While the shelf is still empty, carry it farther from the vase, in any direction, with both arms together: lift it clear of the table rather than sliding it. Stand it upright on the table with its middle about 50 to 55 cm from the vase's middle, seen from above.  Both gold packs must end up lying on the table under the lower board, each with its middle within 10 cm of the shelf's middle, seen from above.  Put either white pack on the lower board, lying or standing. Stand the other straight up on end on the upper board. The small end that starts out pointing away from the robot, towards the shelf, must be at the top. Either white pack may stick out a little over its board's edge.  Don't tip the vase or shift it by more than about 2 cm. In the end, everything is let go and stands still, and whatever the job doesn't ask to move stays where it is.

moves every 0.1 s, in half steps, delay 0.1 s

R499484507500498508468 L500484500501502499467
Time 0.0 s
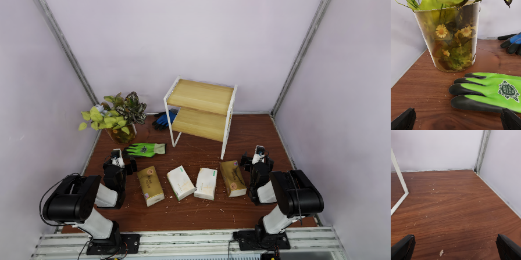C549 R580693377525521594597495475092 L409694373477521595597509521093

R499468516499496516468 L497468500501506499467
R495424537498488537483 L497424500507512496483
R491398553497482555500 L496388504510518496500
R477418556489476572500 L520380514508524494500
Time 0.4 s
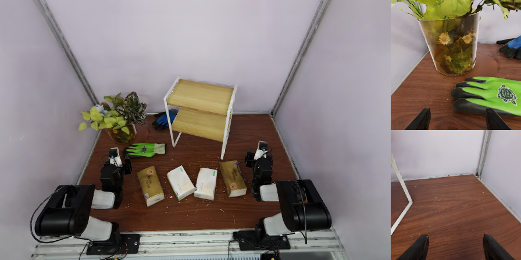C549 R581682381522519596597504477060 L408687372479518596598507520061

R459468549476468583500 L544396520503526494500
R440532539467462593500 L588442529491524495500
R431554537469460598500 L618468536487522493500
R426548537475460601500 L638470541491516495500
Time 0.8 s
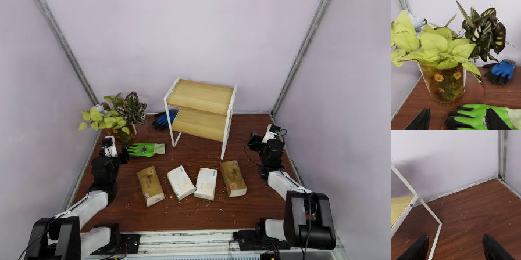C549 R578671390502525597592539488060 L415668376491511599600504509061

R424528541484462604500 L630460544496504496500
R426500545491464605500 L624454547501498496500
R426482548498466603500 L620444548504494496500
R430472550501468600500 L613442547506494494500
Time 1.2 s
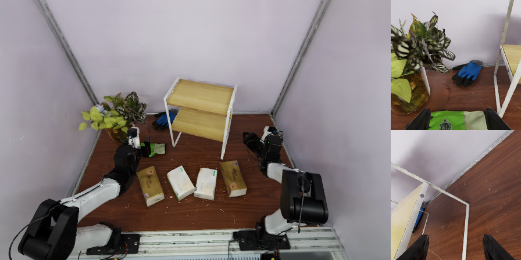C549 R568681397470530590558581493060 L445662384504514599600503496061

R433466547503468600500 L608442546506494494500
R443460542505472588500 L591450538506494494500
R450456535507476576500 L578458534504494496500
R462450525510480556500 L551470524503494497500
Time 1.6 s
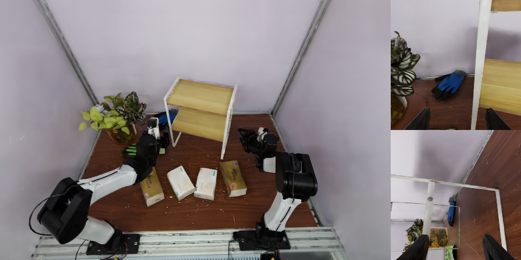C549 R560683404450516585518598492060 L463655391506511599600502494061

R472452518512486542500 L533476518503494497500
R478460509512488525500 L513484510
R482468505509492514500 L507488507
R486476503507494507500 L504488504
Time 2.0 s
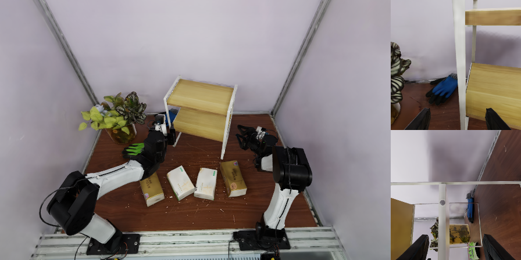C549 R558680406446505584502600495060 L467654392504511599600502495061

R487482505507494504500 L506488506
R489484503506494503500 L506486506
R489488503506496503500 L507486504
R489490503 L507486504
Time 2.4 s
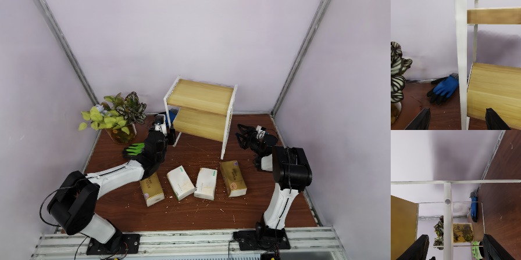C549 R558678406445503583500600496060 L467654392504511599600502496061

R490492504 L507486504
R489494503 L507486504
R490496504 L507486504
R490496504 L504490504
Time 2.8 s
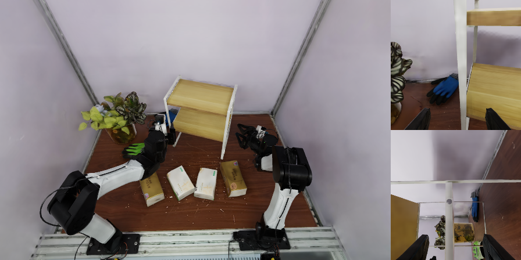C549 R558678406445502583500600497060 L467653392503510599600502496061

R492496503 L503496503
R492496503
R492496503
R492496503
R492496503
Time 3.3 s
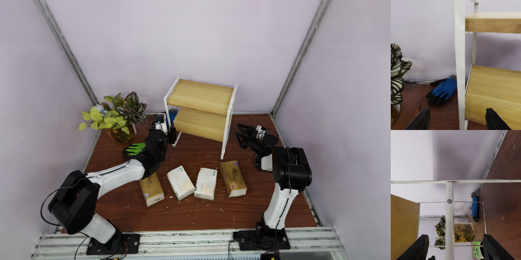C549 R558678406445502583500600497060 L467652393503510599600501497061

R492496503
R494496503
R496496502
hold
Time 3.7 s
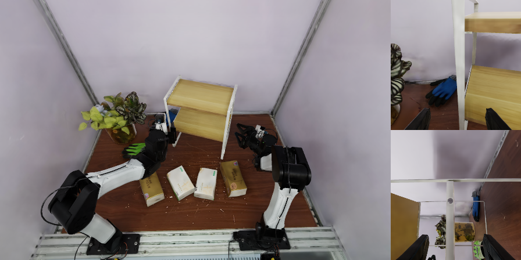C549 R557677407444501583499600498060 L468652393503510599600501497061

hold
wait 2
R478494517 L506494511500504500500
R457488536 L509488522500508500500
R443492559 L511492552500508500500
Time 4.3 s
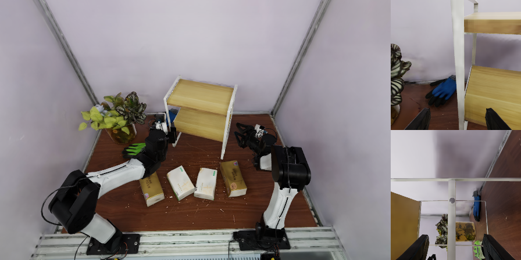C549 R553675408442499581499600500060 L469651394504510599600501496061

R448504572496504499500 L511500575499508501500
R470518566490508499500 L503510575
R487524554490510499500 L501514559497504503500
R501522531490510499460 L502508530499506501460
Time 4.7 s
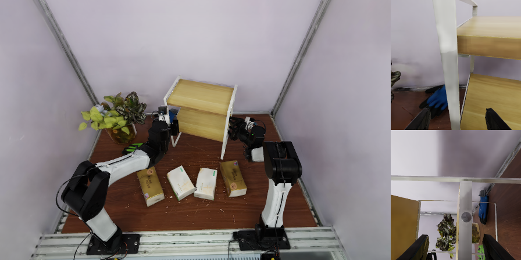C549 R544673417440498580499600502060 L470651404505510599600500495061

R507520518491508497460 L503500514500504500460
R509518508493506499460 L499498504500504500460
R509514505494506497479 L500498503501504501478
R509506505499504499489 L504498501501506501488
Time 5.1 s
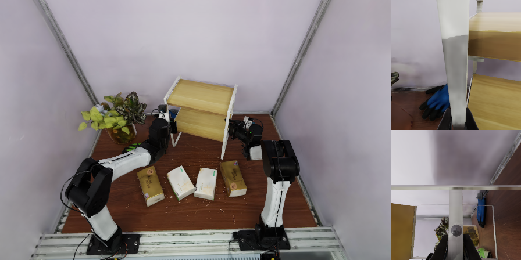C549 R543675420441500581499600499012 L469652407504510599600499496013

R509506505497504500489 L504498501502506504488
R509506505497506500489 L504498501500506506488
R509472505510504498490 L501462501511506500490
R509438505523506500490 L501428501521504492490
R509392503537506499490 L498380496534504485490
R507346498550506500490 L497334492545504479490
R508308494558506500490 L491296486552504475490
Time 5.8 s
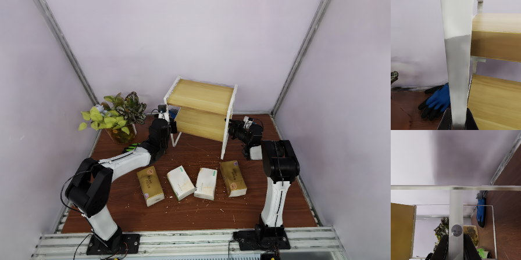C549 R543675420441500581500600499012 L469652407504511599600498496013

R508272489568504501490 L488260480559504471490
R513266493568502499490 L492260473560500469490
R517262497568498496490 L498258465559494468490
R527266509569488492490 L513272454557484463490
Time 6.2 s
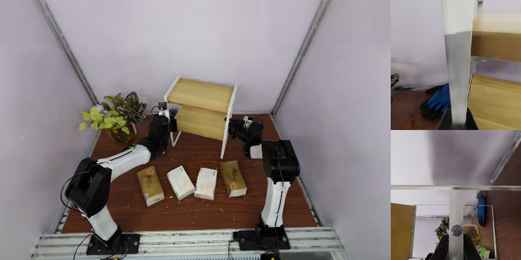C549 R543674421440502580499600496012 L469650408503513599600499498013

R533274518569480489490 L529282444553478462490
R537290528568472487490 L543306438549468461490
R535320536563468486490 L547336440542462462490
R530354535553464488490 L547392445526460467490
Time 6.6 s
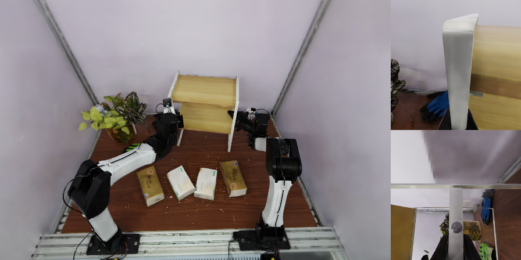C549 R549667429432500573501600501013 L481634401494503600600494506009

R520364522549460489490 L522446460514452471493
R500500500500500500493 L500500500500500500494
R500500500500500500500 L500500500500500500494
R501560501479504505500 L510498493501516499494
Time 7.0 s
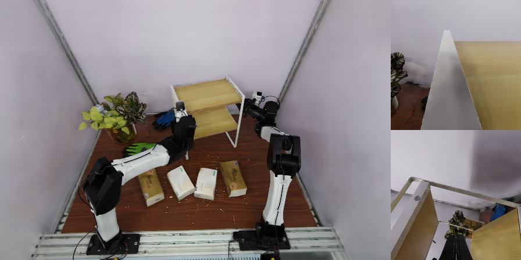C549 R551658432426493566501599512000 L485641398483507598598497517007

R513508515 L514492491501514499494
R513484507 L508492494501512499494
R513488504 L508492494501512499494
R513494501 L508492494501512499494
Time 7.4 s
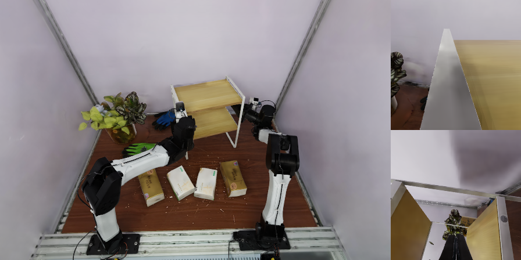C549 R551659434425493566501599511000 L485641398483507598598497517007

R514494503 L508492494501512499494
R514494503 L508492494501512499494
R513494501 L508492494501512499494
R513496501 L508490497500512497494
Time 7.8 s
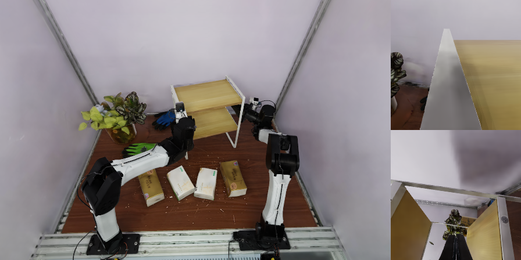C549 R551659434425493566501599511000 L485641398484507598599497517007

R514496503 L508490497499510499494
R514494503 L510490498499510499494
R513494501 L510490498499510499494
R511494503 L507494498499508499494
R513494501 L503498500500502500494
R513496501 L500500500500500500494
R514496503
R513494501
R514494503
R513494501
R513494501
R513494501
R513494501
R513494501
R510496501
R509496503
R507496501
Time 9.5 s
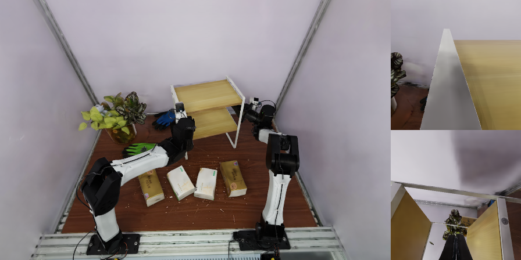C549 R551659434425493566501599511000 L484641398484507598599497516007

R507496501
R506496500
R504496501
R504496501
R504496501
R506496500
R504496501
R504496501
R504496501
R504494501
R504494501
R504494501
R504494501
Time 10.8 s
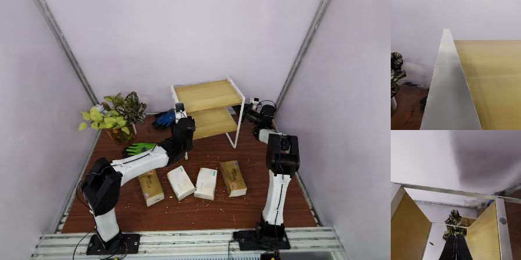C549 R552659434426494566501600510000 L484641398484507598599497516007

R504494501
R504492501
R503492500
R503494500
R499496499
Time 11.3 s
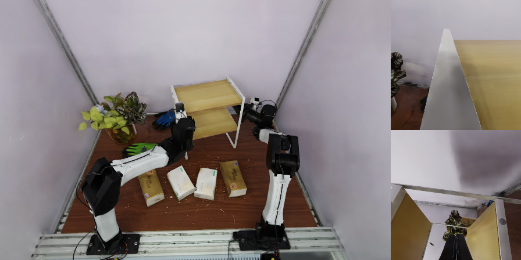C549 R552659434426494567501600510000 L484641398484507598599497516007

R491498497501498499500
R489500497
R489500497
R491500497
R493500499
R493500499
R494500497
R494500497
R493500499
R493500499
R493500499
R493500499
R494500497
R494500497
R494500497
R494500497
R494500497
R494500497
R496500499
R496500499
R496500499
hold
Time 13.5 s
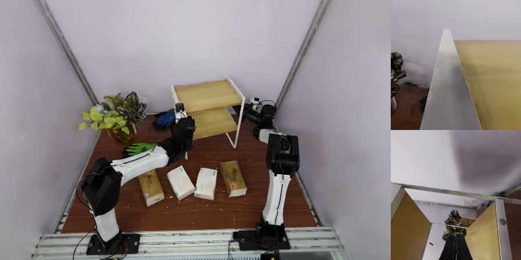C549 R552659434426494567501599510000 L484641398484507598599497516007

R507502490500500500540 L500500500500500500540
R517504483500500500540 L500500500500500500540
R536514465499498501540 L497496500501498499540
R553516451500496500521 L490480502507492493516
R551530458497486500513 L488482486507490496508
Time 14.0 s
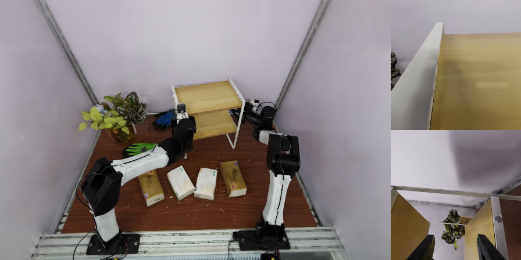C549 R554663431426496567501600508057 L486643398488509599599499512059

R539542468493476502500 L491482472506490497500
R511558483487466502500 L495482439506490497500
R496584496482462502500 L495484412506488497500
R489586500479466502500 L491502408501484499500
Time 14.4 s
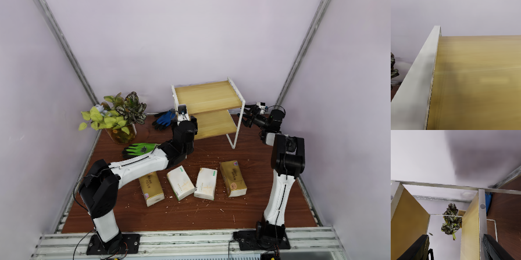C549 R560665429421496561501600508060 L489641393491508599600497509060

R494578497477474503500 L487520418499478501500
R498552493484482502500 L481552448496470507500
R503534494490488502500 L475580468492464511500
R504528496493492502500 L474578484492466514500
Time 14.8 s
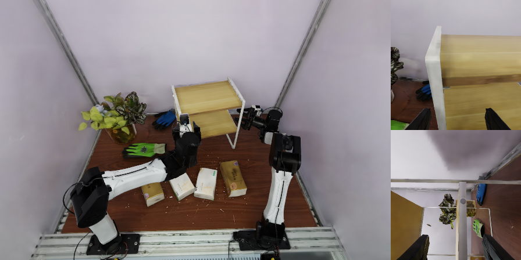C549 R558673429414499552500600501060 L491641380490507599599495510060

R504528498493494502500 L477576492492468514500
R506530500493496502500 L480568495492474514500
R507530501493498502500 L482556496492478514500
R507532501493498502500 L482546496493482516500
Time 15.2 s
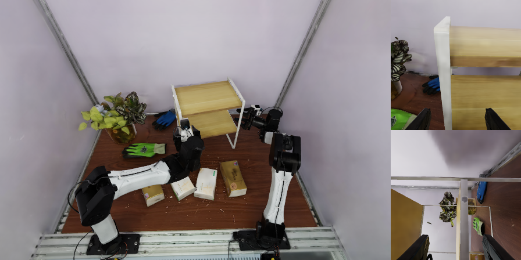C549 R558672428414499550500600501060 L490646379482508598598494518060

R507530501493498502500 L483542498493484516500
R507530501493498502500 L486542497493486516500
R507532501493498502500 L486542497493486516500
R507532501493498502500 L486542497493486516500
R507532501493498502500 L486542497493486516500
R507532501493498502500 L486542497493486516500
R507532501493498502500 L486542497493486516500
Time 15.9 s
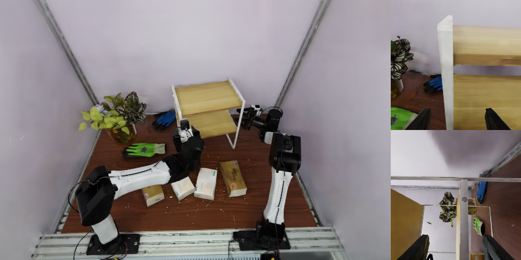C549 R558673428414500550500600501060 L490646379481508598598495520060

R506526500493498502500 L489538497495488514500
R503516500 L490528499496490510500
R504502498 L493510499499494504500
R506498500 L494500497
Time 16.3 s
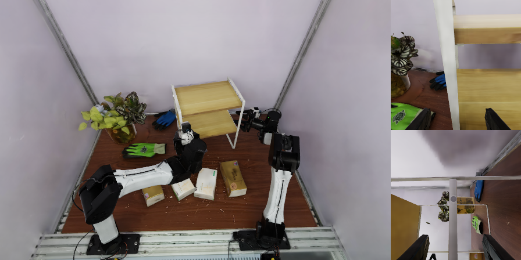C549 R558676428413501549499600498060 L489651379477510597597501523060

R506498500 L496498499
R504498501 L496498499
R504498501 L496498499
R504498501 L496498499
R504500501 L496498499
R504500498 L496498499
R504500498
R504500498
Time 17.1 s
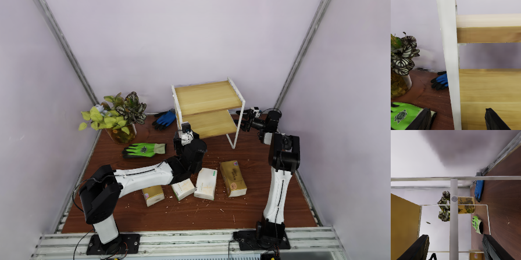C549 R558676428413500549499600498060 L488651379476510596597501524060

hold
hold
hold
hold
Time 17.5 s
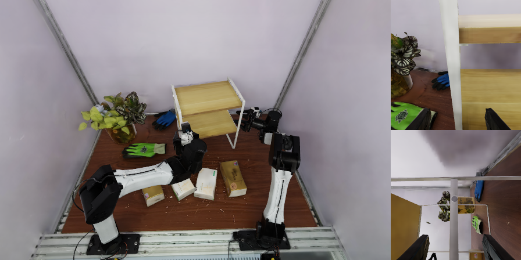C549 R558676428413500549499600498060 L488651379475509596597501525060

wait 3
R475498509500502500500 L499500510500504500500
R449496518500504500500 L493500521500510500500
R429496534 L491500533500510500500
R408494547 L491496541501508499500
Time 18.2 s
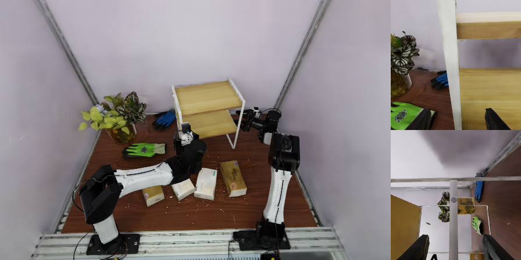C549 R555676429413501550499600497060 L488653380477511597597503523060

R419494547 L492486540503506497500
R441502541500506500500 L499488533503506497500
R475510529497508500460 L508490524501506499460
R492510520499508499460 L509490517503504500460
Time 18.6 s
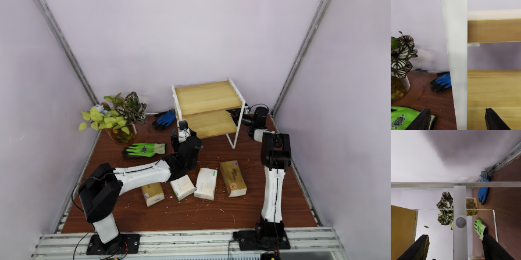C549 R543675434412500548499600499050 L486653383478511597598502522051

R500506514500508500460 L507488515504504498460
R502502513501506499480 L506486514503504497479
R502502510499506501489 L505484513503502497489
R502502510497506500489 L505484513503502500488
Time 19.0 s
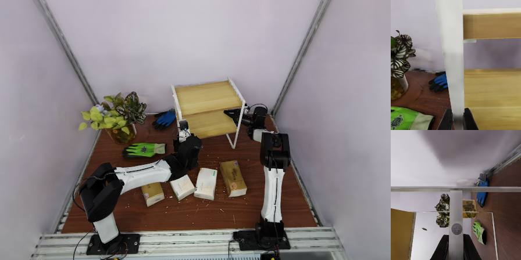C549 R543675435413501549500600499012 L486653384479511597598501521013

R502502510496506502489 L505484513503502500489
R502474510507506501490 L502464513508502494490
R502448510517506500490 L502442513514500486490
R502410507528506499490 L497412511521500478490
R502372504541506498490 L495380509526498473490
R500340500547506498490 L490354507529498467490
R500308497554506496490 L487326505533496463490
R507298496554508496490 L489316509535500461490
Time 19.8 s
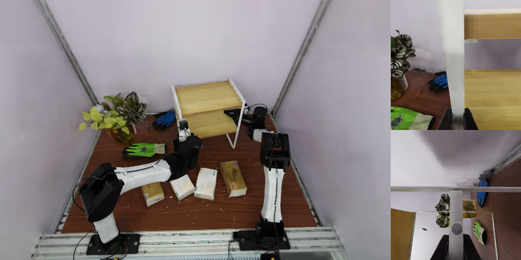C549 R543675435413501549500600499012 L486653384479511597598501521013

R514290491556512496490 L487310510536504462490
R525288488561518495490 L486314520537510464490
R534286485564522494490 L489312526540516464490
R542290482566528494490 L495312531543522464490
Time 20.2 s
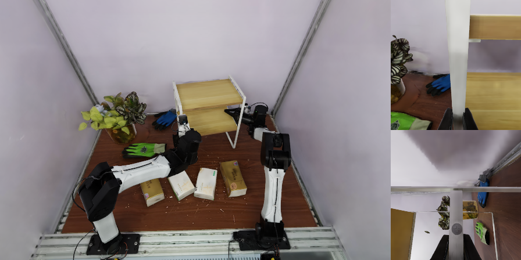C549 R545674436415502552499600494012 L487648388482512598598500518012

R546296481566530494490 L498314531546524464490
R542306482569526494490 L498322526547520465490
R535314484571522493490 L499328521549516464490
R528332488568518493490 L502350513547512465490
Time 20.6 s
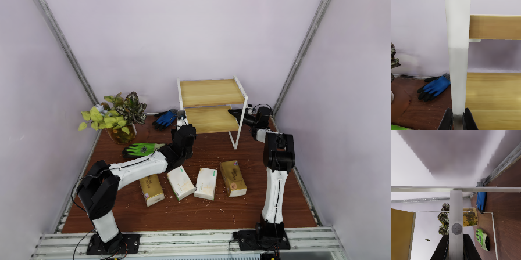C549 R549674435420504560499600493012 L487649394491513599600499509012

R525352491566514492490 L503370508546508467490
R521392495552512492490 L506410506536506474490
R517432500539510494490 L506446508525506483490
R513480501518508495490 L506488508511506497490
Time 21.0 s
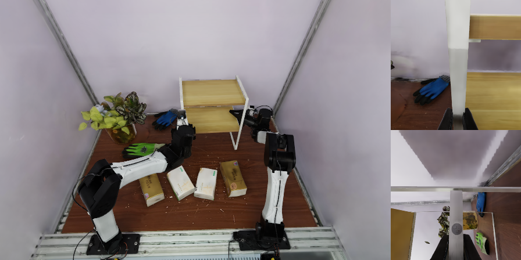C549 R551675435422502562499600495012 L487650395494511599600499506012

R511526503499508499490 L509530508497506509490
R509516503500506500540 L510516510500506508540
R509504503503506500540 L510498510502506507540
R520502491501506501537 L510490490503506506537
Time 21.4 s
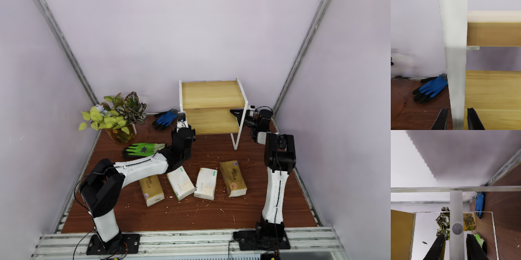C549 R552675435422502563500600498036 L487653395494511599600499506036

R532504481501504501510 L509486473503504503511
R563502449501506499505 L513496443497506500538
R585486423504506496500 L515494418494506497533
R580468394514512477500 L524520412474510492517
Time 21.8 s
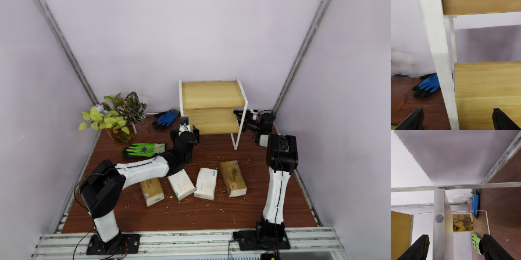C549 R558681431424504565500600493060 L490657390497514599600504503083

R564452381522518460500 L531550419456512488500
R543450369528526439500 L541590423433514489500
R531456364528530424500 L554612421418518490500
R524472362527530415533 L566610414408522489500
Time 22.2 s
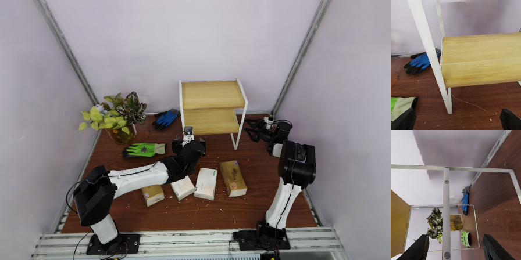C549 R570676411434513574516599497060 L496664377505535594600500495092

R523488364522528408533 L570618407402524492500
R510496371515518404517 L566616400398524496500
R492500376508506399500 L563606397398524496500
R476502380502496400500 L556584404409522496500
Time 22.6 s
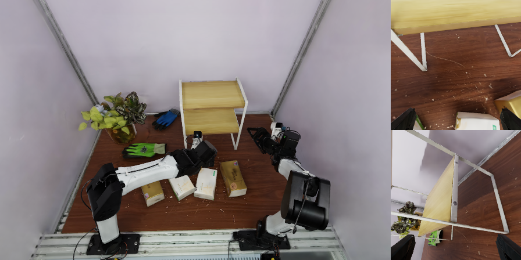C549 R571667387454528584561579507092 L510681364518574565598490485092

R462512378494490400500 L546568411419520495500
R458524374488488403500 L531548430439516497500
R462528372484490401500 L523530447453510497500
R469524373485492400500 L514512469472506498500
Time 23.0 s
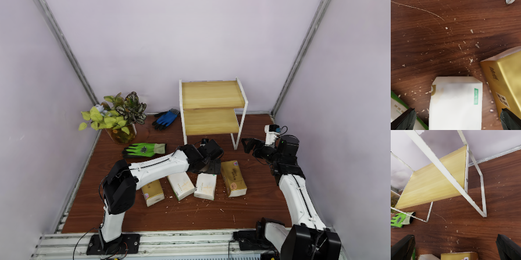C549 R562662369466544583590541516092 L516690354523590536597483481092

R476516375487494401500 L508502483483504498500
R489516381491498408500 L504498493489502497500
R498520387495502415500 L504496498494500497500
R509558395497510434500 L504494501
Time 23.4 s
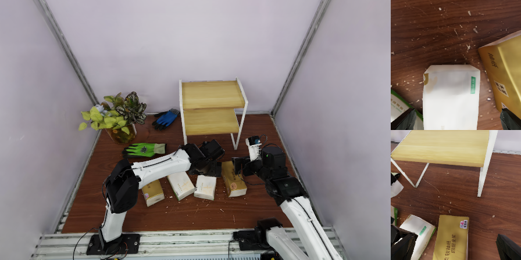C549 R551663351474556579596505528092 L516691351524592530596482481092

R516586402499518449500 L506494503
R530598423502526469500 L504494504
R534592441504532482500 L503494506
R539556471508534494500 L503494506
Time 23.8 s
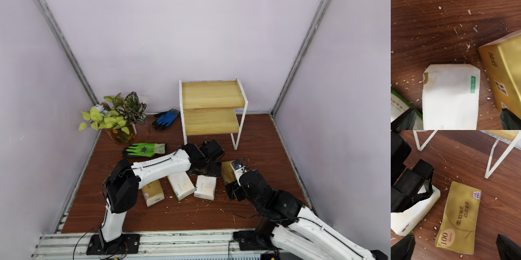C549 R545676334483563575591481537092 L516691351524592530596482481092

R535532487510532501500 L504494504
R531510499510526504500 L504494504
R526502502510520504500 L504494504
R520498502509514503500 L503494506
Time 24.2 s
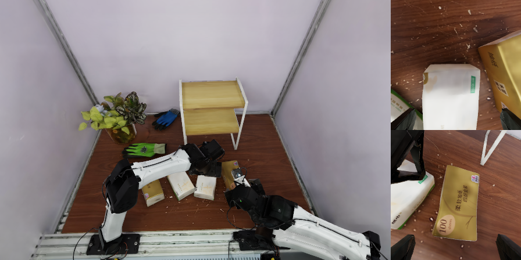C549 R548682330491563577594479528092 L516691351524592530596482481092

R517500502507512501500 L504494504
R514500503507510501500 L504494504
R514500503506508500500 L504494504
R513502501506506500500 L503494506
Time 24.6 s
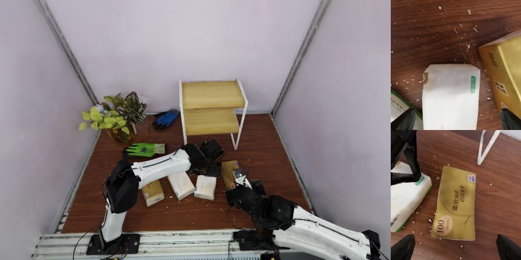C549 R548682331492562578595480525092 L516691351524592530596482481092

R513502501506506500500 L503494506
R513502501506506500500 L504494504
R511500503506506500500 L506494503
R511500503506506500500 L506494503
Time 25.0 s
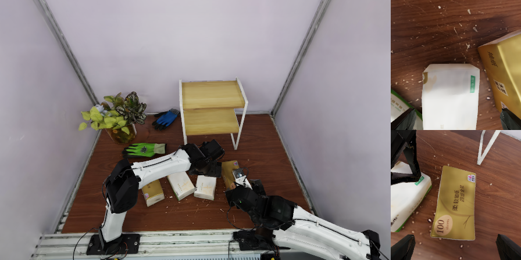C549 R548682331492562578595480525092 L517691351524592530596481481092

R511500503506506500500 L506496503
R511500503506506500500
R511500503506506500500 L499504499
R510500501504506501500 L497504500
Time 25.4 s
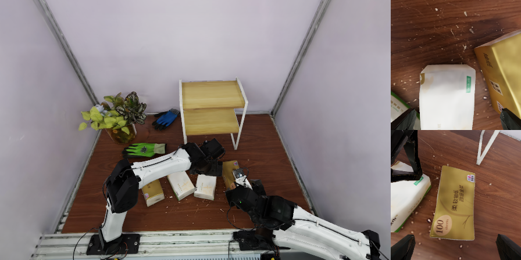C549 R549682331493561579595479524092 L517690351525592529596480481092

R507498501
R504500501
hold
hold
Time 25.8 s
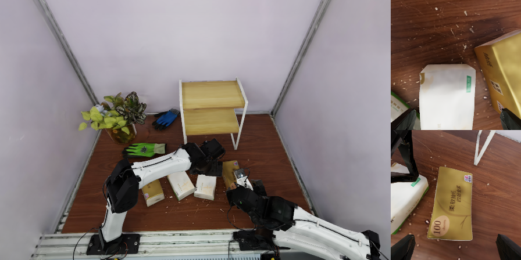C549 R550682331494560579595479523092 L517690351525592529596480481092

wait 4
R499514510 L493508513499502501500
R496528518500504500500 L489514523
R491548533500506500500 L489536523
R478558543500502503500 L495554517500506500500
R477556541500498503500 L511556503501508499500
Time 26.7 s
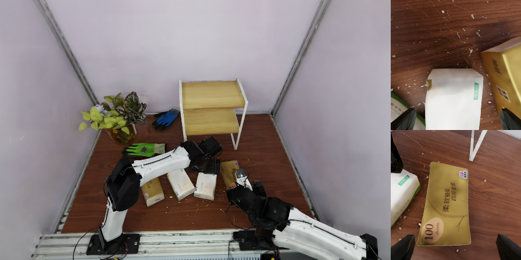C549 R552690334502561579596477515092 L515693355524593528596480482092

R478542537502494507500 L524552495501508499500
R486538523499490507500 L530544498504506504500
R497546509493488507500 L527542498507504510500
R494562497489484514500 L518550498510504521500
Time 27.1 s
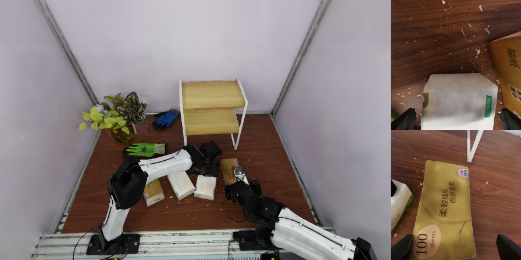C549 R552693341501556583598484510092 L516703354521594526597483482092

R493580487483484523500 L514548503513504527500
R488586483479482519500 L503544503512502528500
R487584476476480513500 L497534503510500527500
R487574471476480502500 L494512503510500518500
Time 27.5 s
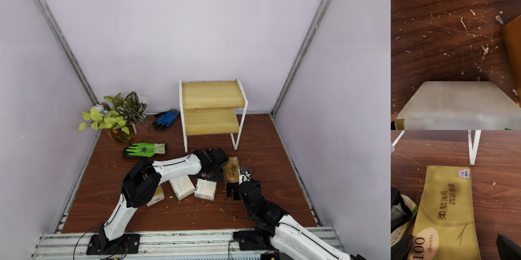C549 R552696344491551585600502509092 L518711354510595529598496480092

R489568468476480493500 L496498504509500511500
R494566466474482486460 L496492502507500507460
R495566465473482485460 L499490501507502504460
R504566465473486482460 L500492500507502504460
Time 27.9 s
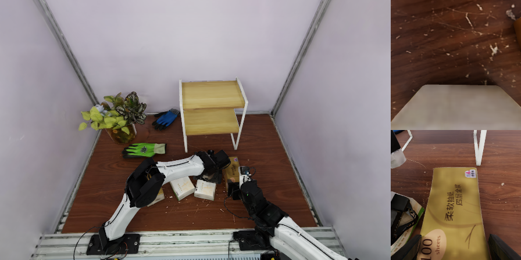C549 R550696344487549586599507511064 L518712354507595530598499480081

R503574462470484479460 L500492500507502504460
R503574462471484481460 L500492500507502504460
R501576459468482481475 L500492500506502503460
R501576459469484484493 L500492500506502503490
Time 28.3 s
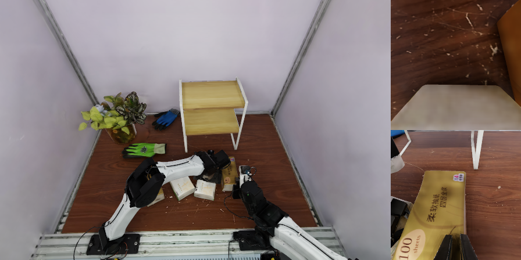C549 R551695345488548587599506510000 L517712354507595530598499480080

R501576459469484484500 L500492500506500503490
R501574459469484484500 L500492503506500503490
R502574460469484484500 L499492501506500503490
R499560460469484484500 L499480501506502503490
R499550460469484484500 L499468501
R496518460469484484500 L497436503
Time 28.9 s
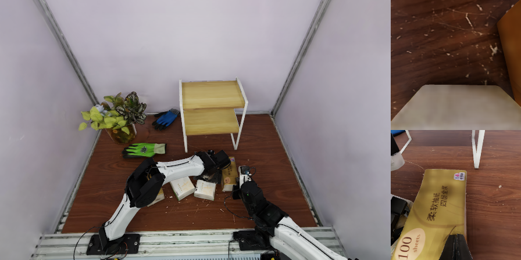C549 R551696344488549586599505511000 L517712354507595530598500480080

R495486462471486486500 L497406503
R495470465474486486500 L500392503
R491454475483488492500 L494392500
R490456485490490496500 L490410496
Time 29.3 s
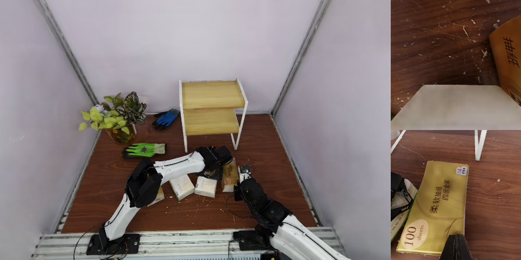C549 R551692341489559580599500514000 L518702355506595531598500480080

R488466489493492499500 L487424496
R489482492493492499500 L489440495
R489488495494494500500 L491448497
R486488497497494503500 L496452499506500497490
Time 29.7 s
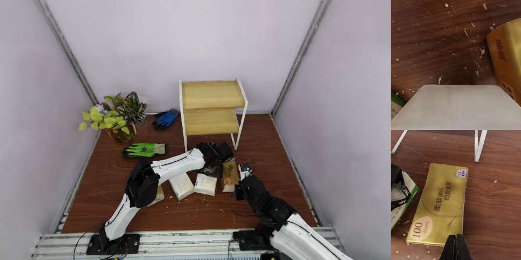C549 R552689339489562578599498515000 L517699354503596529598503480080

R484486499499494504500 L499452501507500496490
R484482502502494504500 L502452504507500493490
R484482502502494504500 L503456503508502494490
R484482502502494504500 L503456503508502494490
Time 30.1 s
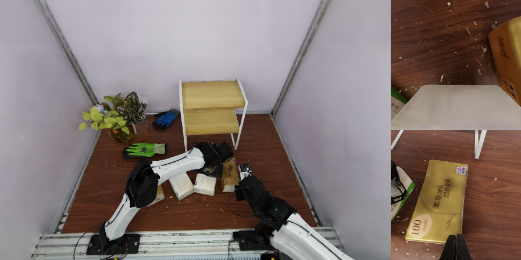C549 R552690339489563577599498515000 L516698354503596529598503480080

R484482502502494504500 L503458503507502493490
R486482503502494504500 L503458503507500493490
R486482503502494504500 L503458503507500493490
R486484503502496504500 L503458503507502493490
R487486502502494504500 L503458503507502493490
R487486502502496504500 L503458503507502493490
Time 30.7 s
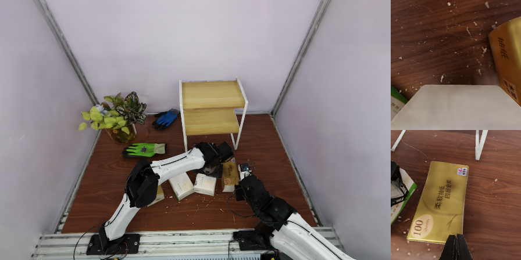C549 R551689339489562577599498516000 L516698354503596529598503480080

R489486503502496504500 L503458503507500493490
R489486503502496504500 L503458503507500493490
R489486503502496504500 L503458503507500493490
R489486503 L503458503507502493490
R489486503502496504500 L503458503507502493490
R490488502 L503458503507502493490
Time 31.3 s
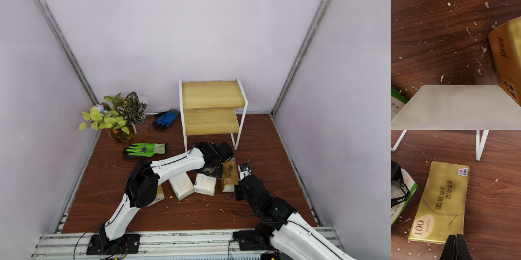C549 R551689339488562578599498516000 L516698354503596529598503480080

R492494500 L501460501506500494490
R494498500 L501462501506500494490
R494498500 L501464501506500494490
R497498500 L503464503506502494490
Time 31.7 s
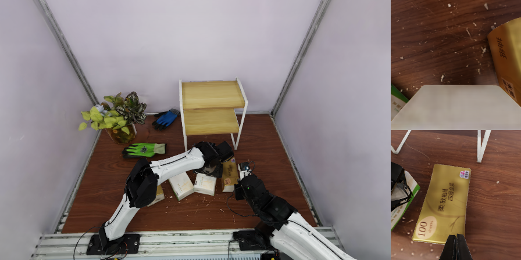C549 R550688339487562578599499517000 L516697354503595530598503480080

L503464503506502494490
R497498500 L503466503506502494490
L503466503506500494490
L503464503506500494490
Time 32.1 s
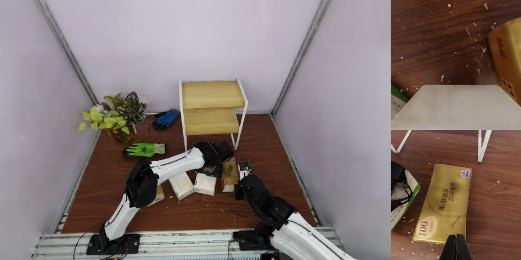C549 R550688339487562577599500517000 L516697354503595530598503480080

R497498500500498500540 L497446506514502491490
R497498500500498500540 L493428510521504490490
R497498500500498500540 L479382519542506482490
R499498501500498500540 L472344526559508476490
R499498501500498500540 L465312533574510472490
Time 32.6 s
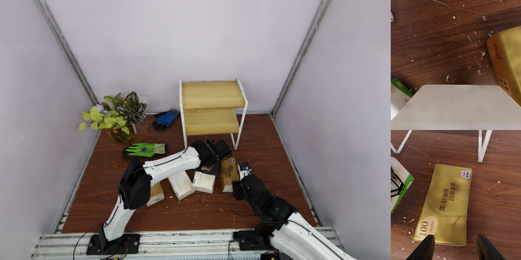C549 R550688339486562577598500517057 L514689355507592538598502479080

R499498501500500500526 L471294544584512467490
R492498503501502493510 L473294549588510468490
R485498505503506489500 L471298550590510470490
R477496506502512483500 L473300551590510470490
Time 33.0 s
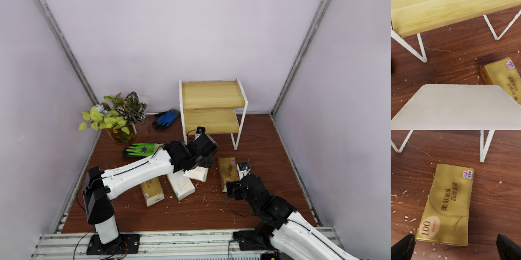C549 R548688339486563576598498520092 L506658359523567570596496472080

R480492512507520481500 L470294549590508470490
R486486517511526480500 L470284549591508466490
R490484519514528480500 L464274549593508464490
R495482517514528483500 L460270545594508463490
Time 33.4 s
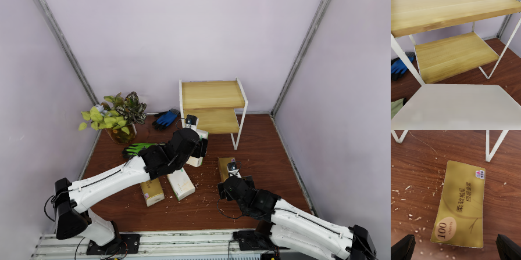C549 R541689339494565576598487518092 L501637364533538586594497465080

R500484514514526486500 L460264536594510463490
R510498513513522490500 L471276536590512464490
R519512512510516493500 L480290539587514467490
R520524514508512497500 L505332561572514472490
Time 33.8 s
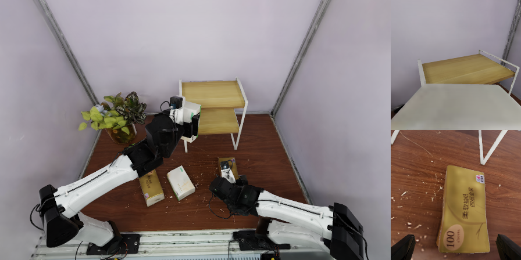C549 R538689341505563577597480510092 L494610373536499593593499464080

R519536515506508497500 L533366584559514479490
R527540512504506496500 L563414610542514485490
R530534512503506494500 L576450623529514489490
R536524509504502496500 L574466616522514491490
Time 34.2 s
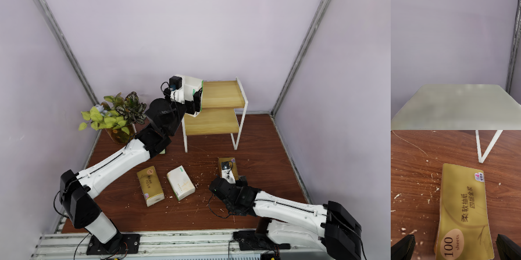C549 R540693343507562578598480506092 L499597392537477590592499462080

R540518505 L566472605518512493490
R533530501502500504500 L545480568518510493490
R521544498500498511500 L529494542515510493490
R508558497496498518500 L514512514514508494490
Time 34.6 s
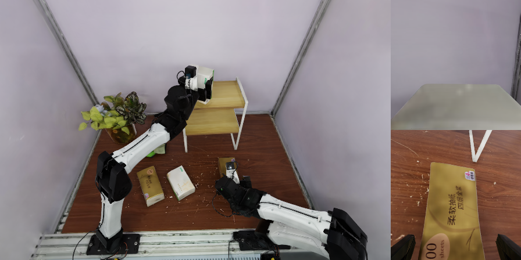C549 R544695344507561579598483504092 L509600410538474589592501460080

R503560497498496526500 L507516501514508491490
R496548499499498527500 L503512494515508490490
R494540500501498525500 L501518493513506493490
R493522502500498517500 L503516494508506497490
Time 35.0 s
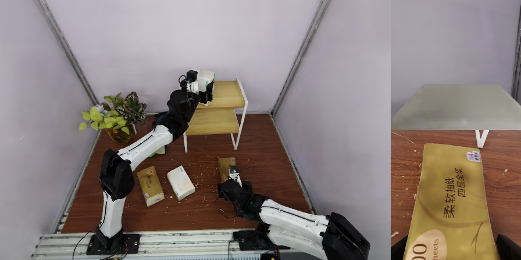C549 R545703343501563578600493505092 L510604412539470587591500459080

R496514502502498510500 L503516497503506500490
R499510499502498504460 L504516498500506503514
R506512497501500501460 L506516500500506503514
R510514496499500499460 L506516500500506503513
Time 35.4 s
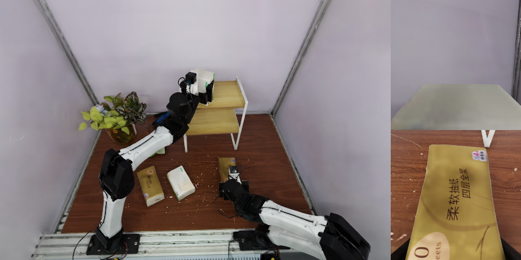C549 R543704344496562578600500506075 L510604411538467586591499459086

R510514496499502499460 L504510498
R508514494499500499460 L503506497
R508514494499500499460 L503506497
R510514496 L503506497
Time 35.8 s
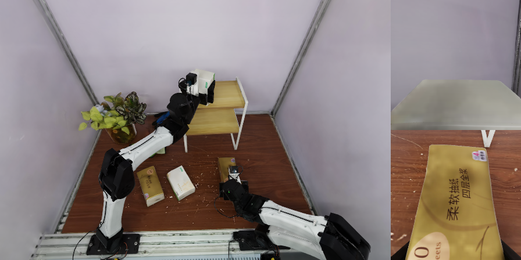C549 R543704344496562579600500506073 L510605412539468587591499459092

R508514494 L503504497
R508502494 L503486497
R508492494 L503466497
R508460494 L501436493503506500500
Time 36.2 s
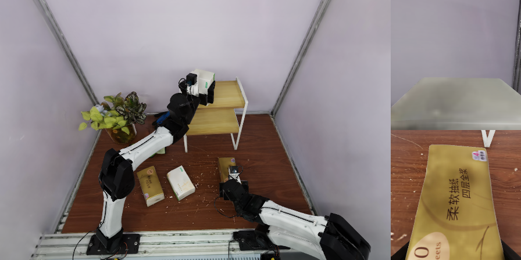C549 R544704344495562578600500506073 L510606412539469587591500459092

R507430496 L497408489506506497500
R504414501 L486428462504506498500
R507418501 L478464440
R514452497498504493490 L458508402493506507500
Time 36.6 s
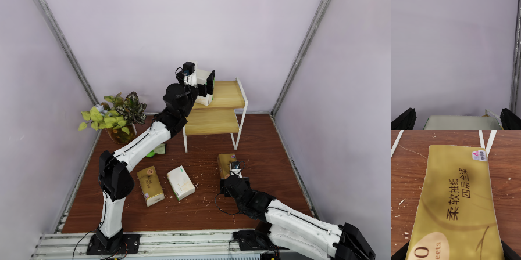C549 R542691344493561579600502507073 L507594408539468586591499459092

R517472494497504492490 L435508368493504504500
R515488495498504493490 L419514347490504504500
R513490498 L412516346486504503500
R509488503 L409540360480502506500
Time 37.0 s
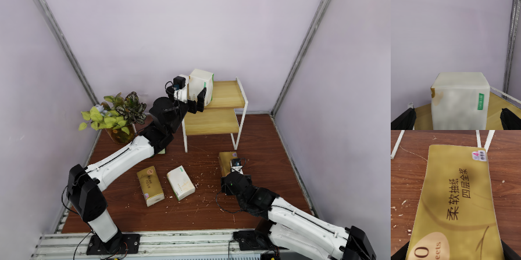C549 R544689343496564576600499507073 L496601387542479588590502457092

R506486506507504501490 L415568372473502510500
R504484507507504501490 L423592381468502513500
R503482508509504503490 L428602384464502518500
R503482508509504503490 L437594401466502515500
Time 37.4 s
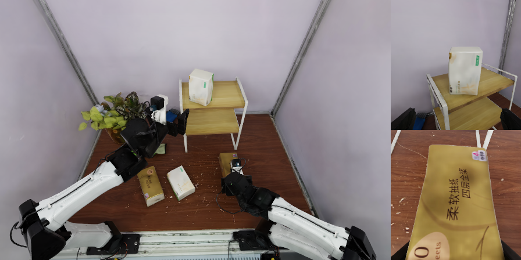C549 R544690343496565576600498507073 L481610366543494590590501457092

R503482508509504503490 L444584413471502513500
R504482507509504503490 L462570441476502510500
R503482508509504503490 L477560461480502509500
R503484508507504501490 L493542482486502506500
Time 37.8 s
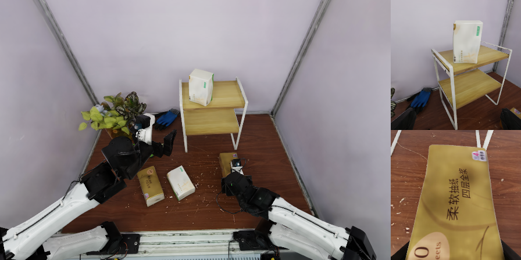C549 R544689343496564576600498507073 L473617354543505590590501457092

R504486507506504500490 L503532491492502503500
R504486507507504501490 L506520494
R504486507507504501490 L507512496
R504488507506504500490 L504506496
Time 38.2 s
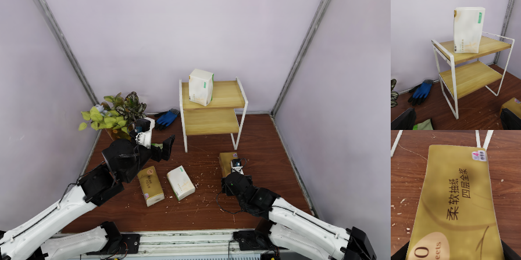C549 R544689343495564576600499507073 L472621353542511590590501457092

R504488507506504500490 L506504497
R504488507506504500490 L506504497
R504486507507504501490 L506502497
R504486507507504501490 L506504497
R504488507506504500490 L506502497
R504488507504504501490 L506502497
R504488507504504501490 L506502497
R503488506504504501490 L506502497
R503490506 L506502497
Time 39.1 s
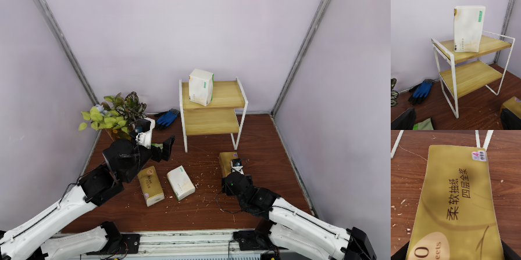C549 R544689343495564577600499507073 L472622353542511590590501457092

R503492506 L506500497
R504492507 L504500496
R504492507504504501490 L504498496
R503490506504504501490 L504498496
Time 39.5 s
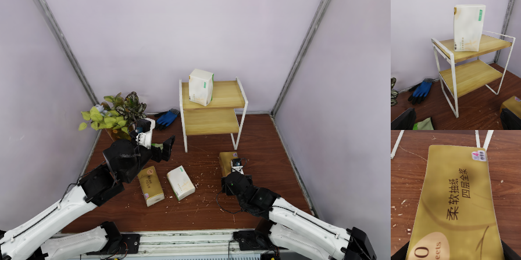C549 R544688343495564577600499507073 L472622353542512590590501457092

R503490506 L504496496
R503490506 L504496496
R504490507504504501490 L504496496
R504490507504504501490 L504496496
R503490506504504501490 L504494498
R503492506 L503492500
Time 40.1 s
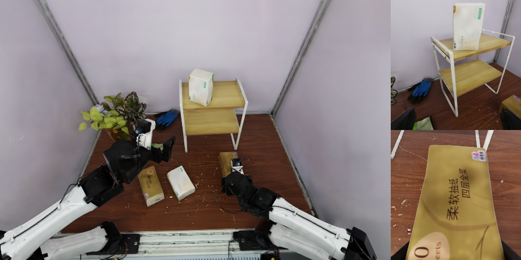C549 R544688343495564577600499507073 L472623353543512590590501457092

R503490506 L503492500
R504490507504504501490 L503494500
R506490506504504501490 L503494500
R512498520506504500490 L503494500
R518504531507504501490 L503494500
R525518557510502501490 L503494500
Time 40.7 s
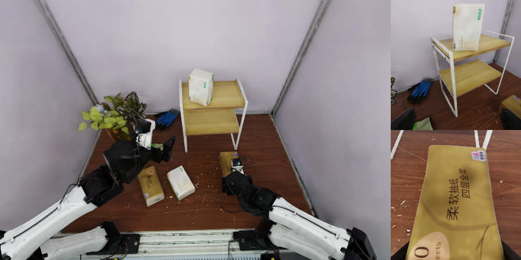C549 R546688345497563578600499504073 L472622353543511590590501457092

R526532572510498501490 L503494500
R493536571511492500490 L503494500
R453524566516488501490
R421508571520486505490
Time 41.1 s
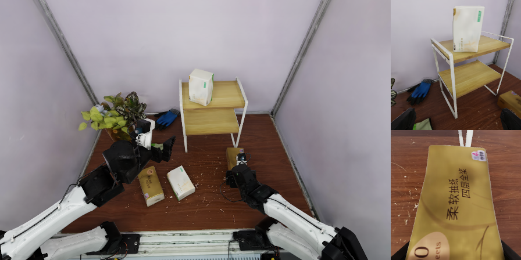C549 R551694353503563578600497499073 L472622353543510590590500457092

R418498579523490508490
R443486606523496511490
R459472630524500512490
R473470638523500514490
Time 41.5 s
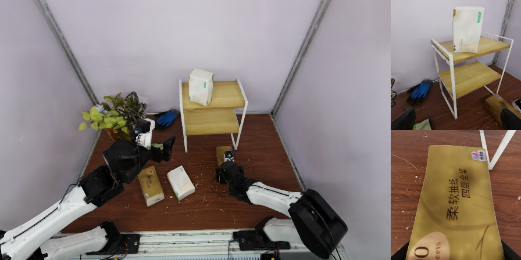C549 R541701366500563578600495504073 L472622353543510590590500457092

R480478631520498511490
R481498595511492508490
R480516567504492507490
R484522540502492504490
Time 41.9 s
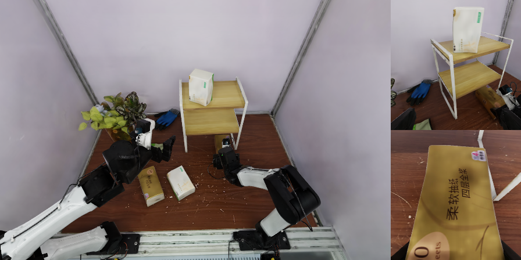C549 R540703382500560580600497502073 L472622353543510590590500457092

R486522526502494504490
R492516514500494503521
R496516504499494501521
R499516499497496500518
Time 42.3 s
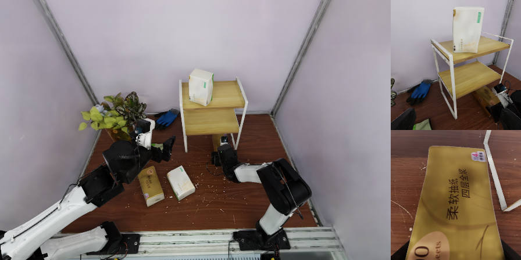C549 R538704386498559581600499503083 L472622353543510590590500457092

R499514499
R500514497
R500516497496496499500
R500516497496496499500
R500516497496496499500
R501514484
R501510470499496499500
R503504442503496500500
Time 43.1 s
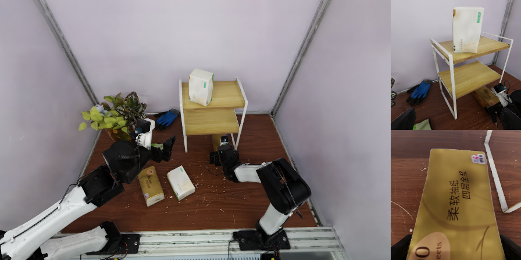C549 R538704386498558581600499503092 L472622353543510590590500457092

R508496416507498501500
R504492418518498501500
R504492435528502502500
R508502457526504502460
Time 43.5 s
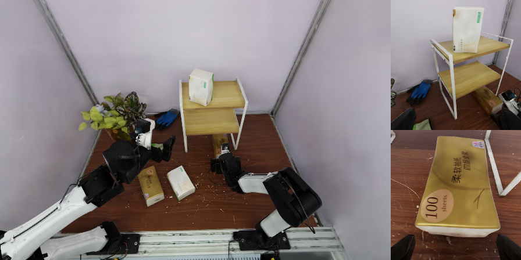C549 R538704374495554584600498507092 L472622353543510590590500457092

R509500473523506502460
R508490491518506504475
R507494496511504503500
R506502511510502501500
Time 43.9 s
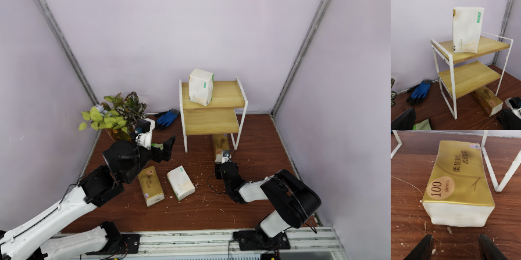C549 R538703372496545589600499505048 L472622353543510590590500457092

R506508525508502500500
R505512558516502498500
R502500588524500501500
R492488606533498504500
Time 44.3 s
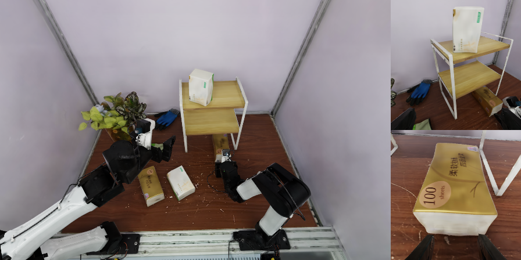C549 R539706377498543590600498503048 L472622353543510590590500457092

R488478605534494505500
R486472581531492505500
R488472558526492505500
R491478527517494502500
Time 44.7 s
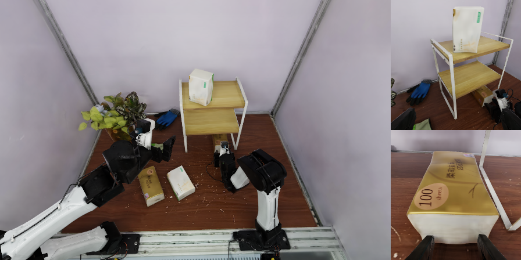C549 R538706393498531595600499502048 L472622353543510590590500457092

R493488510510494501500
R497492480504496498500
R499496460
R486486417499496499540
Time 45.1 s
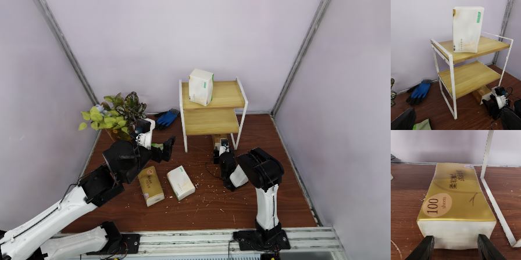C549 R538704395497526597600500503048 L472622353543510590590500457092

R469468382500498500540
R443446360504498501525
R440446354501502501505
R440464354497502494500
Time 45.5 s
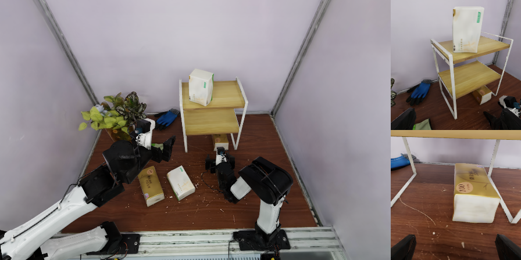C549 R528696377491523597600500510091 L472622353543510590590500457092

R446482357493500487500
R441506363491492478500
R437520370491484469500
R424522383494476463500
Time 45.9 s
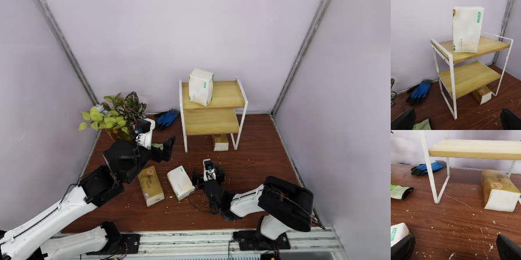C549 R509688351478523595597497524092 L472622353543510590590500457092

R413512391495470465500
R420508410498472468500
R433514422498474470500
R462524447499482472500
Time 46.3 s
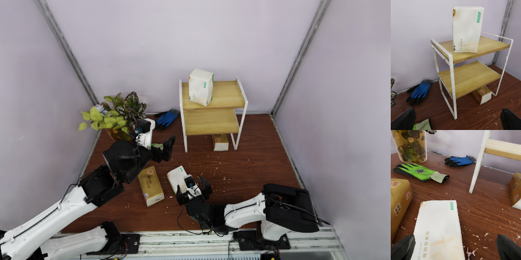C549 R493686335463526589591489541092 L472622353543510590590500457092

R481528465499488475500
R497524483500494480500
R504520493501498484500
R507518496501498487500
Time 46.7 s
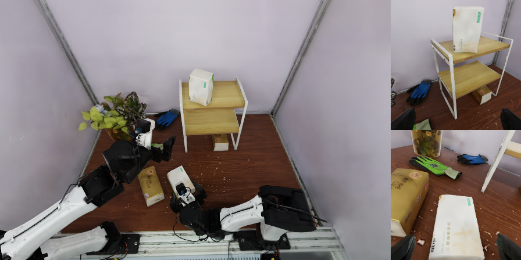C549 R488687330459529587587483547092 L472622353543510590590500457092

R507516496500498489500
R508516494500500489500
R507514496500500492500
R507512496500500492500
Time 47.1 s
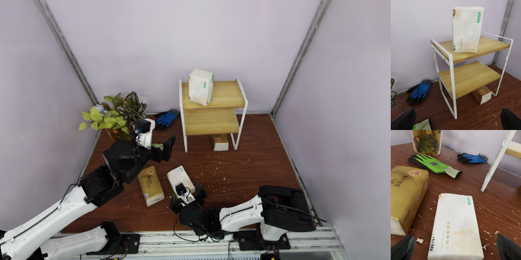C549 R488688330460530587586481547092 L472622353543510590590500457092

R507512496501500493500
R507512496501500493500
R507512496501500493500
R507512496501500493500
R507512496501500493500
R507512496501500493500
R507512496500500494500
R507510498500500494500
R508510500
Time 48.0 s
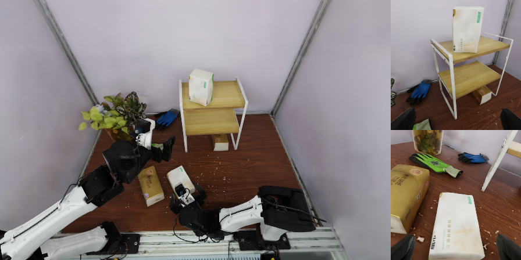C549 R488688330459530586586480547092 L472622353543510590590500457092

R508510500
R508510500
R508510500
R508510500
R508508500
R507508498
R506508500
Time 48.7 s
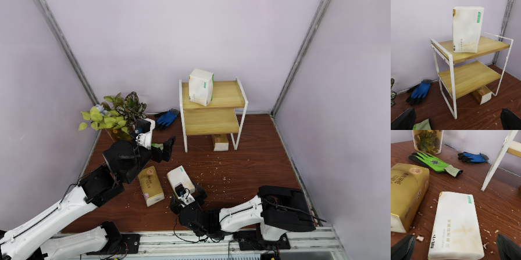C549 R488689330460530586586479547092 L472622353543510590590500457092

R506506500
R506506500
R503514506
R499522510
R495532517
R492532523
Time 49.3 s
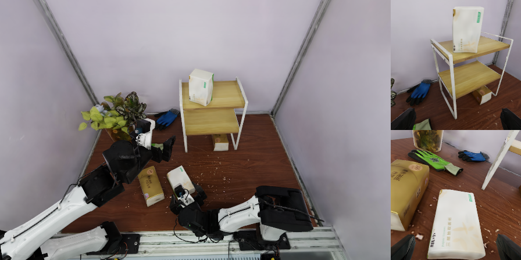C549 R487692330461531586585477547092 L472622353543510590590500457092

R489530526
R485528524
R493522521499498507500
R503514523499498507500
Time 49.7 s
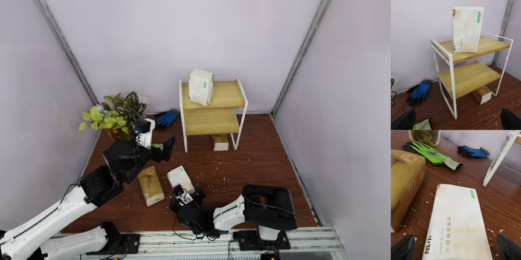C549 R487698334463532587585475546092 L472622353543510590590500457092

R513508521497496509500
R517508519497496509500
R509520508493496516500
R497528503491496521500
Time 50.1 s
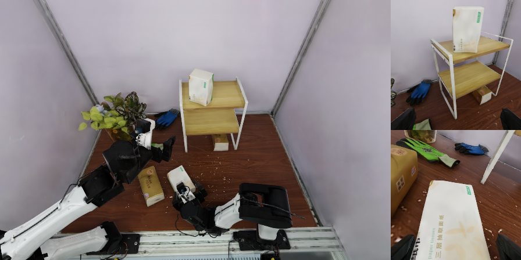C549 R490700336462532587586477546092 L472622353543510590590500457092

R492536500488496527500
R492538500485498533500
R489528500485498536500
R487522499487498534500
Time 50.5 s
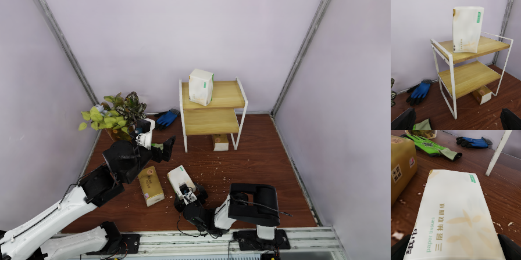C549 R490707336460533585587486547092 L472622353543510590590500457092

R490510499491498527500
R492498500493498521500
R493492502495498517460
R494494503496498513460
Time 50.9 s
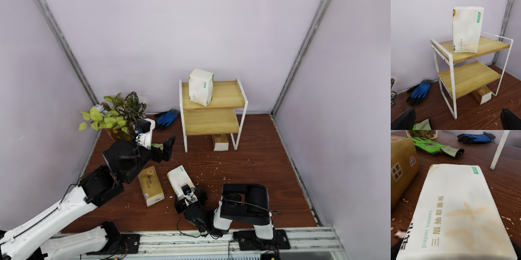C549 R489709336457532584588494547081 L472622353543510590590500457092

R496496502496498510460
R496496502496498510460
R496496502496498510460
R496496502496498510460
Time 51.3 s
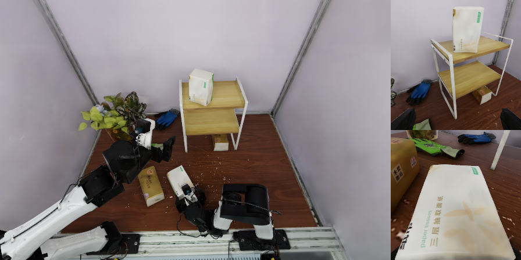C549 R489709336457532584588494547080 L472622353543510590590500457092

R496484502496498510490
R496472502496498510490
R497442500497498509490
R497412500497498509490
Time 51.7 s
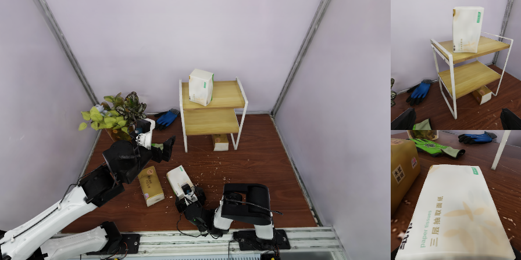C549 R489707336456533583588495548080 L472622353543510590590500457092

R496404502499500507490
R496412502
R494444503
R500464503
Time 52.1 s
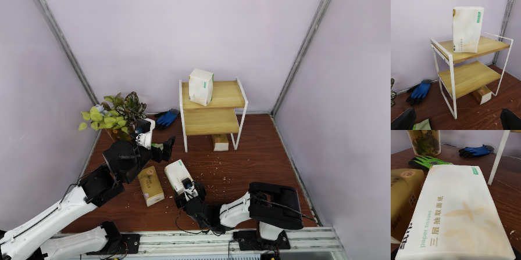C549 R488692336454531583588499548080 L472622353543510590590500457092

R500480503
R497482503
R492476503502500507490
R490472504502502510490
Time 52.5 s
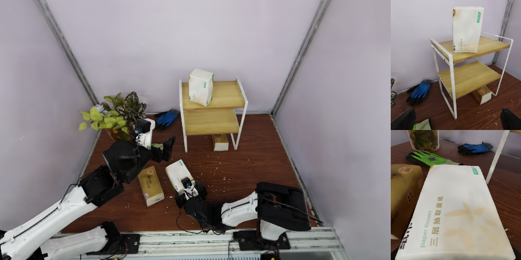C549 R490694336456535583587495548080 L472622353543510590590500457092

R489470506502502513490
R489468506502502513490
R489468506502502513490
R489468506502502513490
R489468506502502513490
R489468506502502513490
R489468506502502513490
R490470504500502511490
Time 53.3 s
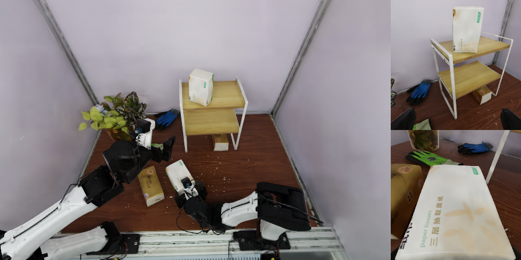C549 R489693336456534583588496548080 L472622353543510590590500457092

R494478503500500508490
R497490503
hold
hold
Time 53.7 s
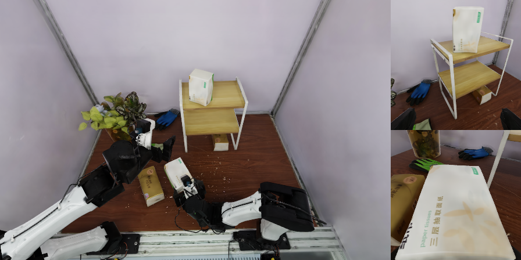C549 R488690336455532583588499548080 L472622353543510590590500457092

hold
R513492510503504500490 L501504499496492502500
R527482518503508500490 L506506497492486503500
R564452540506516500490 L511514491479468508500
R597432557508524500490 L508522491469450512500
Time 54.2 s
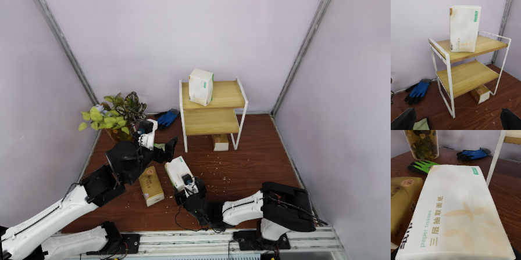C549 R491686339457530585589501545080 L476622351541513590591499458092

R623422571511532497490 L491550486462436516500
R633430572510534490490 L469580484461428521500
R634440571507536484490 L434622473464426523500
R634442568505536483490 L419644463467430523500
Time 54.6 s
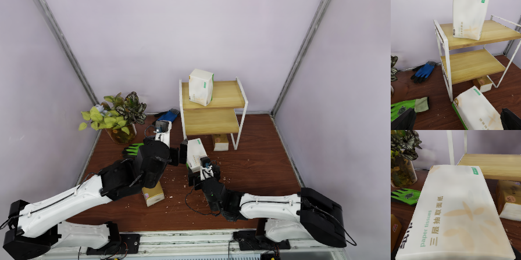C549 R508670351471522593596506528080 L482626348522530593597497477092

R616444575505532483490 L404656455471434522500
R598440586505528486490 L403656451474438522500
R560464602503518489490 L404660447475440523500
R529486614501506490490 L404662444475442523500
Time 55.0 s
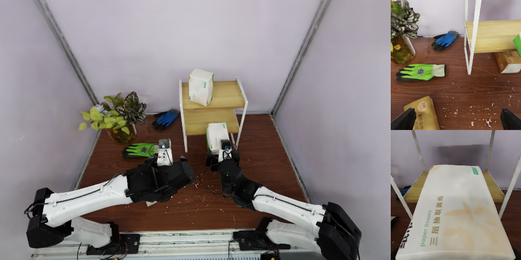C549 R532657367497518598600503502080 L474653340492550586600504508092

R495510623498496490490 L407650447478444523500
R479514626500490494490 L411642445478446520500
R470504618506486500490 L421618449481454517500
R468498608510486504490 L428600453481462517500
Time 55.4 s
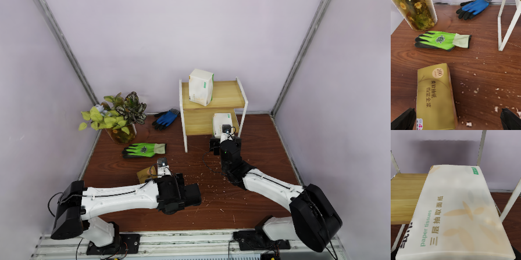C549 R534663387501524597600497499080 L466677333468558575594512531092

R473510577513488504490 L440566464486472514500
R474524553511490503490 L449544473489480517500
R481528529510490501490 L457522481493488519500
R485524519510492501490 L460510487495492520500
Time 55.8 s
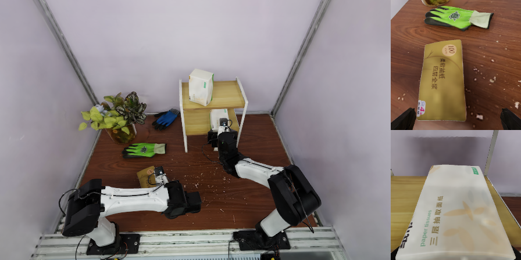C549 R533667397499522598600499501080 L463685330461563568591512540092

R487520510506494500490 L460502489496496521500
R493522504 L462500491496498521500
R494522500500496497514 L462500491496500524500
R496524499498496496514 L460498492496500524500
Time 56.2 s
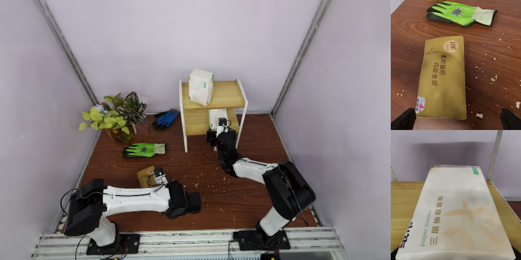C549 R531667399498518598600500502080 L463686329461564566590511542092

R496524499498496496512 L460498492496500524500
R497530497496496496500 L460498492496500524500
R497534497494496494500 L460498492496500524500
R498536496493496493500 L460498492496500524500
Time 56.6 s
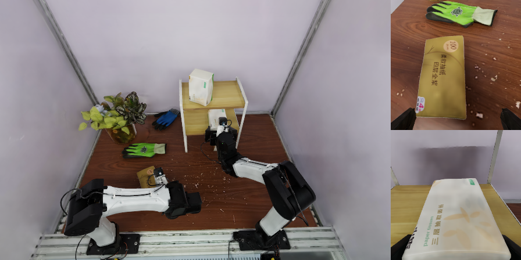C549 R531665399497515599600502502092 L463686329461564566590511542092

R498536496493496493500 L460498492496500524500
R498538496493496493500 L465496494498500523500
R498532476493496493500 L473494496499500518500
R499528458493496493500 L482494499499502513500
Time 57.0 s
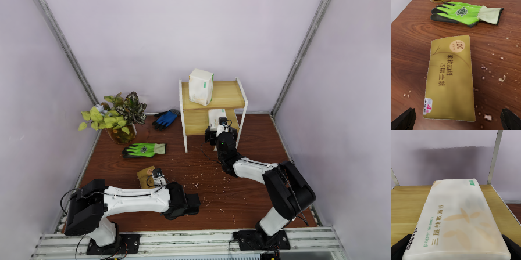C549 R531665399497515599600502503092 L460687329457563565589516543092

R507516429491496495500 L486494500500502511500
R509498409491496495500 L487494499500502508500
R546502397484498493500 L489492500500502508500
R581520398473498493500 L489492500500502508500
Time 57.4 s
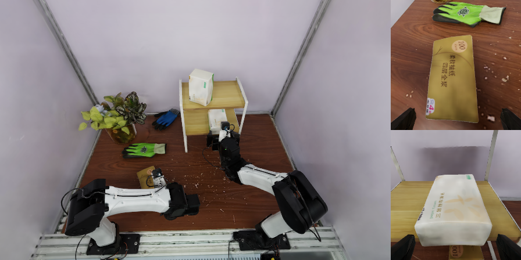C549 R533663389495515599600502505092 L460687328456562565589518543092

R615544397462498491500 L489492500500502508500
R628560396452494490500 L489492500500502508500
R608576402447490488500 L489492500500502508500
R580588411445484488500 L492492500500502508500
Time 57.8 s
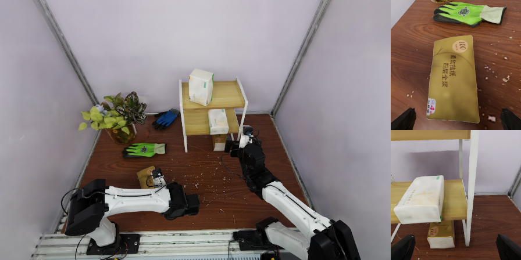C549 R557654372501520598600504498092 L459687328456562565588519543092

R540598433447480488500 L493494502500502506500
R517592450455480490500 L497496503
R494572469466480492500 L499496501
R485550480477482495500 L500496503
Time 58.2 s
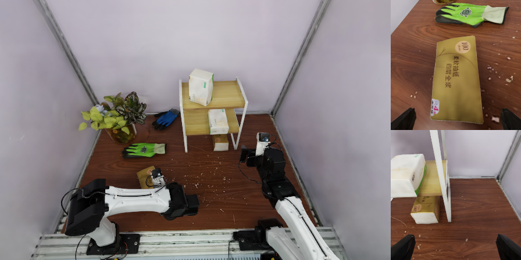C549 R566662364499536593600501501092 L459686328455561565588520542092

R483536489484486496500 L500496503
R487526493489490497500 L500496503
R491522495490494496500 L500496503
R493520496491494497500 L500496503
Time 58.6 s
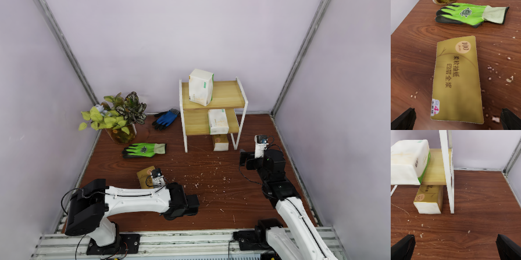C549 R565664363496540592600501504092 L458686328455561565588521542092

R494518497493494496500 L500496503
R494516497494494497500
R493514499494494497500
R494514497494494497500
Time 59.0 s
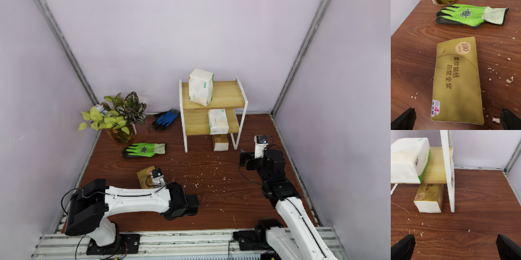C549 R564664363495540591600501505092 L458686328454561565588521542092

R494516497494496497500
R494514497494496497500
R494516497494496497500
R496516499494496497500
R496516499494496497500
R496516499493496496500
R494516497494496497500
R494514497494496497500
R496514499494496497500
R496516499494496497500
R496516499494496497500
R494514497494496497500
R494514497494496497500
R494514497494496497500
R496516499494496497500
R496516499494496497500 L500510506
R496514499494496497500 L499520510
R494512497494496497500 L500532514
R494512497496496496500 L499542518
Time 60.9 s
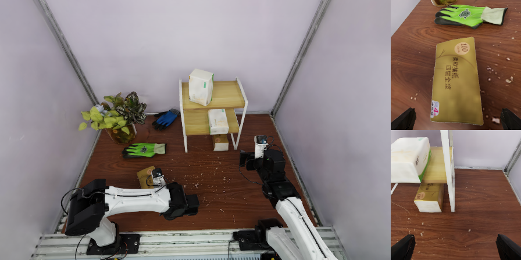C549 R564664363495541591600501505092 L458687329455561565588521541092

R496510499497496497500 L499548521
R497510500 L500552523
R497510500 L493546513
R496510499 L486538503
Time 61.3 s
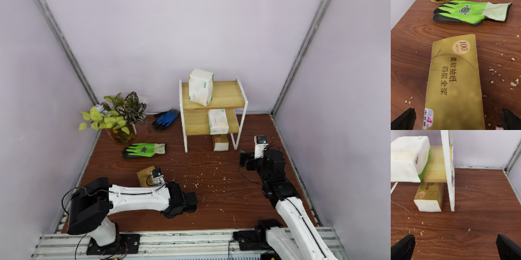C549 R564665363495541591600501505092 L457693331454561565588522542092

R496508499 L480528495
R496510499 L476522493
R494512500496496499500 L487526496508500486500
R494510500496496499500 L497534500512500476500
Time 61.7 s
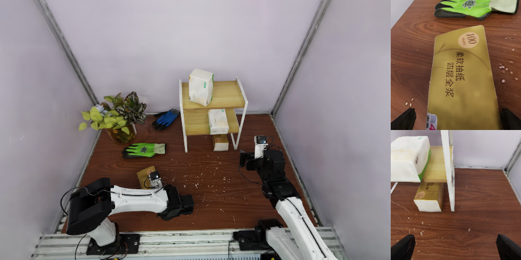C549 R564665363495541591600501505092 L453696330453560565588524541092

R494510500496496499500 L507544504515500470500
R494510497 L511548505516498466500
R494508497 L516544507515498467500
R494510497 L519538507515498467500
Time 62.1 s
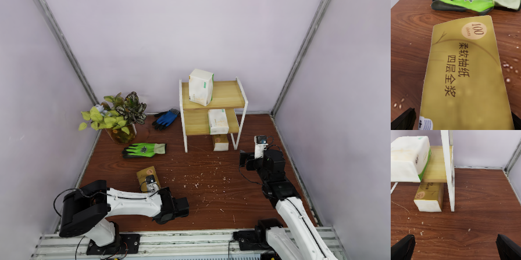C549 R564665363495541591600501505092 L451703330459561568590513542092

R494510500497496497500 L519524507512498473500
R494510500 L519512507511498480500
R496508499 L516504507508498486460
R496508499 L511502505505500489460
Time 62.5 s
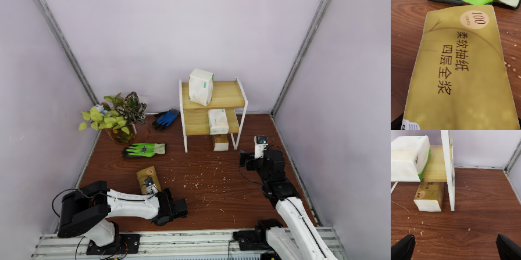C549 R564665363495541591600501505092 L452705330463562569590506543087

R496510499 L509502503505500491460
R497510500 L509502503505500491460
R497510500 L509504503505500491460
R497510500 L509502503505500491460
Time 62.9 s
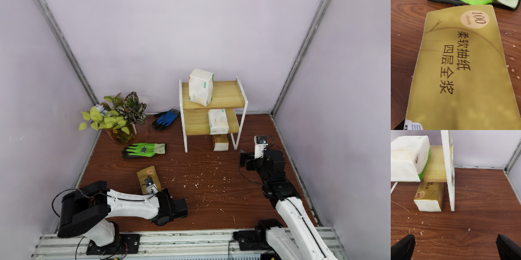C549 R564665363495541591600500505092 L452705330464562570590505543077

R496510499 L509492503505500491490
R496508499 L509480503505500491490
R496510499 L509448503505500491490
R496510499 L509420503504500493490
R496510499 L510408504504500493490
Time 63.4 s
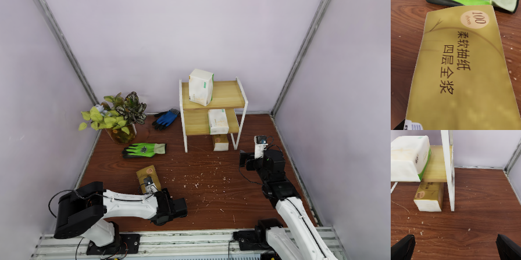C549 R564665363495541591600500505092 L453702330465562570590503543077

R496512499 L504414501
R497510500 L494440497
R497512500 L493458496
R497510500 L494476497
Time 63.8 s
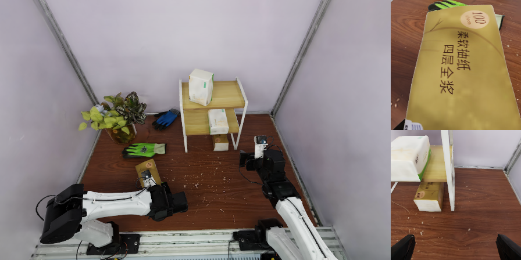C549 R564665363495541591600500505092 L454690331466562570590501543077

R494510500 L500484500
R496510499 L504488501
R496508499 L507488501503500494490
R497510500 L509488503504500493490
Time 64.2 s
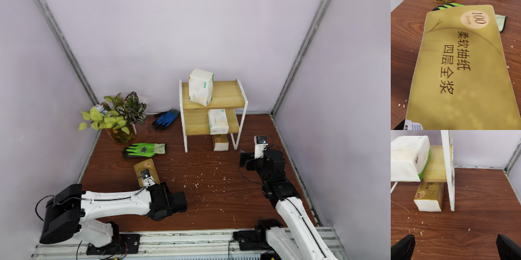C549 R564665363495541591600500505092 L453689331465562570590504543077

R496510499 L509488503504500493490
R494510500 L509490503504500493490
R496510499 L509490503504500493490
R497510500 L509490503504500493490
R497510500 L509490503504500493490
R496510499 L509490503504500493490
R496510499 L509490503503498494490
R496510499 L509494503
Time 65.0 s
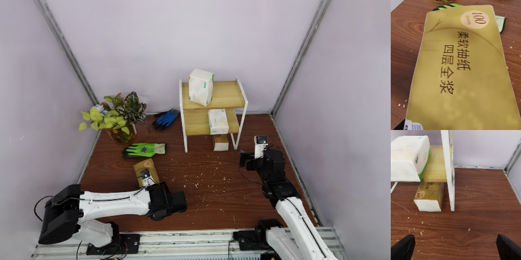C549 R564665363495541591600500505092 L453688331465562570590502543077

R497510500 L504496501
R497510500
R496510499
R494510500
R494510500
R497510500
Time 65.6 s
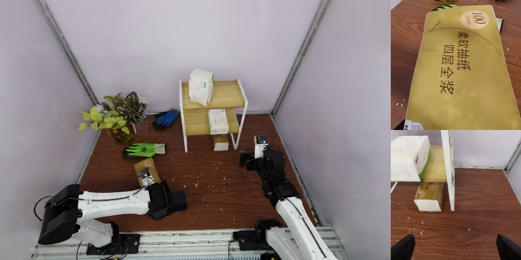C549 R564665363495541591600500505092 L453687331466562570590500543077

R496508499
R496508499
R496510499
R497510500
R497510500
R497510500
R496510499 L517504505501510501490
R496510499 L533506512504518501490
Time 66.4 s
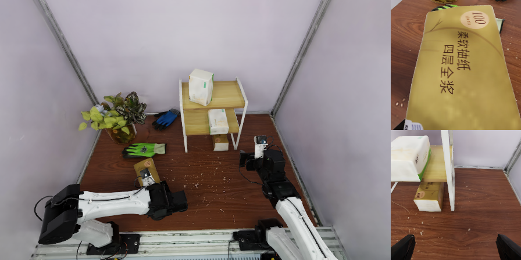C549 R564665363495541591600500505092 L454687331466562570590501543077

R496510499 L577514530510538501490
R497510500 L611520546514556503490
R497510500 L643524562517560502490
R496510499 L658524572518558504490
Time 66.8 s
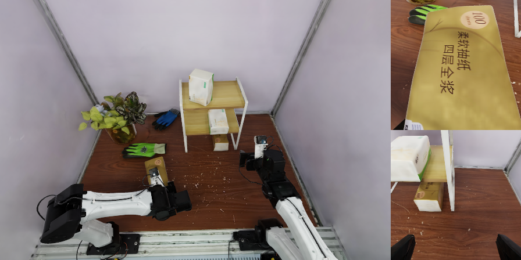C549 R564665363495541591600500505092 L466691335481561577597501524077

R494510500 L669518584517542502490
R494510500 L673506591515528495490
R496510499 L677492598514516488490
R497508500 L670490597511508486490
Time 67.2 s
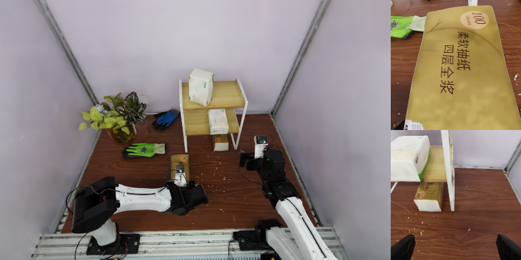C549 R564665363495541591600500505092 L491697346491558581600506506077

R497510500 L644498602508506489490
R497510500 L618506608505504491490
R496508499 L572510619504502493490
R496508499 L545510626503502491490
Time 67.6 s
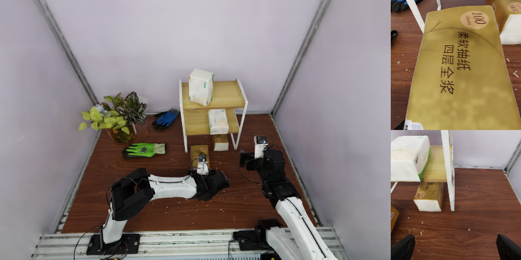C549 R564665363495541591600500505092 L509698359493556583600505505077

R494510500 L525510624503504491490
R496510499 L521508620503506489490
R496510499 L525518593500508489490
R497510500 L528530569498510487490
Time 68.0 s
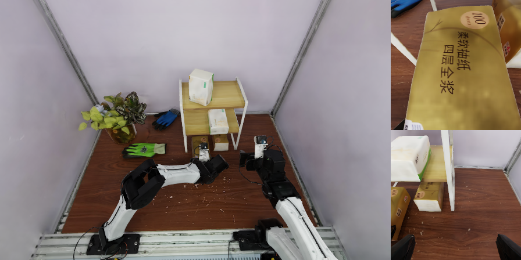C549 R564665363495541591600500505092 L509703379489557581599507508077

R497510500 L531530543497510486490
R497510500 L529528531497508486490
R496510499 L527520521498508487517
R496510499 L524520515498508490517
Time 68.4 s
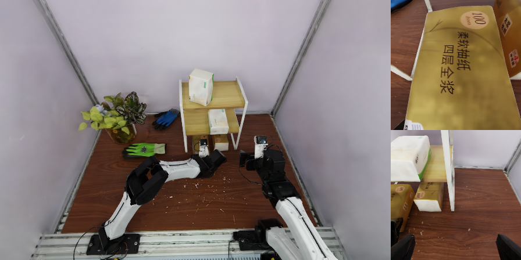C549 R564665363495541591600500505092 L510705383491559581600505507077

R496510499 L520520511497508492515
R497510500 L519516512498506490500
R497510500 L519510512498506490500
R497510500 L517508514500506489500
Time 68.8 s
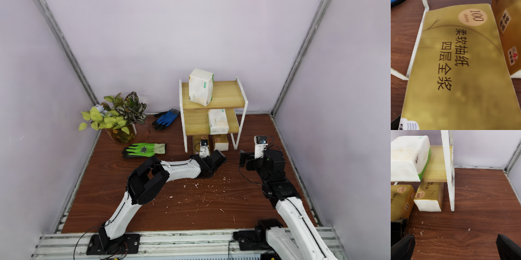C549 R564665363495541591600500505092 L511707383492559580600505506092

R496510499 L517508514500506489500
R494510500 L516510512500506492500
R494510500 L517506500503506491500
R496510499 L517502486507506490500
R497508500 L515496462515504493500
R497510500 L513488438524504492500
R496510499 L517468439537504491500
R496508499 L520448456549502483500
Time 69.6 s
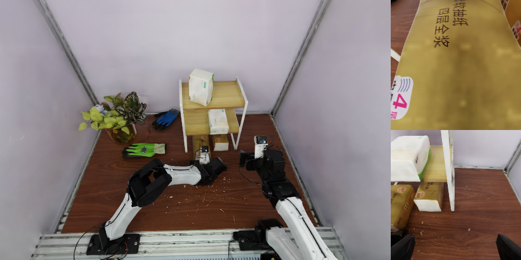C549 R564665363495541591600500505092 L511712373491555583599511503092

R496510499 L518440484553500479500
R497510500 L511446497555498480500
R496510499 L509448505546498481460
R496510499 L511452505539498482460
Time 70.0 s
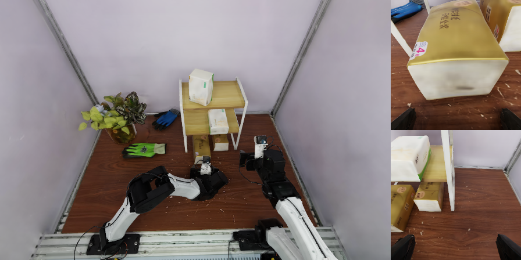C549 R564665363495541591600500505092 L511709369493538592600509504083

R494510500 L511464505527500484475
R494510500 L509480505517502488495
R497510500 L502494521508502491500
R497508500 L499504538504502496500
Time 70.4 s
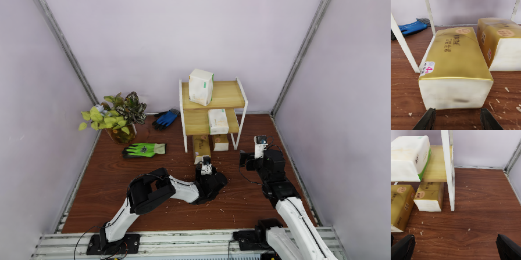C549 R564665363495541591600500505092 L513703370494526596600503506049

R497508500 L499508571
R496508499 L499510602501504496500
R496508499 L504504617503506491500
R496508499 L508500616503510491500
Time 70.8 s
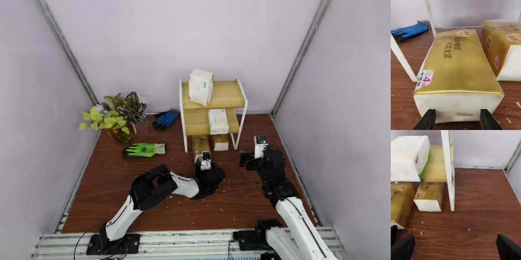C549 R564665363495541591600500505092 L511705379491526596600505508049

R496510499 L514500586503512491500
R496510499 L521500562503514491500
R496510499 L522500535503514491500
R497512500 L522500521503512491500
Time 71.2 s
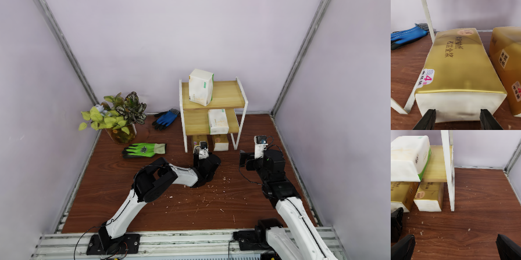C549 R564665363495541591600500505092 L510705392490526596599505509049

R497510500 L520496497503512491500
R497510500 L519494480503510491500
R494510500 L517478444494510492540
R496510499 L517462411487508490540
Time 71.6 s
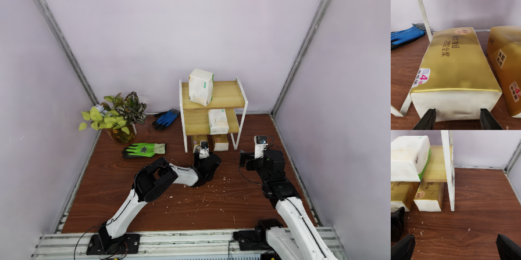C549 R564665363495541591600500505092 L511706390491528596600506507068

R496510499 L514438402480506489525
R496510499 L512418412477502483505
R496510499 L499436441480500486500
R497510500 L492464462483498489500
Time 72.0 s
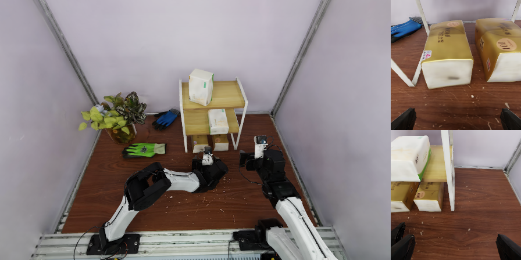C549 R564665363495541591600500505092 L514698376495536593600505503092

R497510500 L491488480489498492500
R497510500 L497496492491500492500
R496510499 L503488500497502489500
R496510499 L510480504500502486500
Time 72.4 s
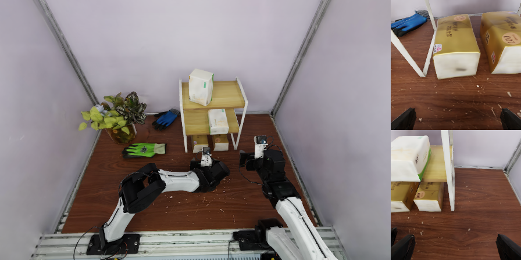C549 R564665363495541591600500505092 L511698372491542590599508506092

R494510500 L514478505501504484500
R494510500 L514476505501504484500
R496510499 L516476507501504484500
R497508500 L516476507501504484500
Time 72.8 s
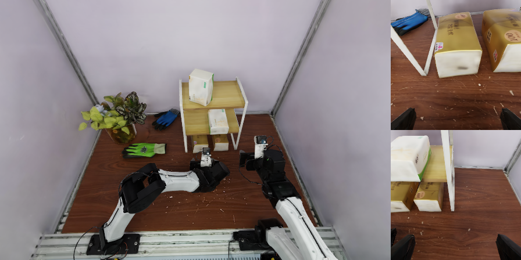C549 R564665363495541591600500505092 L511698372491542590599509506092

R497510500 L516476507501504484500
R497510500 L516476507502504483500
R496508499 L516476507502504483500
R496508499 L516476507502504483500
R496510499 L516476507502504483500
R497510500 L516476507502504483500
R497510500 L516476507502504483500
R496510499 L514476505501504484500
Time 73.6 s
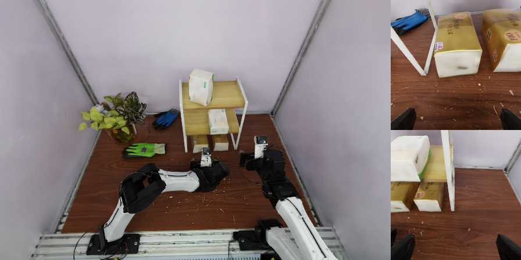C549 R564665363495541591600500505092 L511698372492543590600508505092

R494510500 L511478505501502487500
R494510500 L506488503500502492500
R497510500 L504496501
R497508500 L504498501
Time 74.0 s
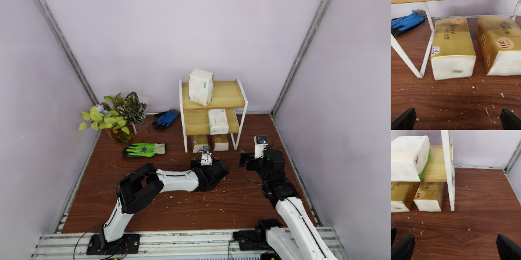C549 R564665363495541591600500505092 L513696372495543590600504504092

R497508500 L504496501
R496508499 L503496503
R496508499 L503496503
R496508499 L503496503
R497510500 L504496501
R497510500 L504496501
R497508500 L501496501
R496508499 L501496501
R496508499 L501496501
R496508499 L501496501
R497508500 L501496501
R497508500
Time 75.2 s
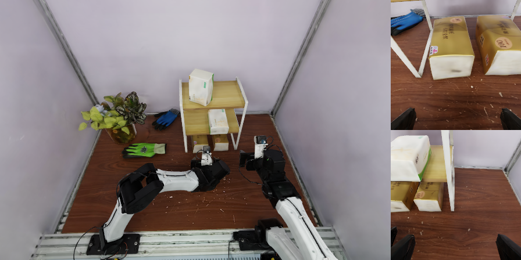C549 R564665363495541591600500505092 L513696372496543590600503504092

R497508500
R496508499
R496508499
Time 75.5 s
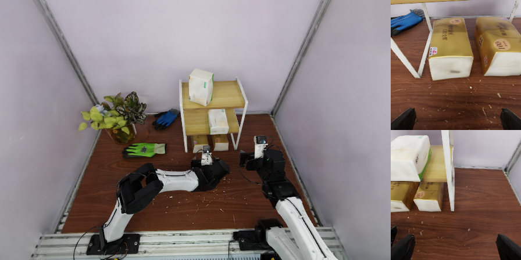C549 R564665363495541591600500505092 L513695372496543590600502504092

done
